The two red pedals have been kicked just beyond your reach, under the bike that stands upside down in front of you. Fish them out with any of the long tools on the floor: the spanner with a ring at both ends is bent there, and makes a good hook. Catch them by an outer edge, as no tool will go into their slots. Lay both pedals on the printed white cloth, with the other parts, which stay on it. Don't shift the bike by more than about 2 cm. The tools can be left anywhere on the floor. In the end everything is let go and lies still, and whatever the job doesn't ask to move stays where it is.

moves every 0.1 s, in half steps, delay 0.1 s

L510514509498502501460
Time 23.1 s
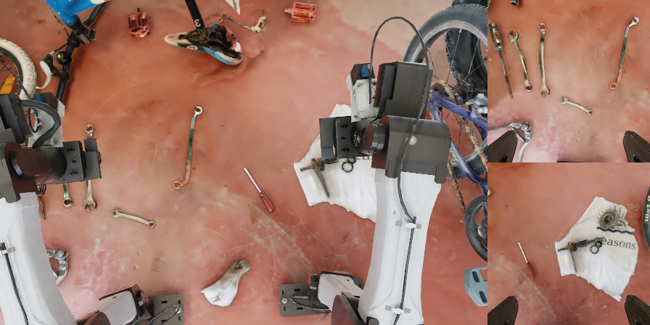C569 R548660327494588548600501509092 L420663317494590543599502510092

L517528519496502499460
L538556540491504499463
L554578555487504498481
L566602566482502496491
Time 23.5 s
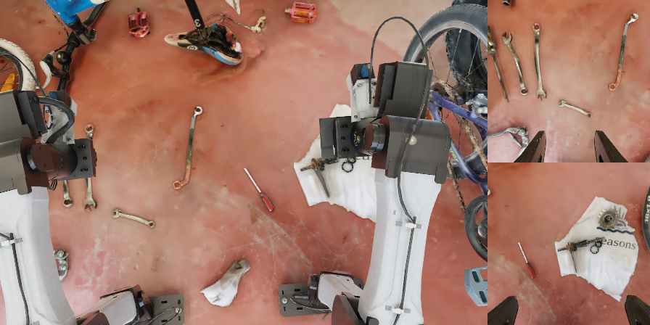C569 R548660327494588548600501509092 L424669322495591541600502506039

L570612571480500497500
L572616572478498497500
L572616572478498499500
L573616574480500499500
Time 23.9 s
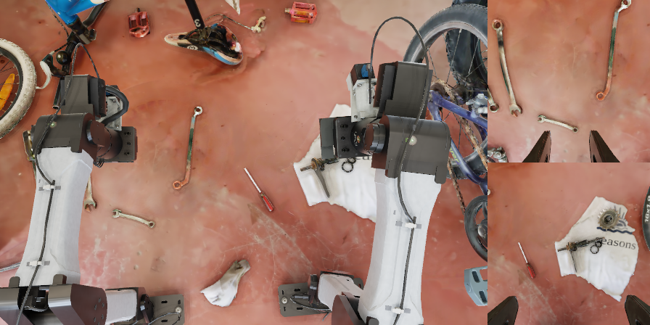C569 R548660327494588548600501509092 L437688334499595531600501500035

L573616574480500499500
L575616573480500499500
L577610579482502498500
L575590586489502498500
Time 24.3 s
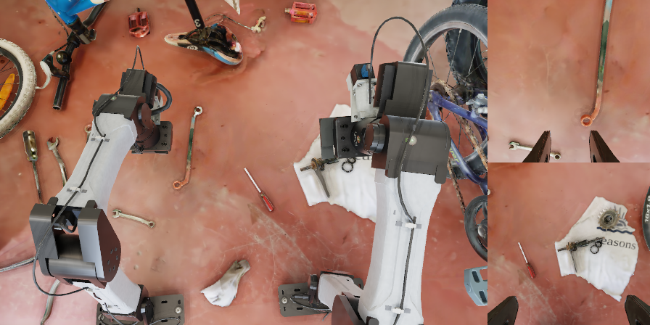C569 R548660327494588548600501509092 L449711345500599515600500496035

L573578585492502496500
L559556570497500497500
L548538557501500496500
L531512540
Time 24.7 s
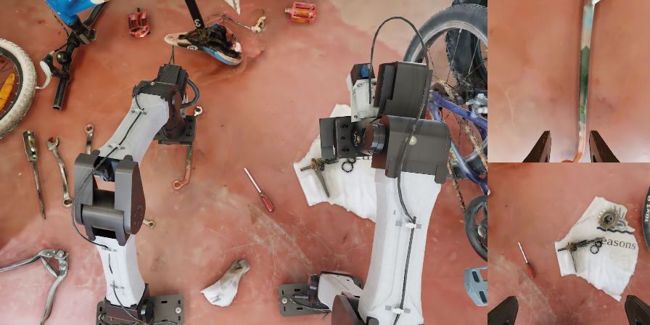C569 R548660327494588548600501509092 L458727355500600506600501493035

L523496528505498496500
L518490521505498496500
L517490517505498496500
L515494514
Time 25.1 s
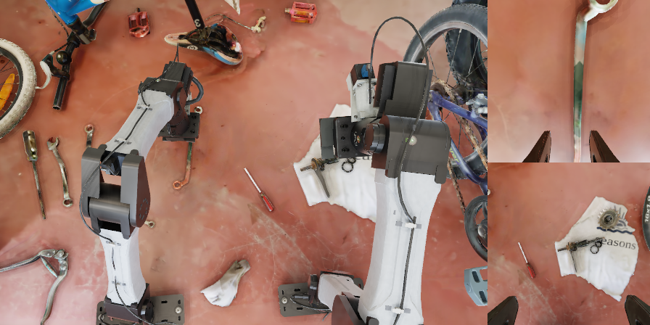C569 R548660327494588548600501509092 L459728358500600507600501493035

L515494512
L514496510
L510496505
L505498502
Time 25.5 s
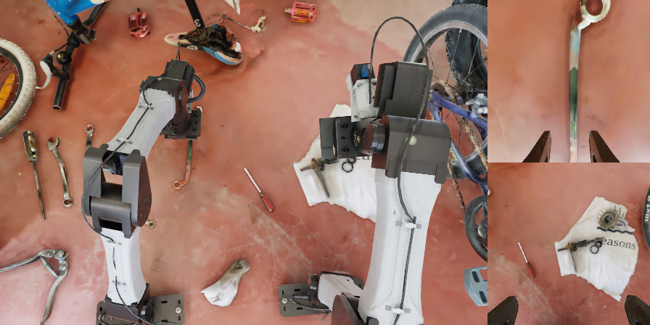C569 R548660327494588548600501509092 L461728359501600508600500494035

hold
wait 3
L500518500
L500534500
L499556498
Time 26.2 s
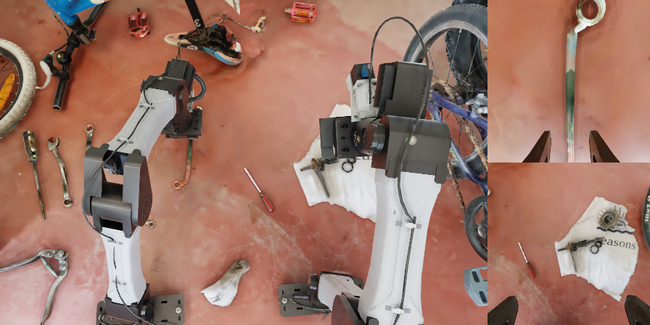C569 R548660327494588548600501509092 L461728360502600510600499494035

L497574486
L497568480492500503500
L496554478492500503500
L498530482494500502500
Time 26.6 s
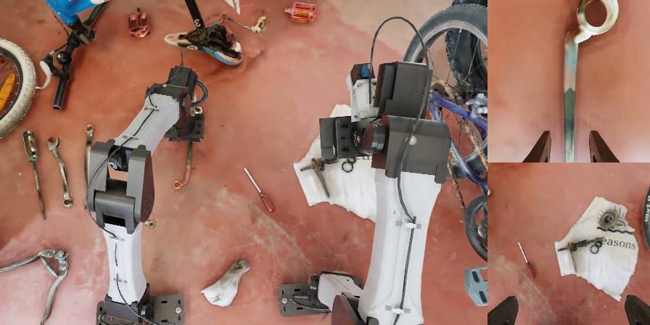C569 R548660327494588548600501509092 L462736361502599511600499494035

L497520484
L497518484
L497518484
L497518484
L497516484
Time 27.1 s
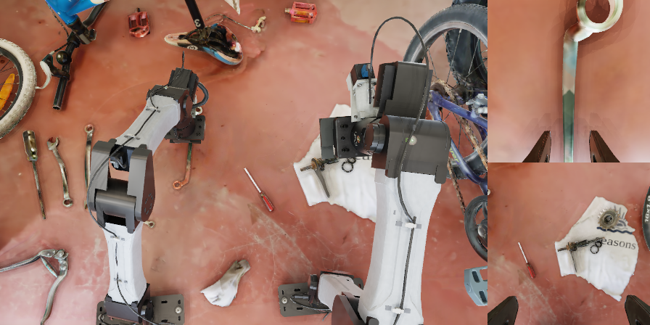C569 R548660327494588548600501509092 L462737361502599510600499494035

L496512489
L498508494
L499504498
hold
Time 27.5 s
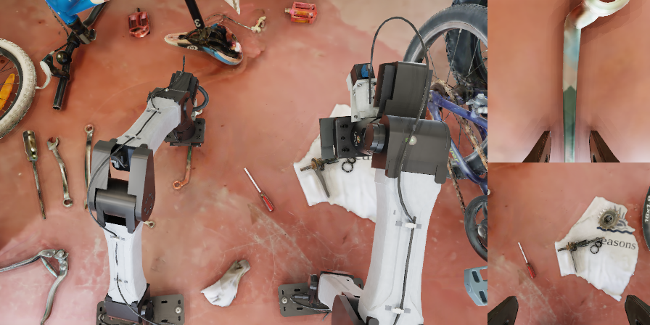C569 R548660327494588548600501509092 L462739360501600508600499494035

hold
L497502499501500502466
L497502499501500502466
L502500495497502499489
L501500496498502501491
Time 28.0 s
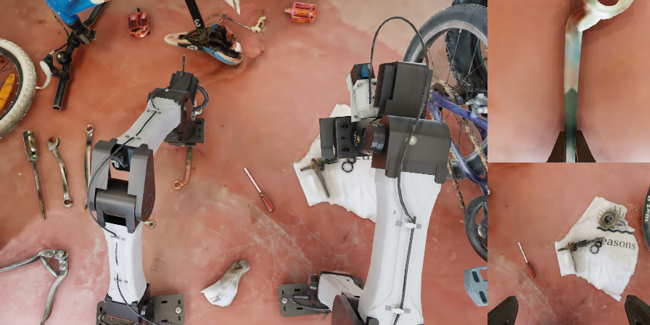C569 R548660327494588548600501509092 L461739360501600509600500494010

L501500496498502501491
L501500496498502501491
hold
L501500496
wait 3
R500500500500500500463 L502476499
R500500500500500500463 L502452499
R496500501500502506482 L509414507500492487491
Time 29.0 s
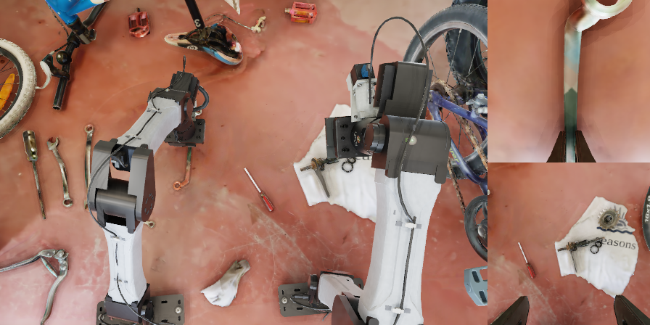C569 R548660327494588548600501509065 L461739358500600507600501494010

R491500503500504511500 L515382524502484476491
R477502506497506529500 L529368547507472459491
R465502508496510544500 L537374555505460447491
R451502511496514561500 L535396549497452439491
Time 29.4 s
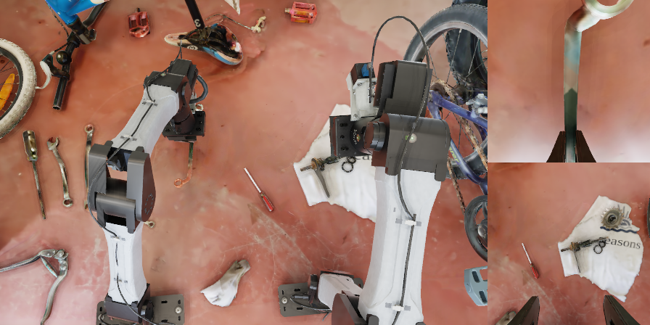C569 R547660328491588547599507508056 L465726357509600499600491499010

R439500513496518572500 L535416545490448436491
R431500516495520580500 L539426539487448433491
R429496517496520584500 L543422538486448431491
R427494515495520587500 L545414537485446429491
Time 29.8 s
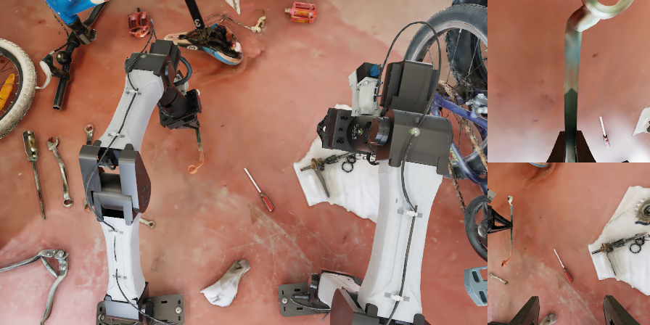C569 R540662330469582547593537497056 L470716362536593498591466524010

R426488512495520587500 L544408535485446427491
R425480505496520589500 L544406533483448428491
R428474500496520589500 L541402532482448426491
R428474496492520590500 L538400523478448425491
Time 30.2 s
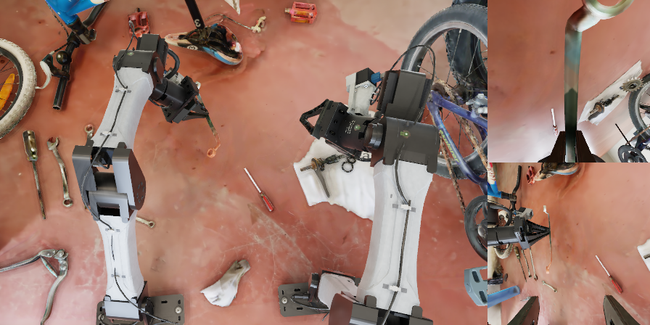C569 R531665335445565552571570487056 L476709367563578503568444547010

R428476494487518589500 L536386517476448426491
R425478493484516591500 L533362514478450425491
R423482491478514593500 L531350510477452423491
R419490493471512591500 L526360501472456427491
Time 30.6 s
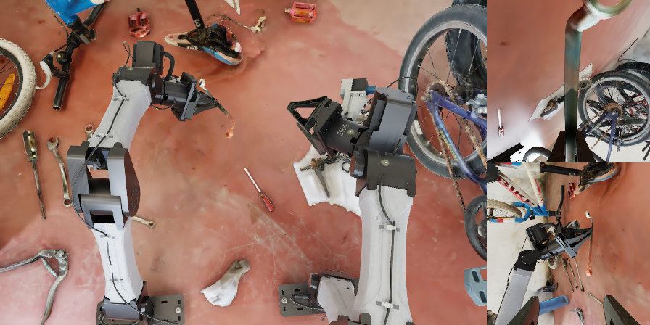C569 R522663340431536563537592487056 L483704373582555518533431564010

R419500499465510591500 L521378493466462434491
R417508517463508575500 L514402485464474447491
R422516536459510559500 L507418483466482459491
R436518553466512535500 L503428484477492472491
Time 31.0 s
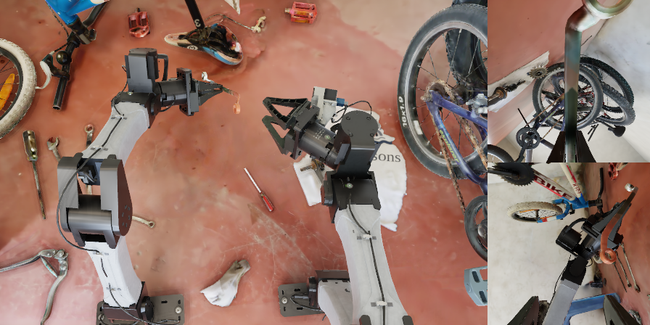C569 R506662341422509562499599484056 L486694376589533532499432573010

R452520557475514519500 L502430487490496483491
R476508540487512511500 L502428487502500489491
R494484525500510506500 L500428489509502490491
R503470514506508504500 L500428489512504492491
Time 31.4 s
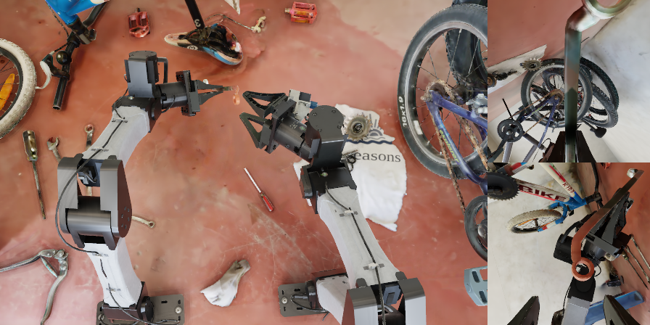C569 R498668348423510563488594469056 L486694376589531532491441580010

R501470508507504502500 L500428489513504493491
R498472507507502502500 L500436489513504493491
R498470505507502502500 L498456494509502497491
R498474505507502502500 L497480499
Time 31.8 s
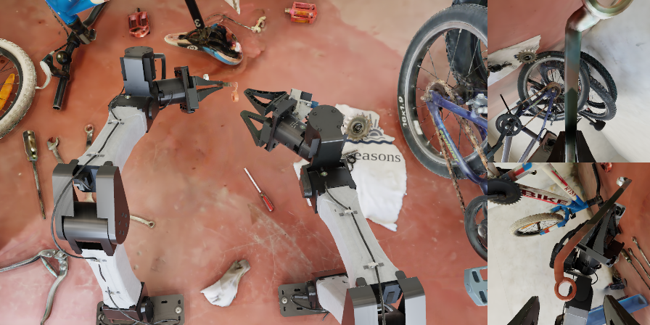C569 R498667348424510565486594470056 L487686374591527532491438578010

R499482503 L497500503
R500490500 L496504506
R500494500 L496504506
R499494498 L498502505
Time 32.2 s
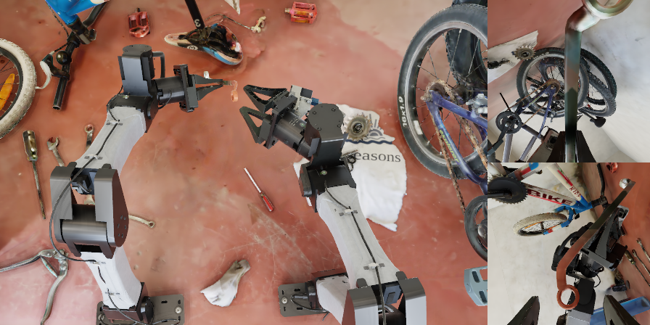C569 R498665349425508565485595472056 L487685374591526532491437577010

R499496498 L498502505
L498502505
L499502504
L499502504
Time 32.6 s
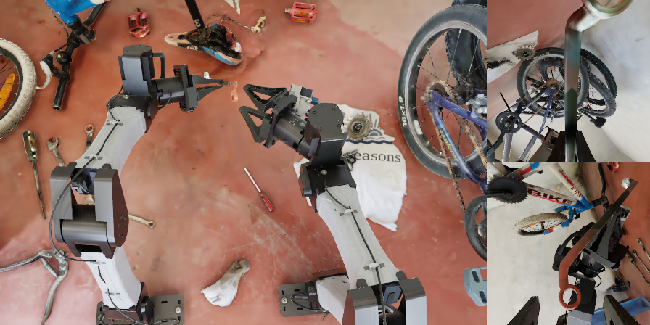C569 R498664349425508565485595472056 L487685374591526532491438578010

L499502504
L499502504
L499502504
L499504503
L499506503
L501508502
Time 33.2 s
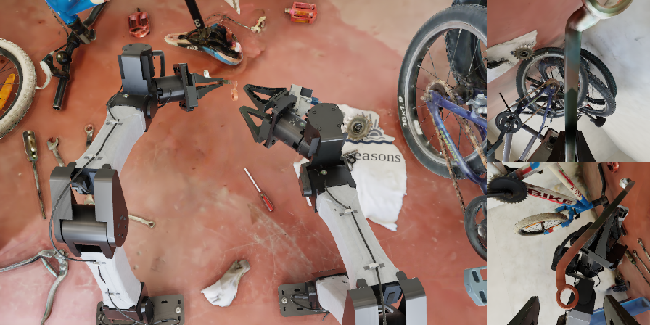C569 R498664349425508565485595472056 L487684374591526532491437577010

L501508502
L499508503
L498506501
L500506500
L500506500
L500506500
L500506500
L500504500
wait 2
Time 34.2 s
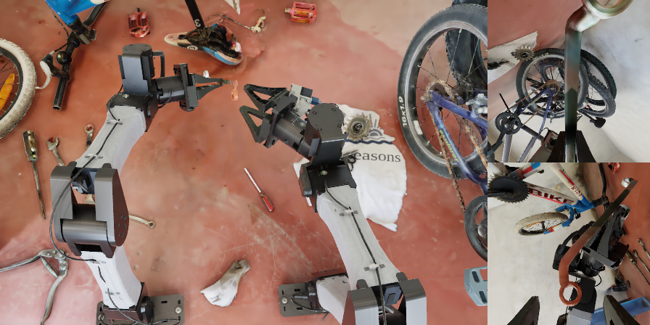C569 R498664349425507566485595472056 L487685374591526532491437577010

hold
R489502510500500500488
R477502519500500500488
R468504530500500500494
R468508541
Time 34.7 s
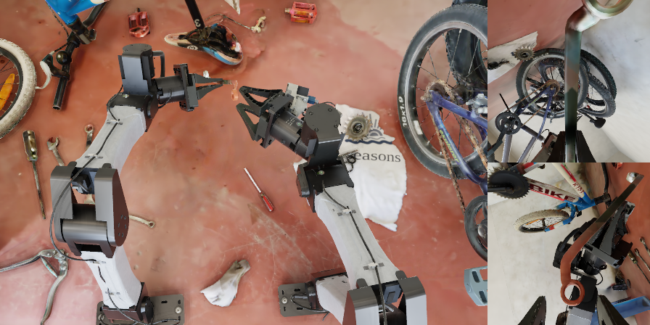C569 R495663349424506564486595474044 L487685374591526532491437577010

R482508534
R494506524
R500502519
R500502517
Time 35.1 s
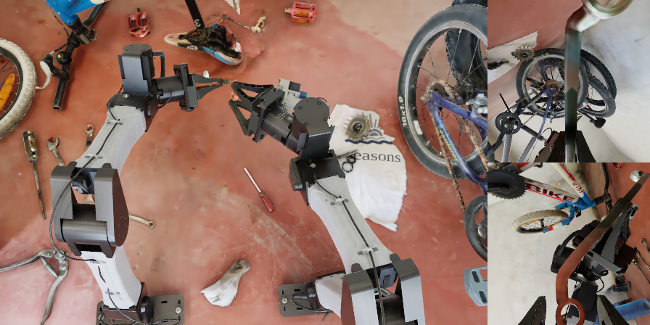C569 R492664352424507564486595474044 L487685374591526532491437577010

R499502515
R498504513
R500504511
R500504506
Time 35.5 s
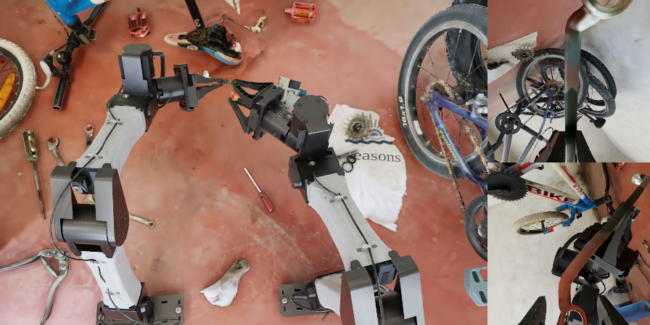C569 R492664353424507565486595473044 L487685374591526532491437577010

hold
hold
hold
hold
R500500500500500500460
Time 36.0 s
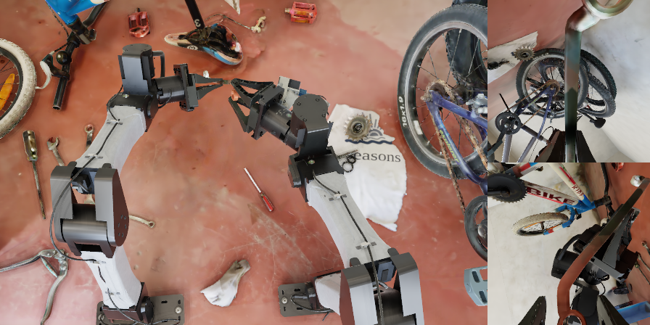C569 R492664354425507565486595473044 L487685374591526532491437577010

R500500500500500500460
R500500500500500500479
R500500500500500500479
R500500500500500500479
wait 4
L502500499500500500537
L502500499500500500537
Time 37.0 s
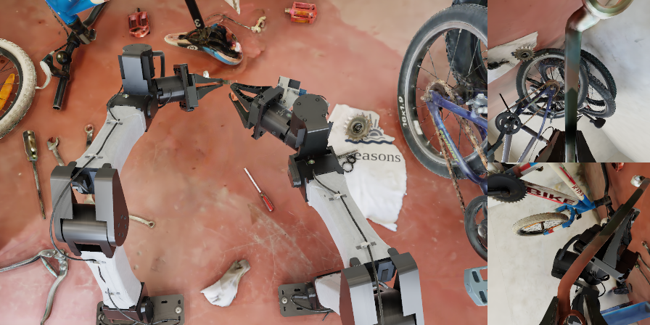C569 R492664354425507565485595473021 L487685374591526532491437577015

L500502500500500500524
R501496497
R501496497
R501496497
R501496497 L478494493
R501496497 L457490486
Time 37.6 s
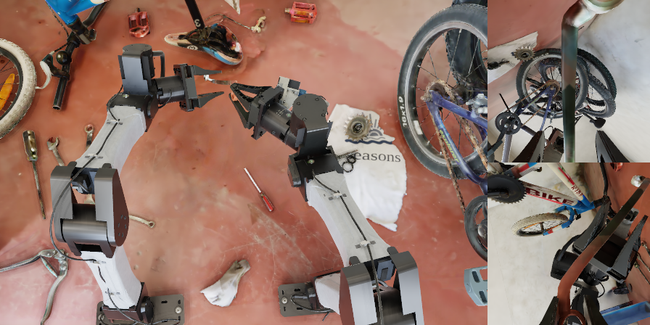C569 R492665354425507565485595472021 L487685374591526532491438578045

R501496497 L421486469506502511500
L392476458514504522500
R507504502504498492490 L392464458535510539500
R515512505508498487490 L403450467559516551500
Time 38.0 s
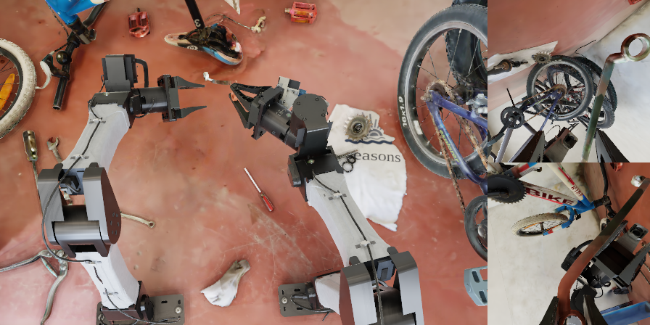C569 R492665354425508565486595472021 L474691368589537528493451587045

R527526511517494471490 L417464470568522565500
R543538519526494455490 L418486472563522575500
R551554524534488441490 L414502473559520581500
R552560528540484433490 L407508472553518583500
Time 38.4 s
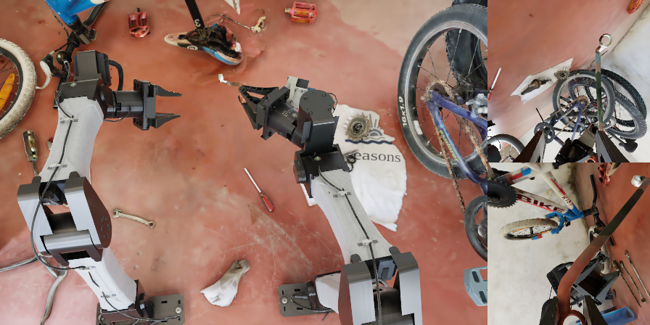C569 R498671356427517566500597475021 L461690362579554529516437576045

R554560527545480429490 L405512466545516584500
R554560527548478426490 L404522456537514585500
R554558527550478425490 L402534452530512585500
R555560529550478425490 L400536453528510584500
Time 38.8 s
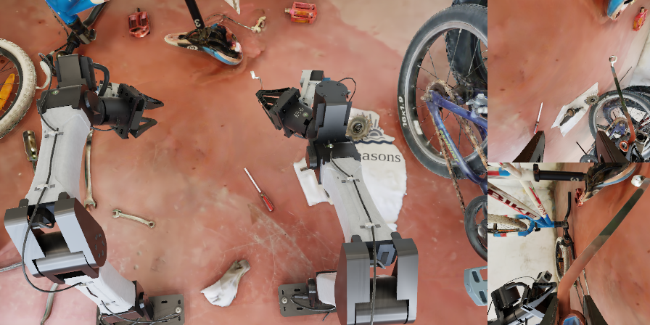C569 R508682360432532566534594490021 L449692357557573537546433559045

R558562532547478424490 L397532454526510584500
R563566535545480423490 L396530452526508584500
R567568538545482423490 L395528450524508585500
R568570537544484421490 L394528447521506584500
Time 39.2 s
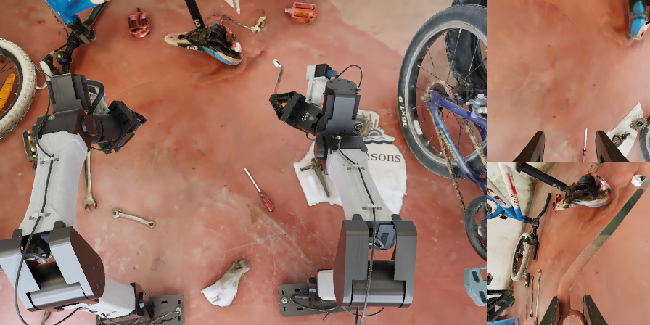C569 R517692365439542567564576511022 L436697352529583548572448546045

R570570541542486421490 L394528447519506584500
R572572547542486421490 L395528444519506584500
R573578561538486421490 L402528446516506579500
R574586571534488422490 L409526447511504573500
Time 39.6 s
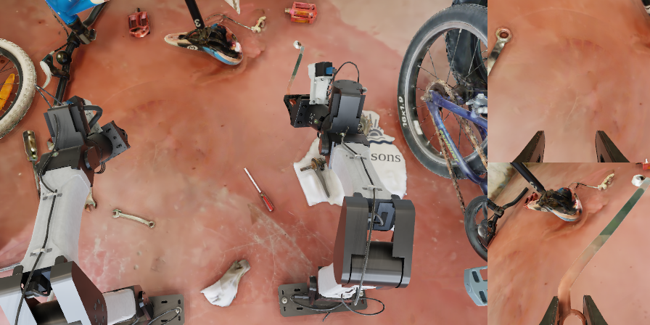C569 R527701372451548573586543529022 L422701346500579561589473536045

R567576604528490430490 L429520455506502557500
R561558629525492440490 L445516460502500546500
R544534652519494459490 L464506470500500530500
R530522661514496474490 L475502477499498520500
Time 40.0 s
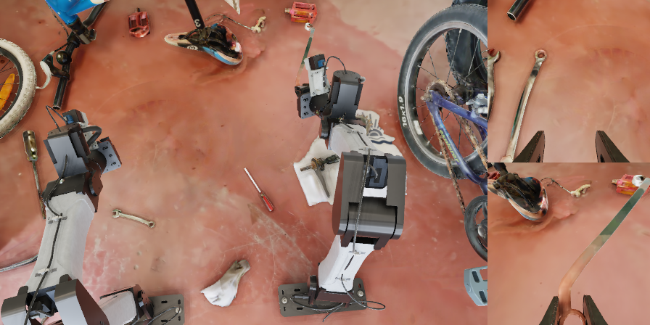C569 R536712390463551578592510537021 L413705342483573566595494532045

R520518656507498485490 L481498483498496513500
R511524649504498492490 L484498485500496511500
R507540621 L486498486499496509500
R501554599 L488500485498496507500
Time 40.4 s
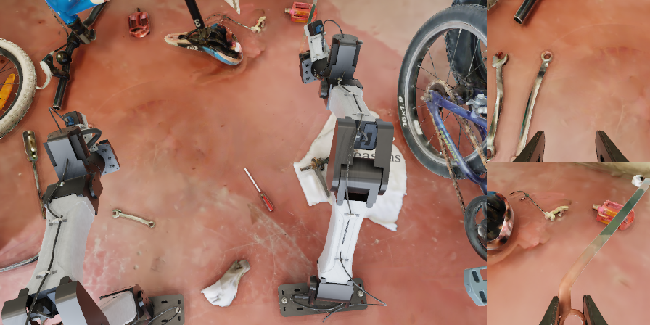C569 R540714417467550580593500538021 L412705341480573566595498531045

R497564569 L489500487499496504500
R494564555 L492500490
R492548531 L496502495
R492530513
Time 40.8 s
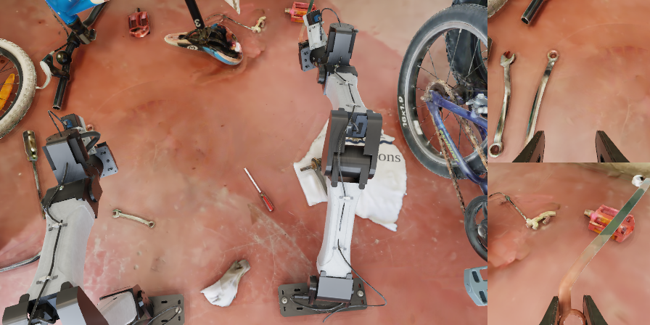C569 R541721429468550580593500537021 L411705340477572565594501533045

R491518503
R491514503
R491516503
R492516503
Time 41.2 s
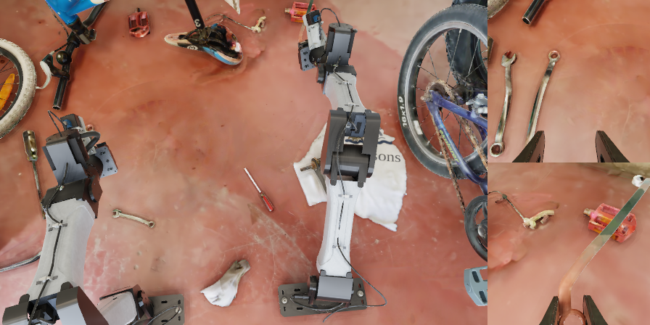C569 R541722430468550581593500537021 L410705340477572565594501533045

R494518500
R495518498
R497512499
R497504499
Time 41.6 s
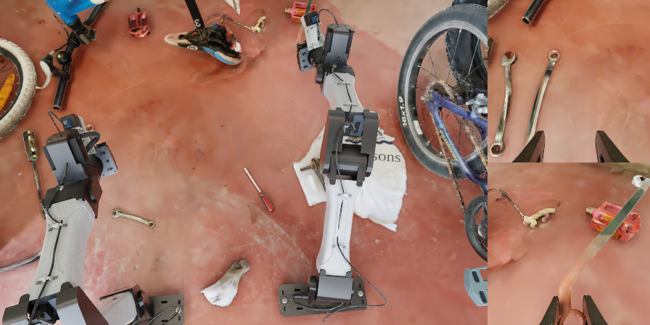C569 R541724430467550580592500538021 L410705340477572565594501533045

hold
hold
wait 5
R498518501496498501490
R496540501492496503490
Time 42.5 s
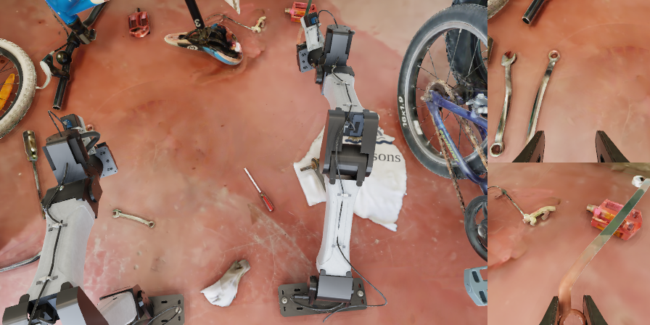C569 R541725430467551580592500538021 L410705340477572565594501533045

R496564501488496502490
R496586499486494503490
R495566493489496504490
R495536487494498502490
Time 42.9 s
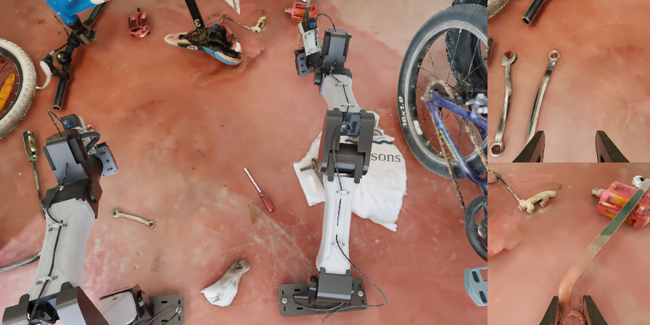C569 R540733431465554576592502540022 L410705340477572565594501533045

R487516458
R477518430495502504490
R465510396489504506490
R455502380487506507490
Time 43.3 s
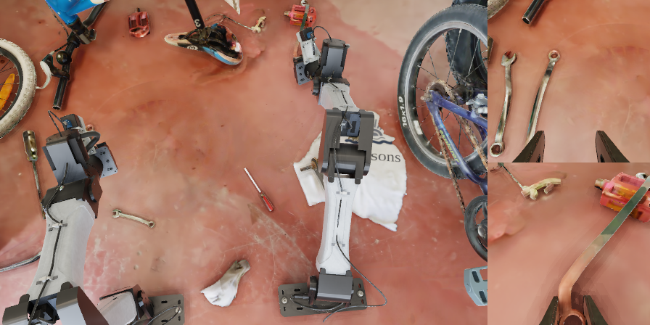C569 R539737426465553577591500541022 L410705340477572565594501533045

R453504374487508507490
R453502374487510507490
R454504376487512507490
R454504376487514507490
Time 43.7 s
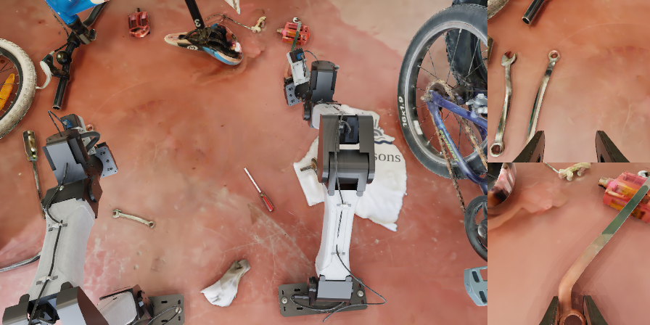C569 R530736408465554577592502540022 L410705340477572565594501533045

R454504376489514506490
R454504376489514506490
R454504378489514506490
R454504378489514506490
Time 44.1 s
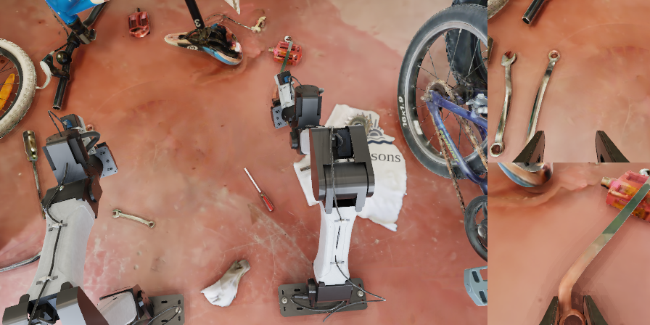C569 R521736390467555577593504538022 L410705340477572565594501533045

R454504378491516505490
R457506379491516503490
R463506386491516503490
R470506392491518505490
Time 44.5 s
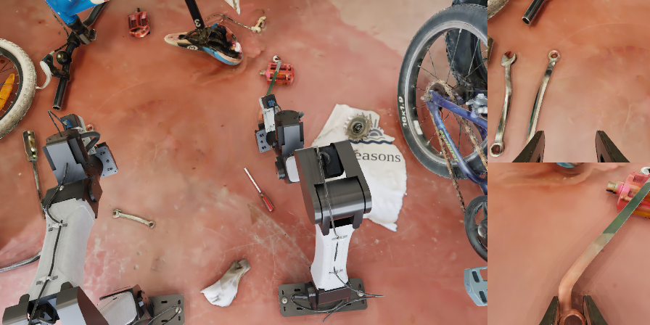C569 R510736372468556576593505536021 L410705340477572565594501533045

R489492421493516505490
R505480447492516503490
R516448473496514501490
R520420484500514500490
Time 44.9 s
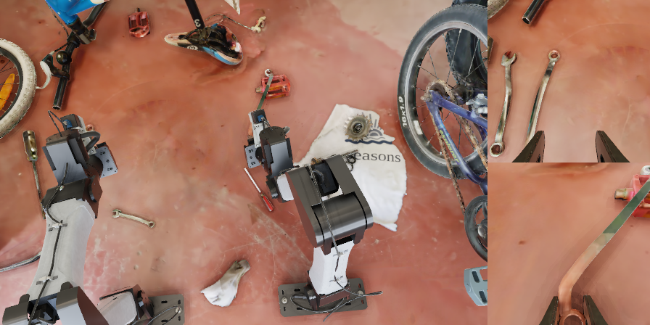C569 R504734362468558575593507535021 L410705340477572565594501533045

R500424489504512501490
R475432496510508503490
R428458489510502503490
R397476479508500504490
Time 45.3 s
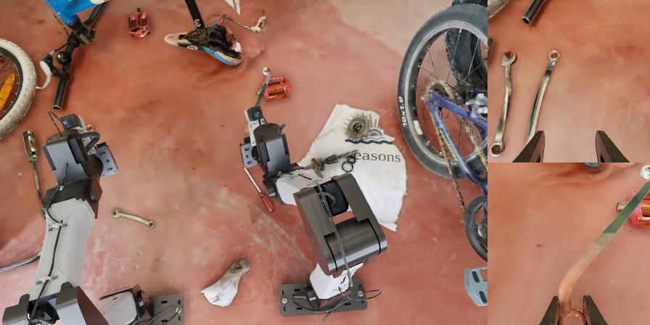C569 R500726359468560573593507535021 L410705340477572565594501533045

R370486474505498502490
R363502472503500501490
R376516474500504500490
R390522478500506500490
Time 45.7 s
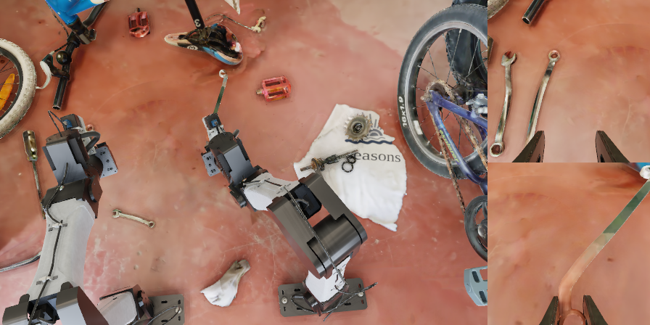C569 R474724352458557571588507547021 L410705340477572565594501533045

R436534493502512499490
R469544503502514499490
R503554509502516499490
R517552513502516499490
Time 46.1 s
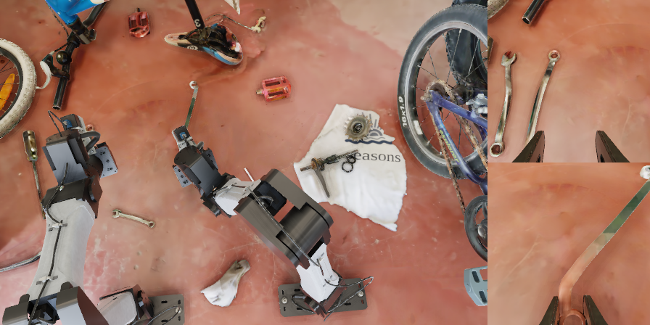C569 R459732349456558569587508549021 L410705340477572565594501533045

R519532512502514499490
R522518507501512497490
R522506507502512499490
R520502508504512499490
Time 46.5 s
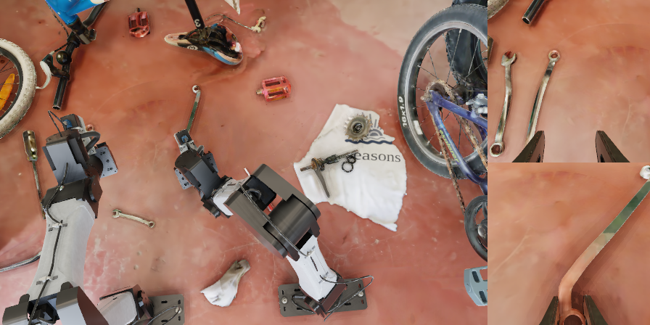C569 R459736349456558569587508548021 L410705340477572565594501533045

R522502507502512499490
R522504507502512499490
R518506504501510497490
R518508502499508498490
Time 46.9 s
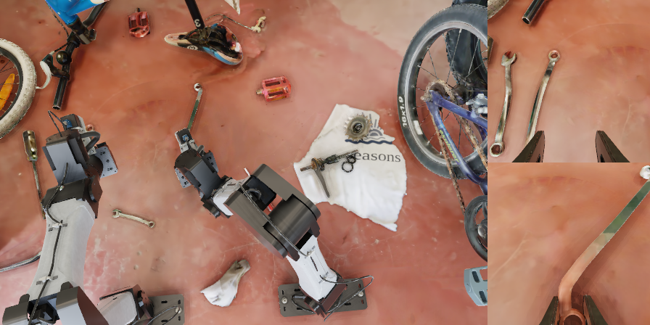C569 R459735350458556571588508546021 L410705340477572565594501533045

R515510499
R511510496
R507508495
R501504497
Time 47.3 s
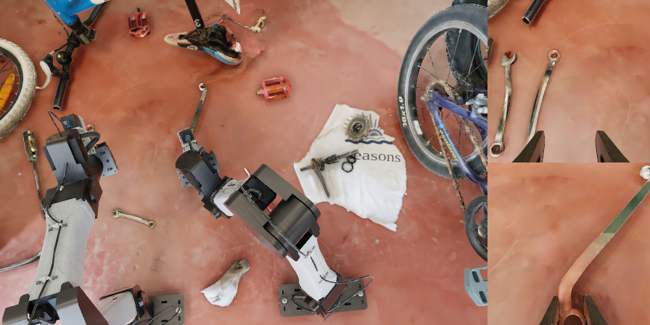C569 R461736350460557572590507544021 L410705340477572565594501533045

hold
hold
R499500498500498500540
R499500498500498500540
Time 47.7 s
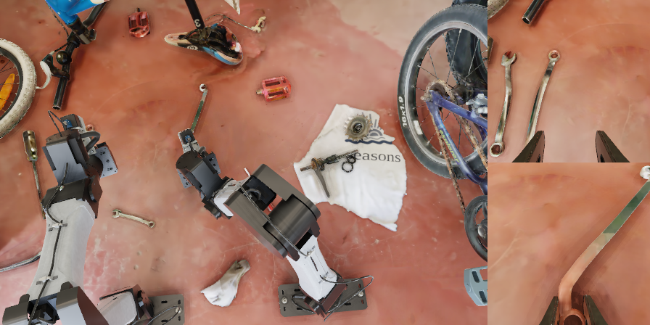C569 R461736350460557572590507543026 L410705340477572565594501533045

R499502498500498500540
R499504498499498498533
R499504498499498498526
R501504496499498498510
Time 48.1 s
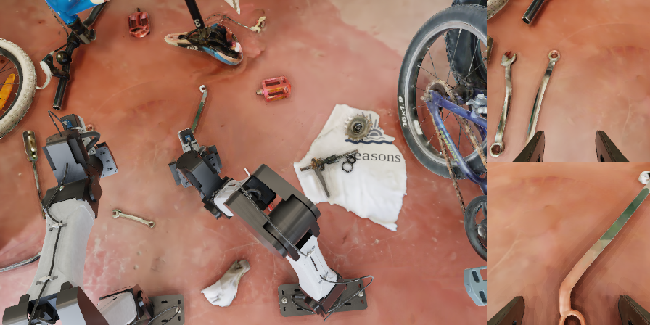C569 R461735350460556572590508544086 L410705340477572565594501533045

R501504497
R501504497
hold
R501478496
R502454493
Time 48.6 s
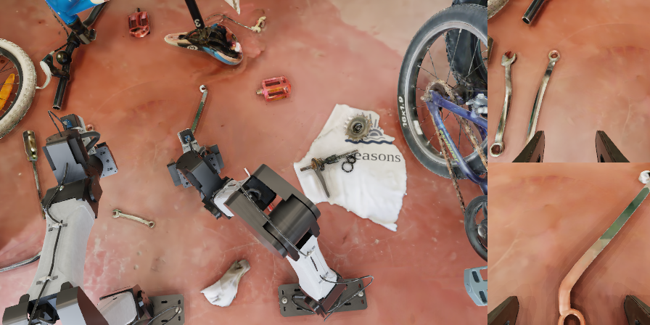C569 R461736350461557572590507544091 L410705340477572565594501533045

R508414499501504502500
R512376509505510509500
R523374534507524514500 L511504502
R535390557509538518500 L520508503503500501500
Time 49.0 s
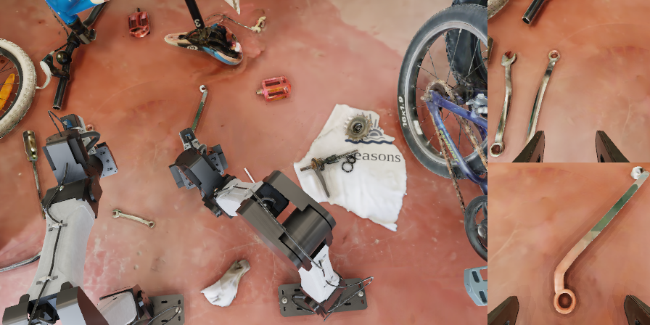C569 R464730347465563569590504543091 L410705340477572565594501533045

R561420587507558519500 L541518507507498502500
R582438600505572520500 L563526509510496503500
R593444611506580521500 L583534513511494502500
R598456614505584520500 L589536513513488502500
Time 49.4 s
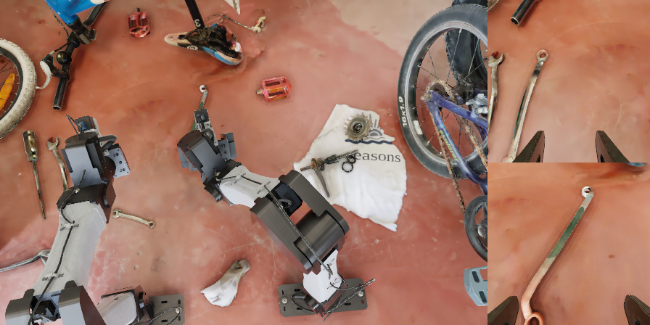C569 R474723357481563576598507519091 L418708341477569569595501531045

R601472611502586518500 L594544513513486502500
R602476608502588518500 L593550511513482502500
R602472608507588519500 L591552510514480504500
R602468608509588518500 L588548509517478505500
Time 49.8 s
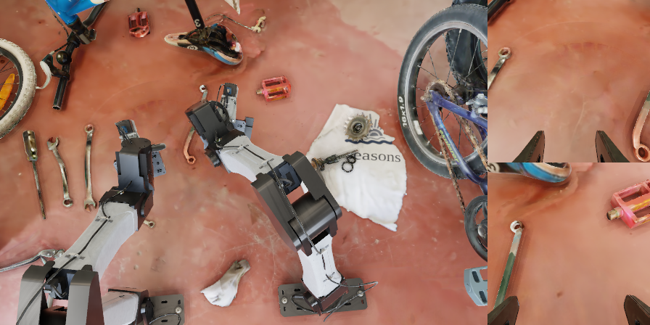C569 R490722372512567573597508477091 L437715346476563574595500530045

R603472605510588517500 L584546508517478505500
R602474608512588517500 L582544509517478505500
R600486602514584516500 L570534511517480505500
R597496599517582513500 L566516519520482503500
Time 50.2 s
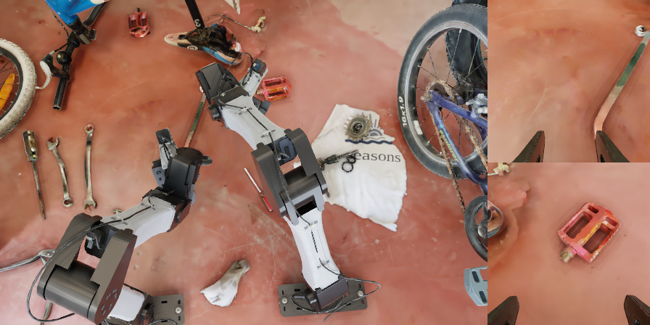C569 R506722387539571559579507439091 L453726346471558576594502534045

R579502580517568511500 L551494524523484500500
R560504568520554510500 L542488523521486499500
R534492543520534508500 L523486517514488497500
R518482526518520504500 L516482515512492498500
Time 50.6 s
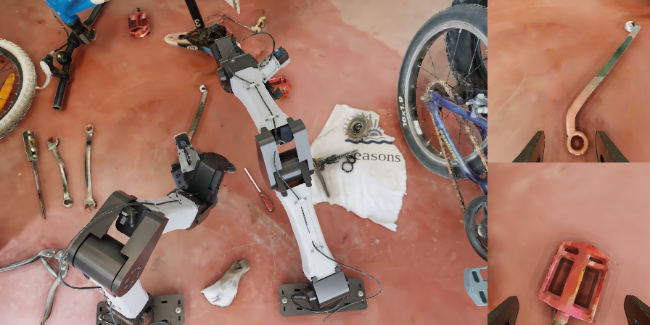C569 R518727398553573543555509417091 L460730348466553578592502538045

R509478514515512501500 L511480513509494497500
R508478510513510500500 L512484511508496497500
R510480509510508499500 L515484512508498497500
R508480510510506499500 L515484512508498497500
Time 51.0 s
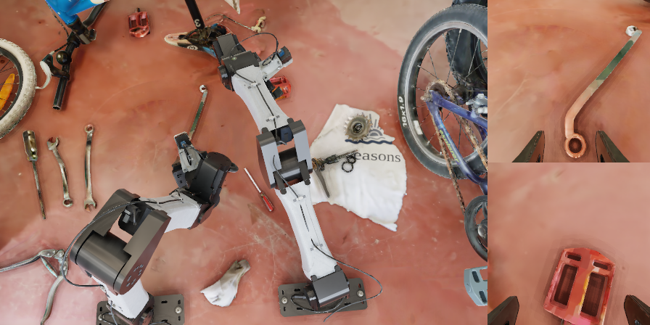C569 R518726400554572544551514415091 L460729348465552578591501540045

R508486506506506498500 L512488509
R507494502 L506494504
R505498502
R504504501
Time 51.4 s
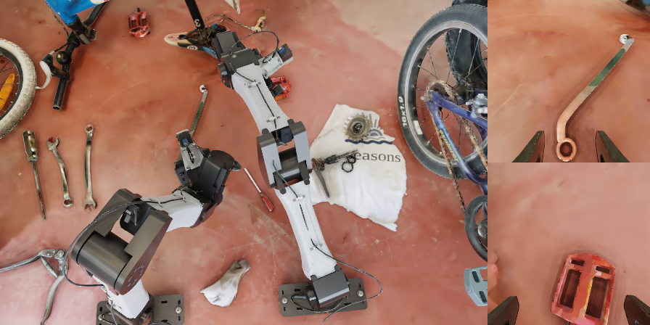C569 R519724401555570545549516414091 L462727350465550579591499541045

R503504501
hold
hold
hold
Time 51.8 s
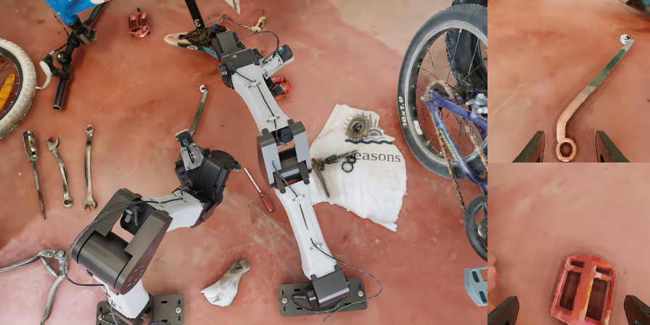C569 R519724401556570545549516414091 L462727350465550579591499541045

hold
hold
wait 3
R504514499 L498510501501502502500
R506526500499502498500 L497518503
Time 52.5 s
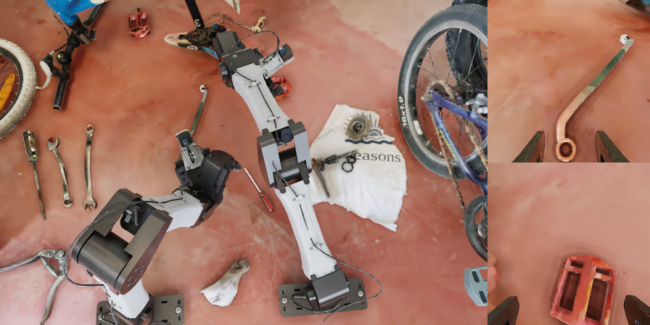C569 R519724401556570545548516414091 L462727350465549580591498541045

R513548500 L491536503498506505500
R518560498496506495500 L485550501496506508500
R521568493494506494500 L482554496493508509500
R519564493494506494500 L475556490489508510500
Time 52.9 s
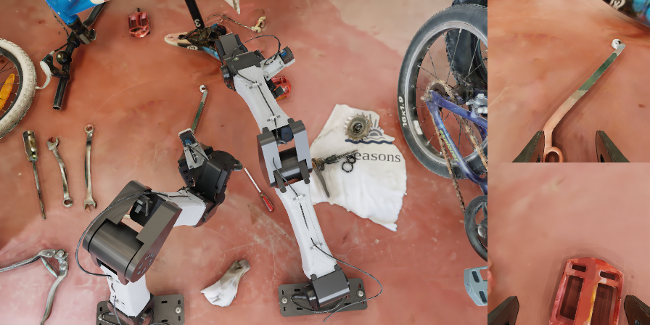C569 R521729402557569545547517414091 L464730353467546583592495539045

R513542493496504495500 L474538488489506510500
R507522495 L478528487490504508500
R503510497 L483520487492502507500
R503508497 L483518487491502505500
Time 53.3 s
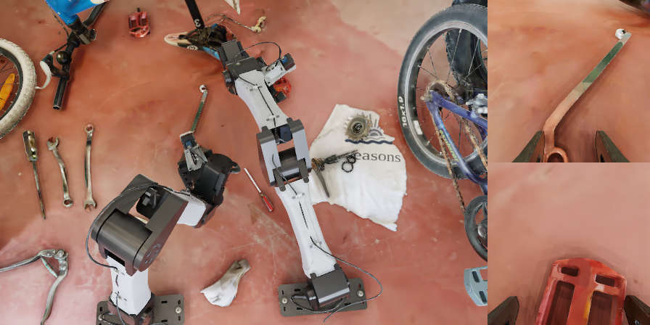C569 R522735402559569542546514412091 L463734353468546583593498538045

R503508497 L483518487491502505500
R501508496 L483516487493502505500
R502510495 L485514488492500503500
R501508496 L492506494
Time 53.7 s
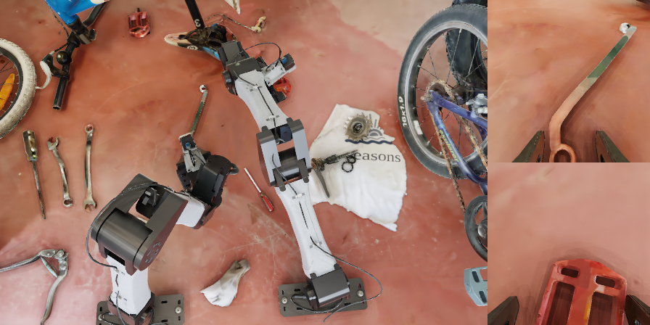C569 R523735402559569542546514412091 L462735352467547582593500537045

R499504498 L497502499
hold
R499500498500500500460 L500498500500500500460
R499500498500500500460 L500498500500500500460
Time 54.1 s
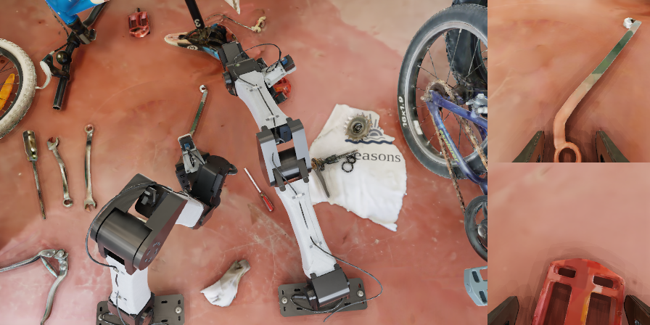C569 R523736402560569542546514412081 L461736351467549581593501537034

R497500499500498500460 L500498500500500500478
R497500499498498501460 L500498500502500499479
R497500499497498503460 L500498500502500499479
R497500499497498503460
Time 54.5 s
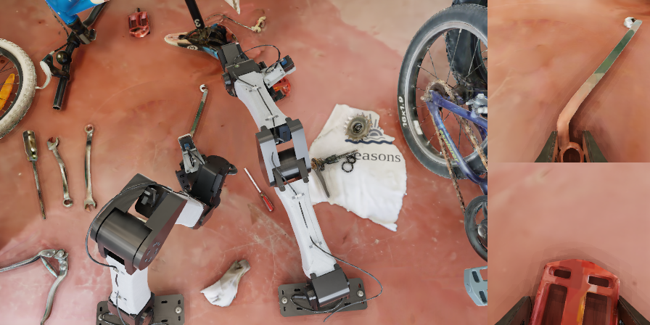C569 R523736402561567542546514412069 L461736351467549581593501537022

hold
hold
hold
hold
hold
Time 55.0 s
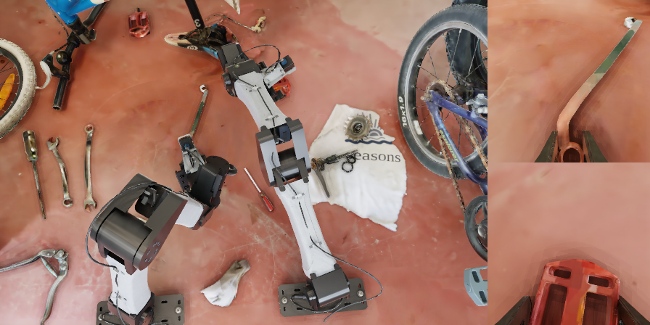C569 R523736402561567542546514412069 L461736351467549581593501537022

hold
hold
hold
hold
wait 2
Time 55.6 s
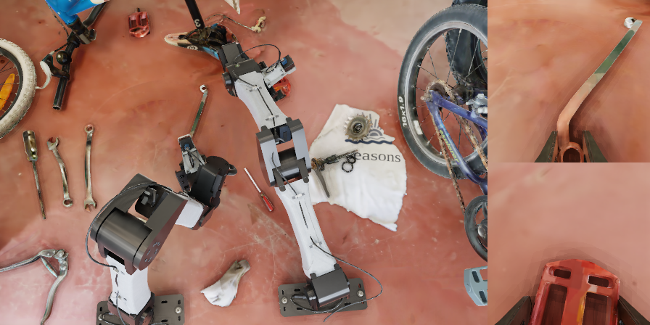C569 R523736402560568542546514412069 L461736351467548581593501537022

hold
R501472496 L492480501
R503448490 L485462499
R517408481502492499490 L464432506
R531370478505486496490 L448408516503498501490
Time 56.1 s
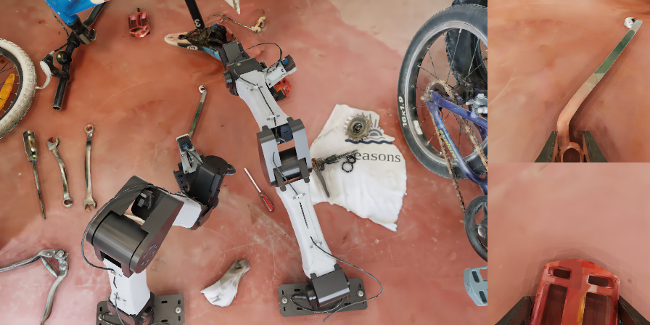C569 R523735400558571540547511412069 L459735350467550580593502537022

R556352467510480492490 L431402537506494500490
R575346460514476491490 L421412552506494500490
R604382427510470486490 L408426571506494500490
R621420404504462482490 L406424587508496499490
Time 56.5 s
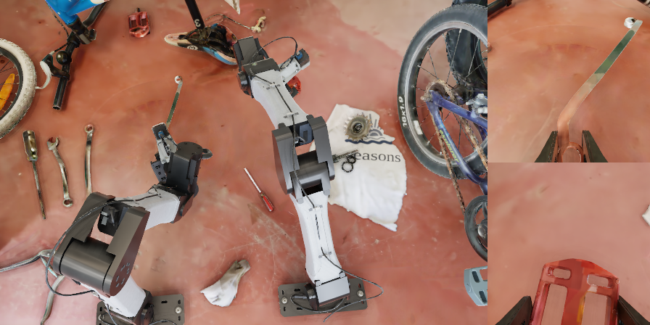C569 R531721393551572547556514419069 L444725354461551577590504543022

R630454383495456480490 L412422604508496499490
R629468380493454479490 L418426614506498500490
R622472382493450479490 L436444631506502500490
R617472386495448480490 L448466640503504501490
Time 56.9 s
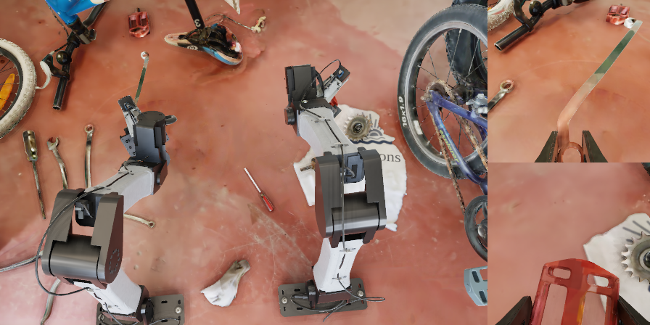C569 R553716374542571556572512431069 L427715369455549575586502550022

R613474388495446480490 L468482647
R608476392496444482490 L480484653504506499490
R593488410498446484490 L491482658506506500490
R580498427501448485490 L495482659506506500490
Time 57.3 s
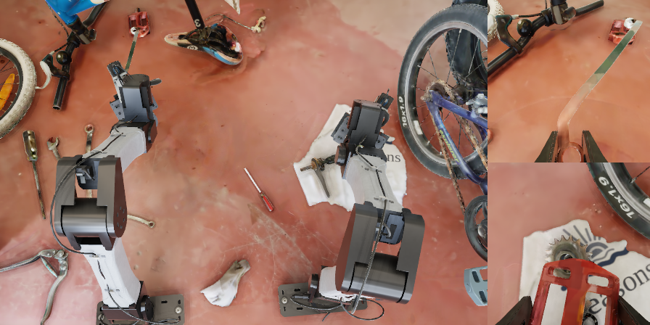C569 R575715354533572561585506447069 L419715391454550574586504551022

R559528458502456487490 L495492646506504500490
R544552480503464490490 L494498632508504499490
R530570500504474492490 L494510608506502500490
R523594498497484497490 L494520589506502500490
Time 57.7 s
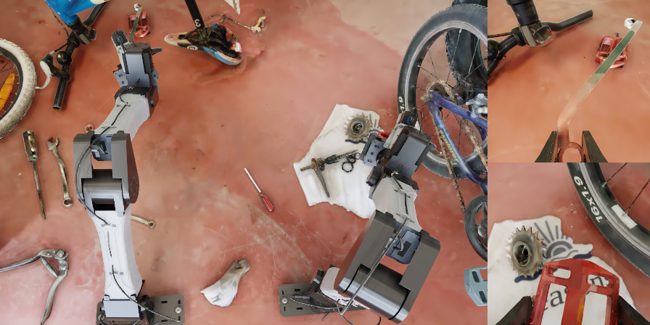C569 R589720346524570568593503463069 L418717414455550574587504550022

R511582496495490498490 L495520570506502500490
R505562496 L497518558
R502530499 L497504539
R504514499 L499490526506504498490
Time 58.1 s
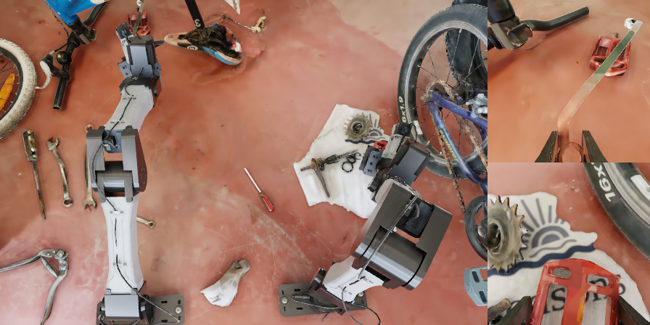C569 R590733346520571568595502470069 L417724424455550574586504550022

R504504499 L500480517506502498490
R506502498 L500476517506502500490
R506502498 L501478515506502500490
R506502498501506497490 L500484513
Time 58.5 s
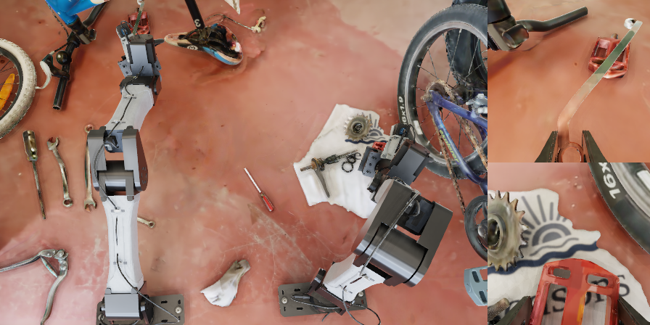C569 R590733346519571568596502471069 L417724425455549575587503550022

R505504496 L501490510
R505504496 L500494506
R505504496
R504502499
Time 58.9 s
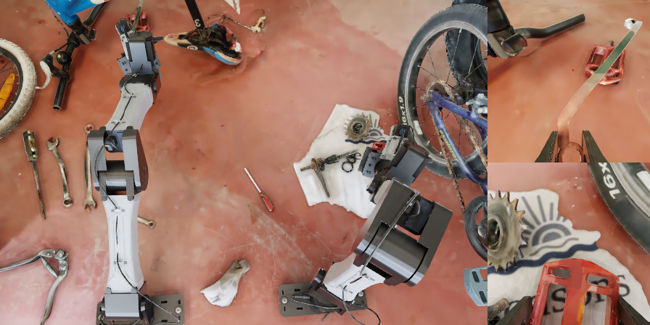C569 R590734346520570568596502471069 L417722426456548576587502549022

hold
hold
hold
hold
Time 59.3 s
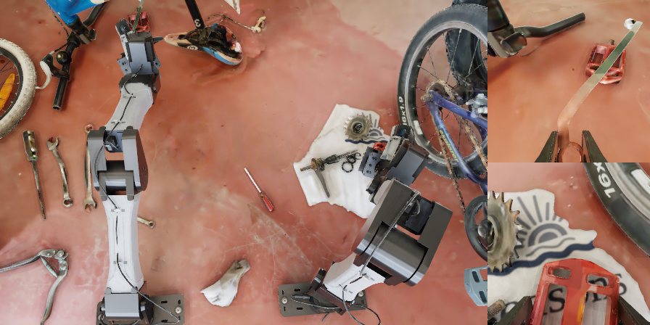C569 R591734346521570568595502469069 L417723426456548576587502549022

hold
R500500500500498500515
R500500500500498500515
R498500501500498500513
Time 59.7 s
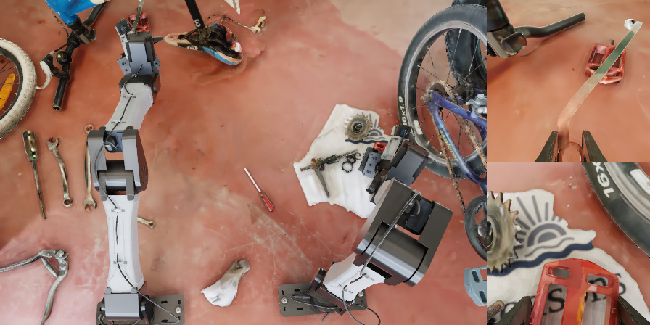C569 R591734346521570568595502468075 L417723426456548576587502549022

hold
hold
hold
L500512500
L500524500497500499490
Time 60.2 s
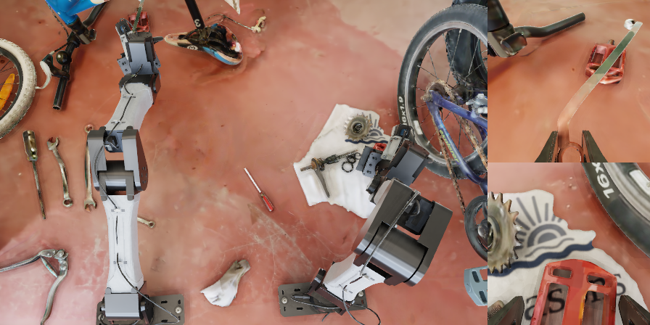C569 R591734346521570568595502468082 L417722426456548576587502549022

R499478496 L501546497
R498454494 L501564497491500499490
R488398491 L501568496491500499490
R485342499510498492500 L501562496493500498490
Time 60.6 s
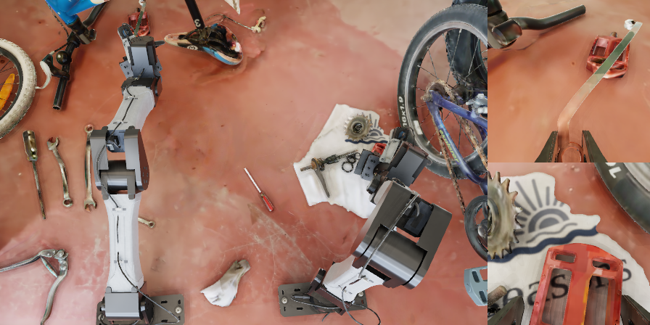C569 R588734342518575563595504468082 L417729426456549575587503549022

R479302506513498489500 L500536494
R469292507513498489500 L498522488
R470292506512498492500 L498520475
R479292506510500492500 L495524462491500499490
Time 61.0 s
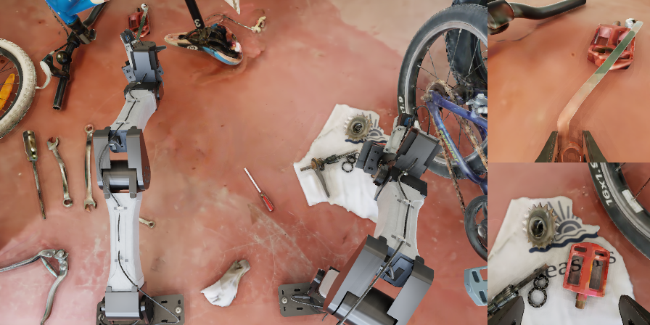C569 R582710339516577561596503471082 L417733426456549576587502549022

R490290508510500492500 L491512439491498499490
R493290509510500492500 L491502420491498499490
R494290508510500492500 L489498409492496501490
R493298509507498495500 L485498404492496501490
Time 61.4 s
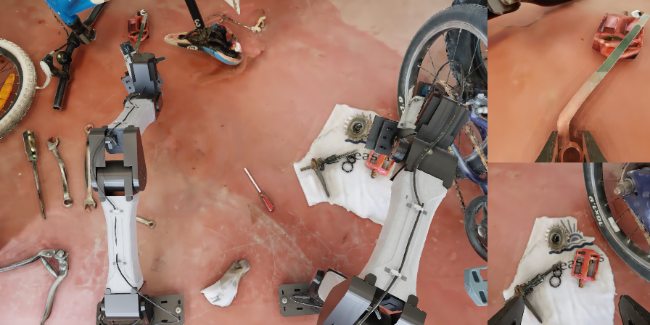C569 R579679338516578560596502472082 L416736419456549575587502549022

R493318509 L484498402494496500490
R492330507503498497500 L482496402496494499490
R492362507505498496500 L482496415498494501490
R496392508507500495500 L485496427502494499490
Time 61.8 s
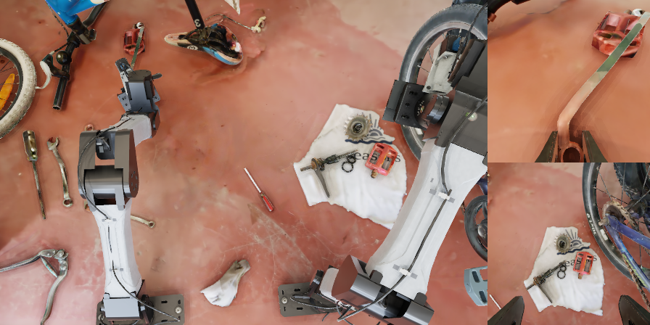C569 R578650338514580559596502474082 L415736406456549575587502550022

R498438505505500496500 L486494450
R499468504505500496500 L489494464
R497484499 L491494474
R495488498 L491494476
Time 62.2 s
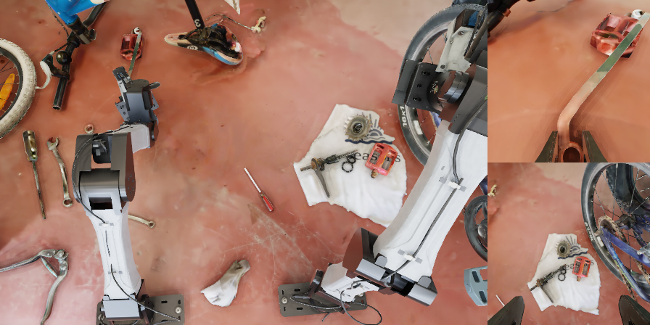C569 R578641340515579560597501474082 L414736401455548576586501550022

R495488498 L491494476
R495488498 L491494476
R497490497 L491494482
R497492497 L492496490
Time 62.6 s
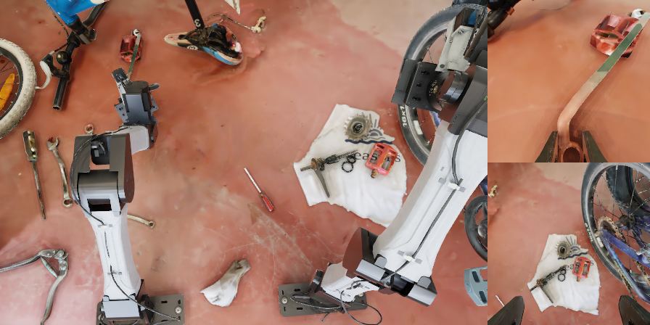C569 R577640339515578560597501474082 L414735399455549575586501551022

R499496498 L494496494
L494498496
L495498498
L495498498
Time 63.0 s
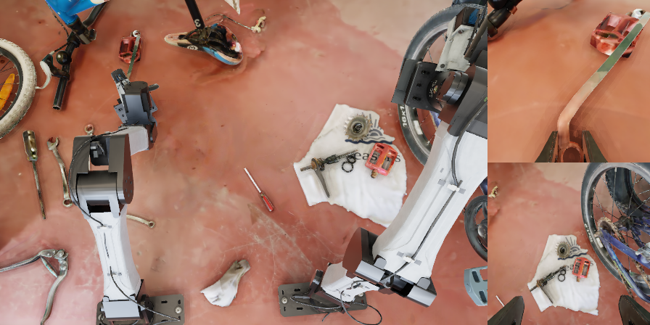C569 R577640339516578561597501474082 L414735398455549575586501551022

L496498499
L496498499
hold
hold
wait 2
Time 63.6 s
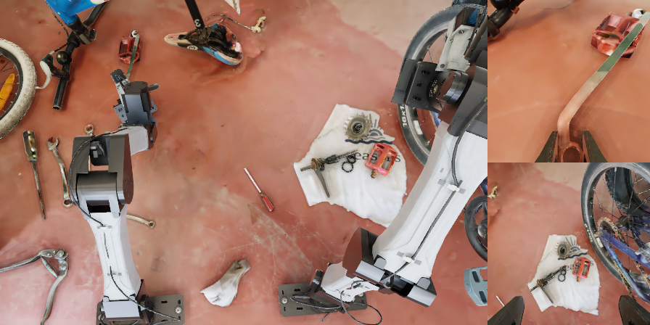C569 R577640339516578561597501474082 L414735398454549574586502552022

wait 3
L504500499492502501490
L508502497485502499490
L503500478487500500490
L497504456492500501490
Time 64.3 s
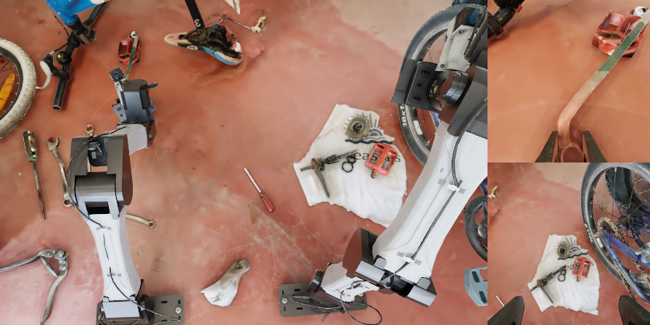C569 R577640339516578561597501474082 L413734397454552572585503552022

L492514424494498500490
L486514407494498500490
L485514399494498500490
L486512401
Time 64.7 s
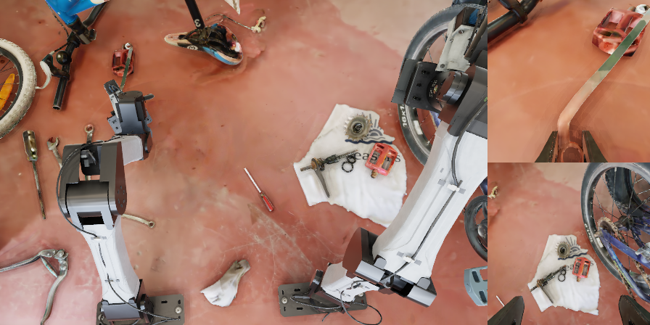C569 R577640339516578561597501474082 L410734385451554569583505555022

L494506424496500499490
L500500447
L511468477
L518440496500506500490
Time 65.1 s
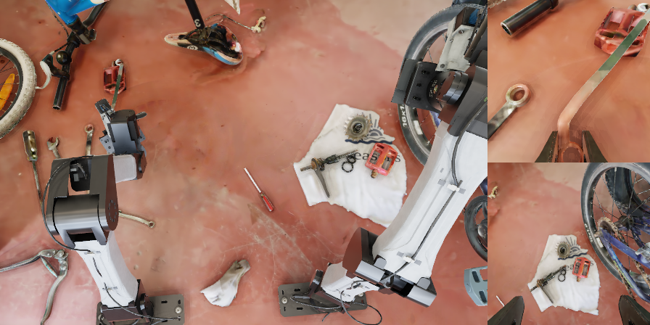C569 R577640339516578561597501474082 L407734371449555566581506558022

L531432504502508499490
L546432509506508500490
L581456501506508498490
L617480490505510496490
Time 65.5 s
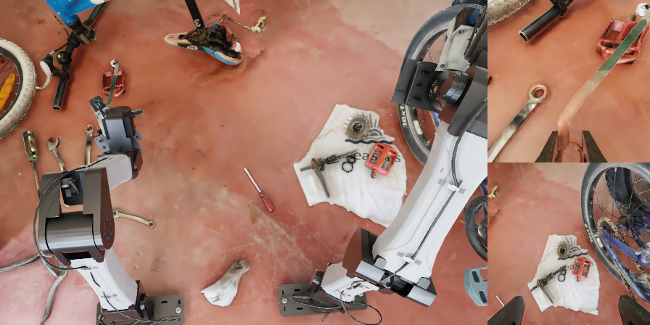C569 R577640339516578561597501474082 L408726368447557563580509559022

L643504479502512495490
L647520465498510494490
L609534472501506496490
L573542485505502496490
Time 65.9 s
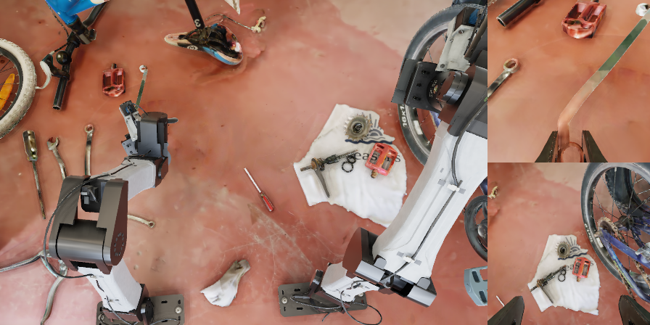C569 R577640339516578561597501474082 L430728362452559564584511553022

L537548497507500495490
L523566498
L523566494493504498490
L526550495493506498490
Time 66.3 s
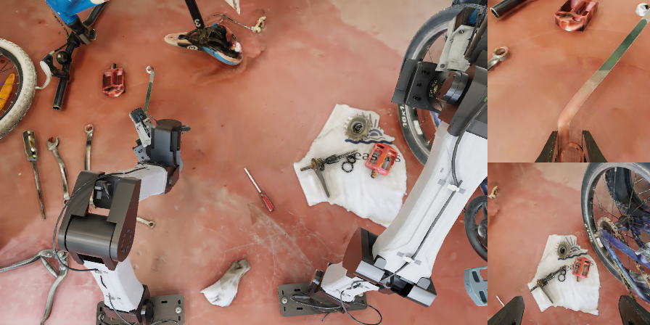C569 R577640339516578561597501474082 L431731362450556566582507556022

L528530501495508498490
L528526501497508499490
L528526501497508499490
L528526501497508497490
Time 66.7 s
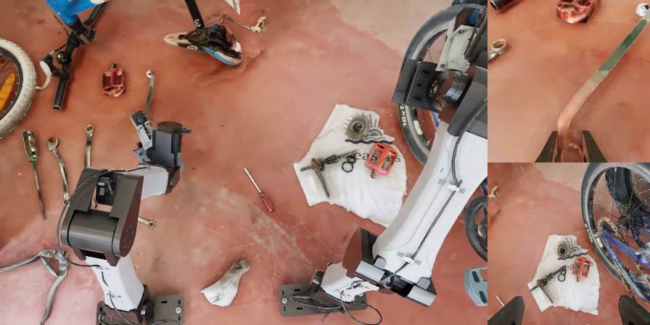C569 R577640339516578561597501474082 L431733362450556566582508557022

L523524498495508498490
L515514501497504497490
L511508500
L507504502
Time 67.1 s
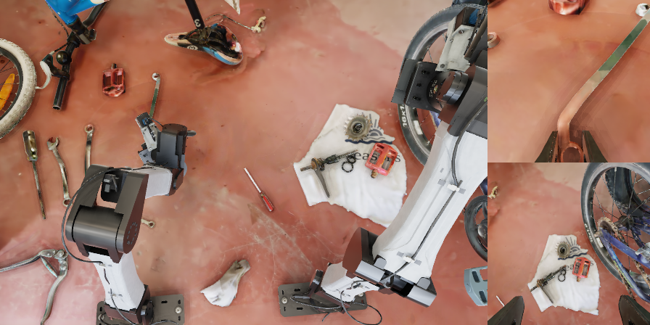C569 R577640339516578561597501474082 L433735362451557566583508555022

L505504502
L505504502
L505504502
L505504502
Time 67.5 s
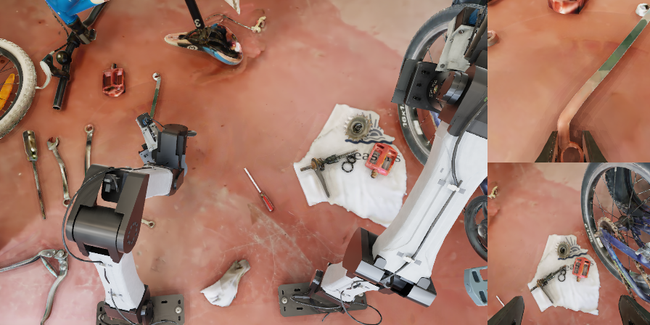C569 R577640339516578561597501474082 L434735362451558566583508555022

L505502502
L503502503
L503502503
hold
L503500501498502501540
L503500501498502501540
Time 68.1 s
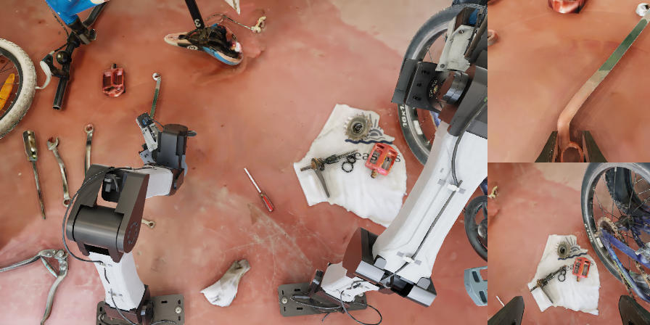C569 R577640339516578561597501474082 L434736362452558566583507555026

L501498502501502502540
L495492504503498503533
L494492502501498504526
L494494502501498502510
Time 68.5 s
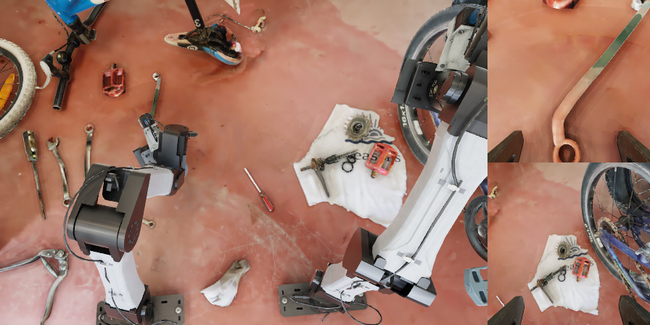C569 R577640339516578561597501474082 L435737362453559566584507553087

L494494500
L494496500
L494496500
L495474498
L498452494
L497418499
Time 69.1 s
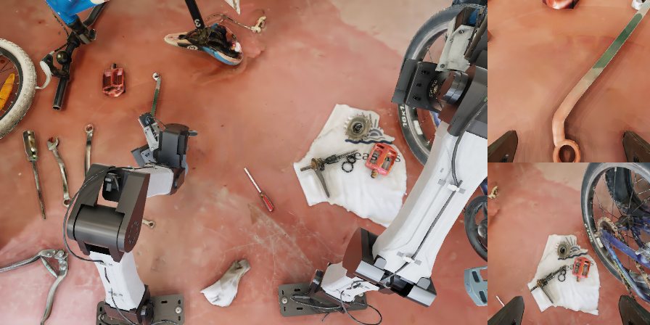C569 R577640339516578561597501474082 L435736361453560565584510553091

L497384510510502499500
L486384539513508495500
L473404556511512494500
L449446582502522493500
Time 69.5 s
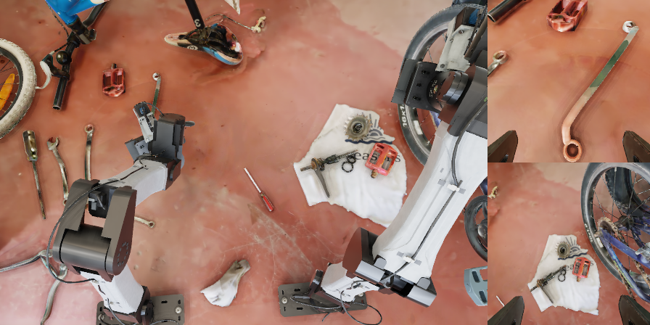C569 R577640339516578561597501474082 L434723363453559565585510552091

L434472600497532491500
L425490622492540490500
L428512625486548490500
L435518627486552490500
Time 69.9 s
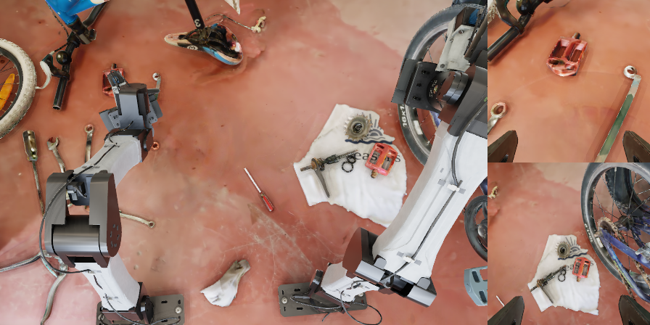C569 R577640339516578561597501474082 L419717380461561569589507544091

L438512630490554489500
L447514621494550489500
L454520610497546491500
L468528584499536490500
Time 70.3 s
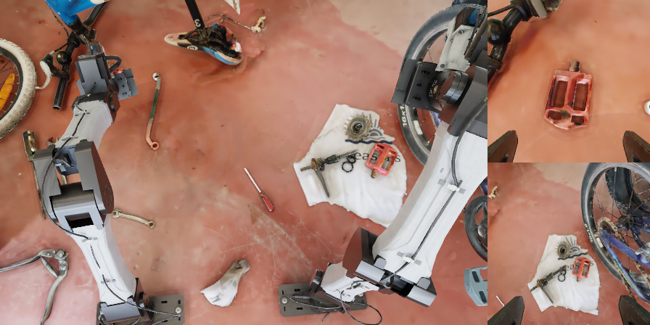C569 R577640339516578561597501474082 L405719401477568570596506526091

L479528565499530492500
L492518537500520494500
L501506521502514495500
L505500507502510495500
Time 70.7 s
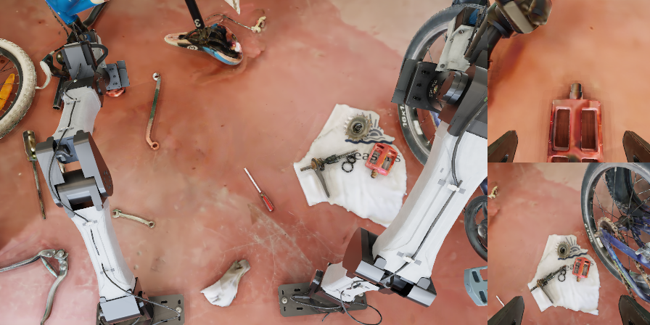C569 R577640339516578561597501474082 L401724410486570571599504515091

L501500504502506495500
L501504502502504495500
L501504502502504495500
L498506501
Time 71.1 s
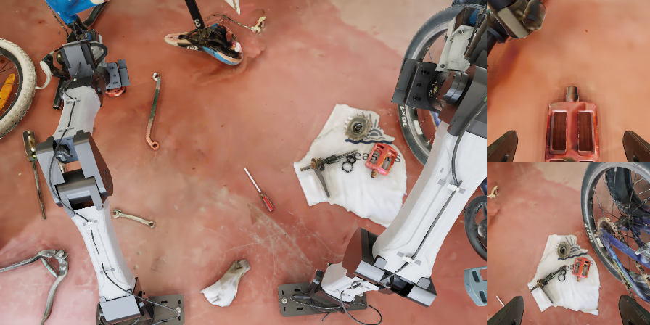C569 R577640339516578561597501474082 L402723411489569571599504512091

L496506501
L497506499
L500506500
L502504499
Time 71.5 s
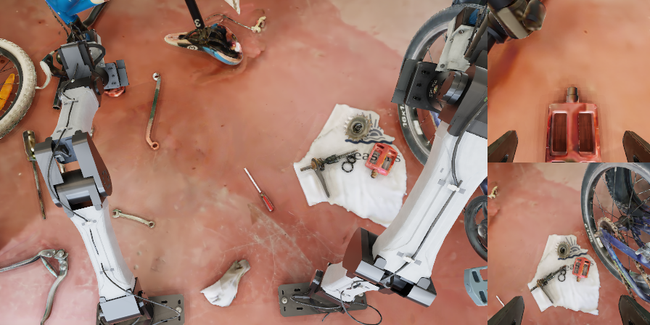C569 R577640339516578561597501474082 L401723411491569572599502511091

L502504499
L501504497
L501504497
L501506497
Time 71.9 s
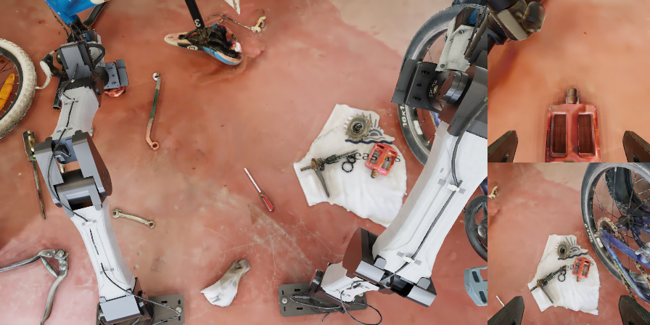C569 R577640339516578561597501474082 L402723411491568573599502511092

L501506497
L501506497
L501504497
L501506497
L501504497
L501504497
L501504497
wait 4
L501512502
L499524503
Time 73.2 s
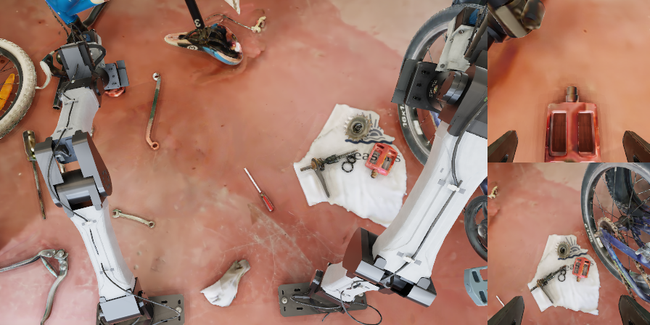C569 R577640339516578561597501474082 L402724411491569572599502511092

L499546504497498499500
L499564504
L499564504
L499552504
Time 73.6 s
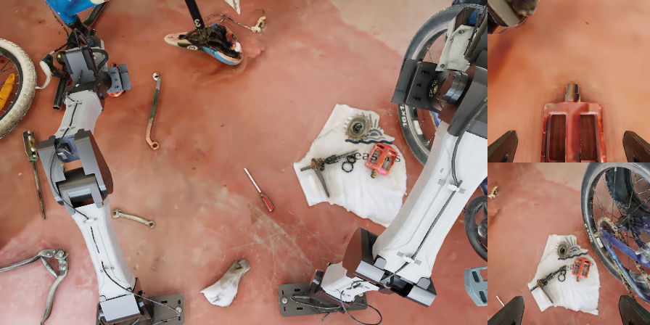C569 R577640339516578561597501474082 L401730412491569572599502511092

L499526503
L497508503
L497498503
L497498503
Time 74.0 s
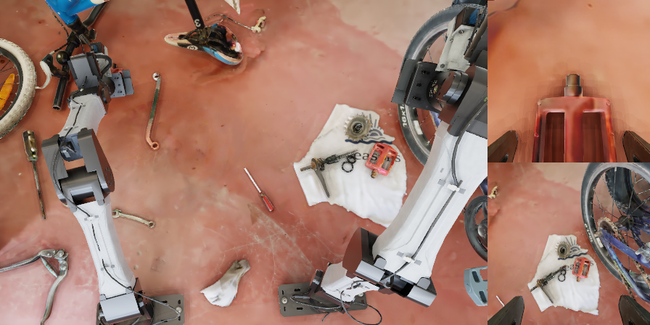C569 R577640339516578561597501474082 L401736412491570571599502511092

L497498503
L497498503
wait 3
L499496503
L501496502
L501494502
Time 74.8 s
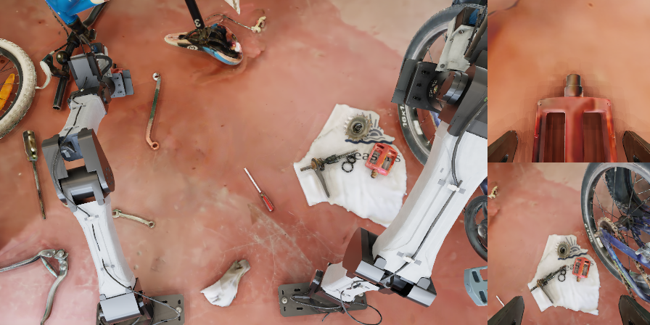C569 R577640339516578561597501474082 L401736412491570571599501511092

L501496502
L501496502
L501496502
L501496502
L501496502
L501496502
L501496502
hold
L501496502
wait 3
L501496502
L501496502500500500460
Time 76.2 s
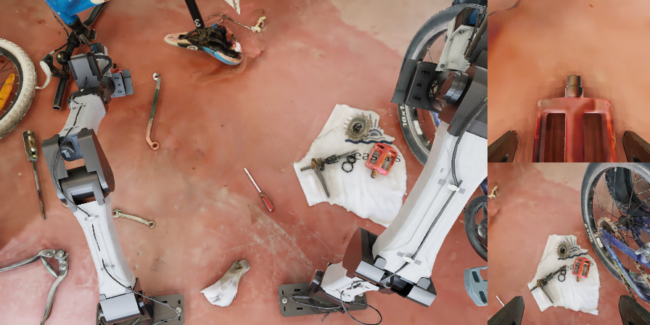C569 R577640339516578561597501474082 L401736412491570571599501512092

L501496502500500500460
L500498500500500500460
L500500500500500500460
L500500500500500500460
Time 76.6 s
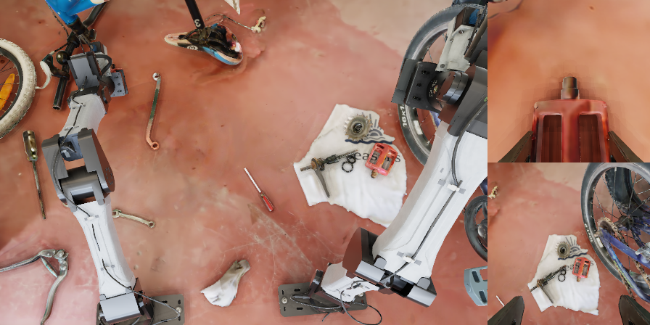C569 R577640339516578561597501474082 L401735412490569571599501512060

L500500500500500500460
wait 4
L507476495500506500490
L514452493500512500490
L536408481500526500490
L556366474503538501490
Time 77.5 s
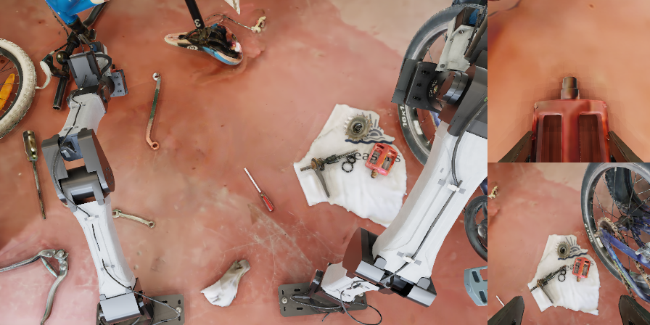C569 R577640339516578561597501474082 L402735411492571570599501511060

L587350465510548503490
L612342462518552504490
L647374443518554502490
L672418428513556500490
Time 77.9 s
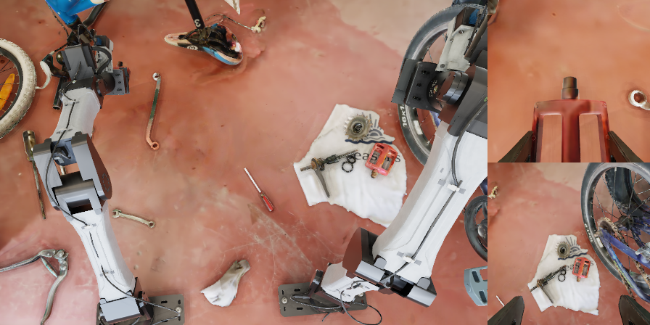C569 R577640339516578561597501474082 L412722405504573568600501493060

L680454417508554499490
L679466413506552500490
L672462411508550499490
L668452412513550500490
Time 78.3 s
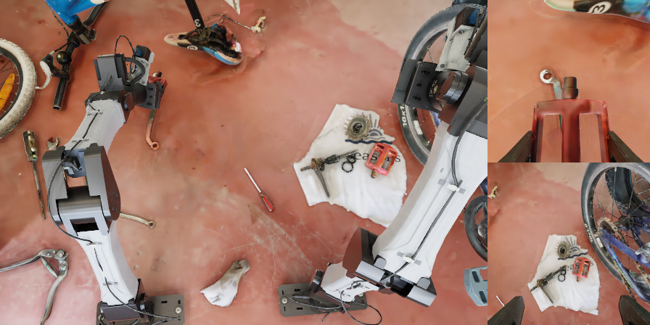C569 R577640339516578561597501474082 L441720392521573564595500469060

L666450413514548497490
L666454411512548498490
L664460407509548497490
L663464408509548497490
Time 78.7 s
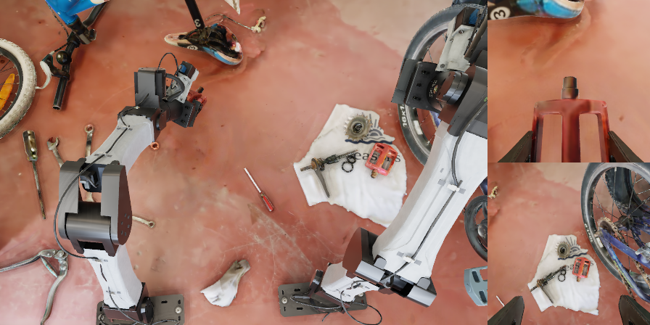C569 R577640339516578561597501474082 L468718379536573559585500447060

L660464407509546497490
L660464407509546495490
L659464405509546495490
L657464406509544495490
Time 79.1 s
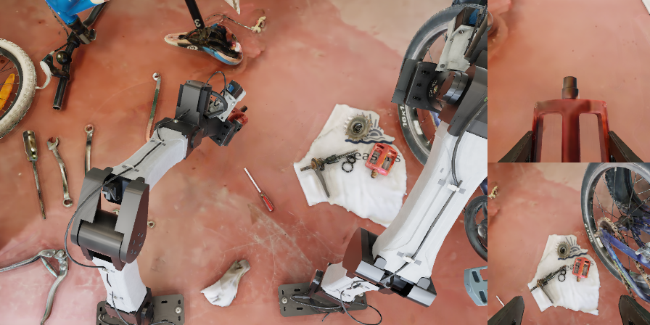C569 R577640339516578561597501474082 L495718365549573548570500429060

L655464404508544493490
L654462407508544493490
L656462413508542493490
L660464420508542493490
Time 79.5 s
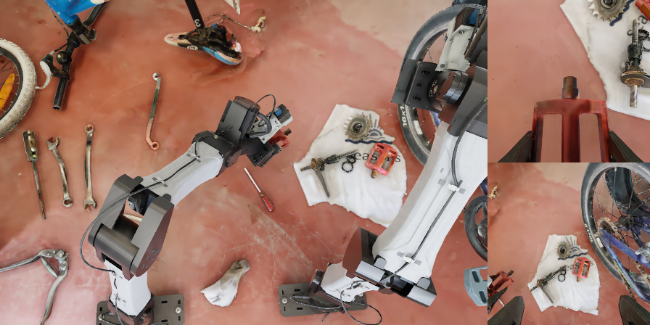C569 R577640339516578561597501474082 L522717349559572536551501414060

L660478418504542494490
L655490415501542497490
L655490415501542497490
L656484415502544495490
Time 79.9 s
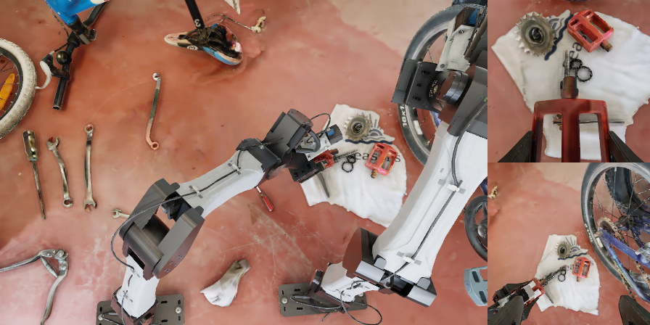C569 R577640339516578561597501474082 L548715335566572523532501405060

L649486417504542492490
L639492421504542492490
L602518440502534493490
L570542458502528495490
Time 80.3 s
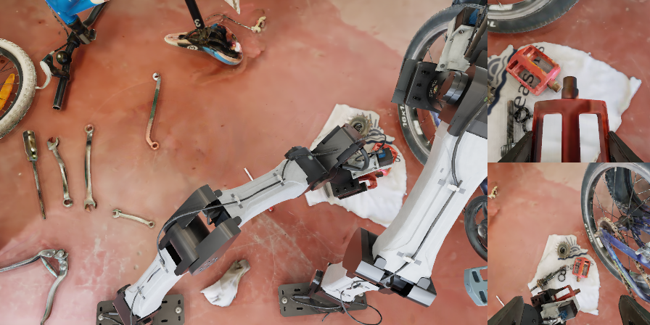C569 R577640339516578561597501474082 L572716323569571510512501401060

L534568477502520495490
L517582490502518495490
L506572487501514496490
L496572482498512501490
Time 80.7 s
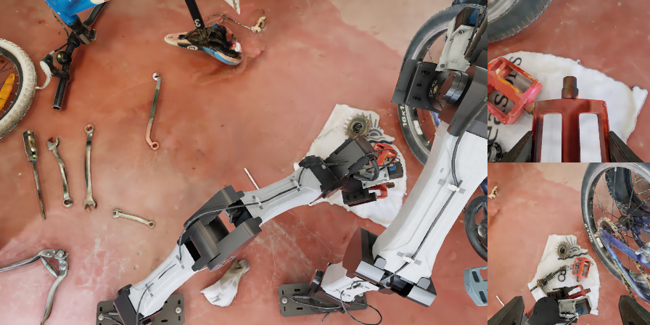C569 R577640339516578561597501474082 L580727321572569506505504400060

L491550482496510501490
L494526483498510501490
L495510485497510499490
L497504486499508498490
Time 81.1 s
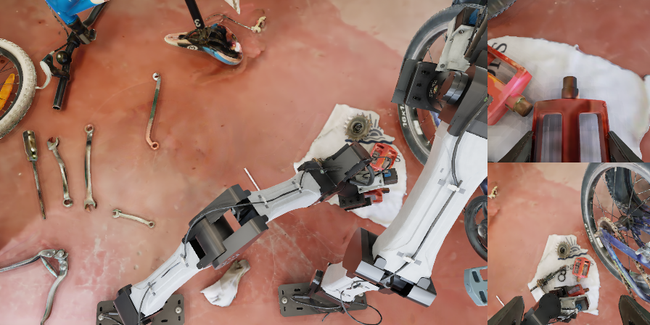C569 R577640339516578561597501474082 L579734320571570505504503400060

L497504486499508498490
L495504487499508498490
L495504487497508499490
L497498491
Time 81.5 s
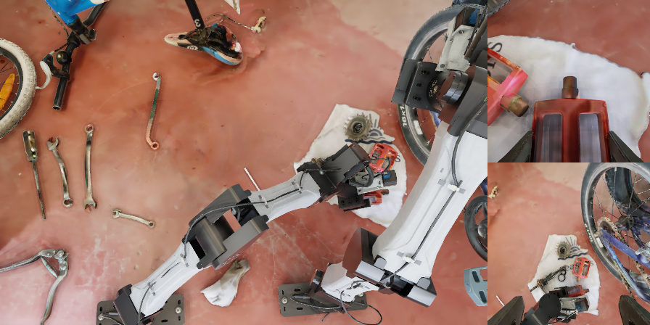C569 R577640339516578561597501474082 L579735319571570503502503400060

L499496496
L497496499
L498494501
L499494503
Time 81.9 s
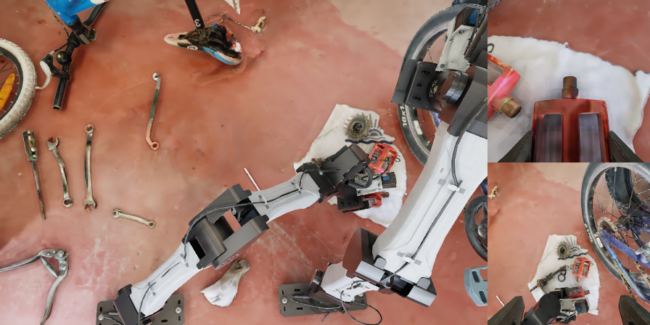C569 R577640339516578561597501474082 L579735318572570501500502400060

L499494503
L499494503
L500494500
L500494500
L500494500
L501494502
L501494502
L500494500
L500494500
L500496500
L501494502
L501494502
L501494502
L500496500500498500517
L501496502502498499517
L501496502502498499515
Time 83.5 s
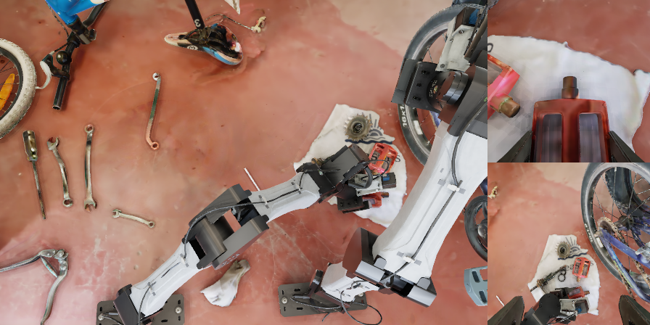C569 R577640339516578561597501474082 L579735318572570501499502400068

hold
hold
L499504503
L499504503
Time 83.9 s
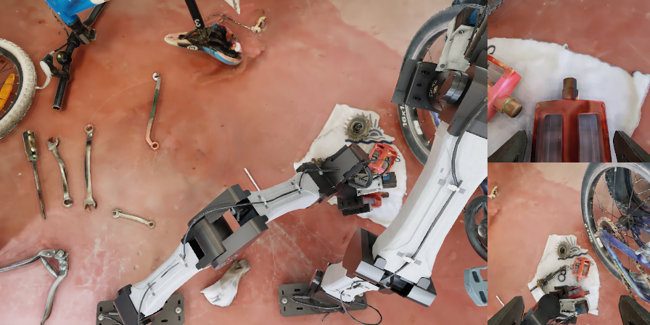C569 R577640339516578561597501474082 L579734318572570501499502400076

hold
L499474503
L496448501
L487406498
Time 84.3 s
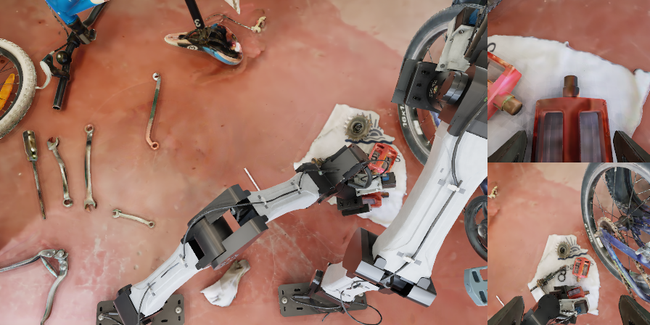C569 R577640339516578561597501474082 L578734318571570501500502400076

L484372497
L465378485504500492500
L448400474504502492500
L432450465
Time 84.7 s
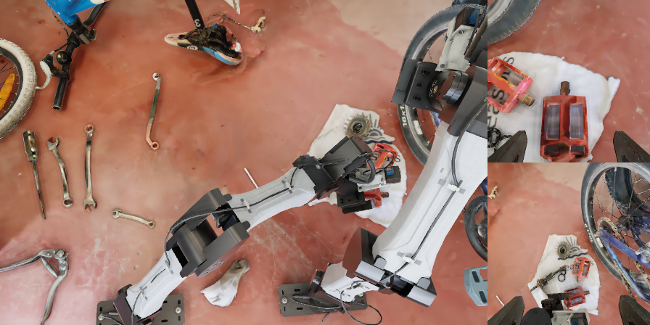C569 R577640339516578561597501474082 L573716315572570502500503400076

L433486467
L457508479
L480512492
L496508501
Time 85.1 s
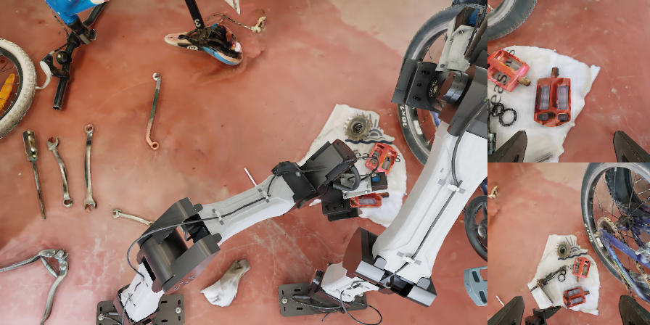C569 R577640339516578561597501474082 L564711310572570502501503400076

L498506501
L499506503
L499506503
L498506501
L498506501
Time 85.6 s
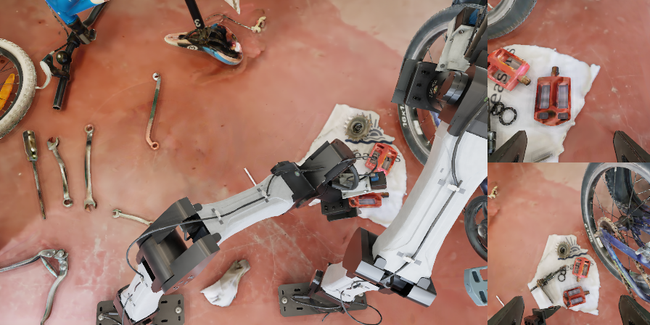C569 R577640339516578561597501474082 L564711310572569502501503400076

L499508498
L499506498
L499508498
L500506500
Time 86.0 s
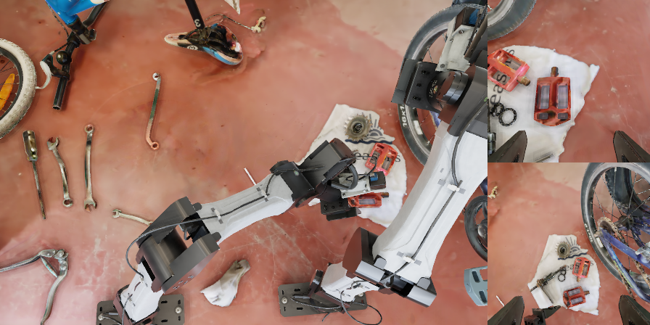C569 R577640339516578561597501474082 L564711310572569501500503400076

L500506500
L500506500
L500506500
L500506500
L500506500
L500506500
L500506500
L500506500
L500506500
L500506500
L500504500
L500504500
L500504500
L500504500
L500504500
L500504500
L500504500
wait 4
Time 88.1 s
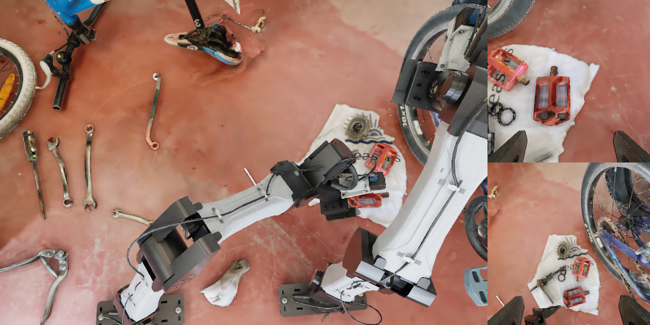C569 R577640339516578561597501474082 L564711310572569501499502400076

hold
hold
hold
hold
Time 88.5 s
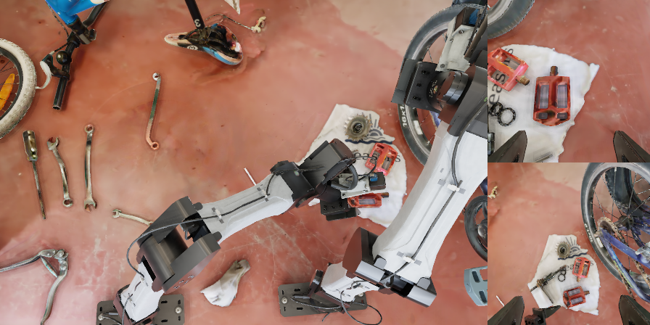C569 R577640339516578561597501474082 L564711310572569501499502400076

done
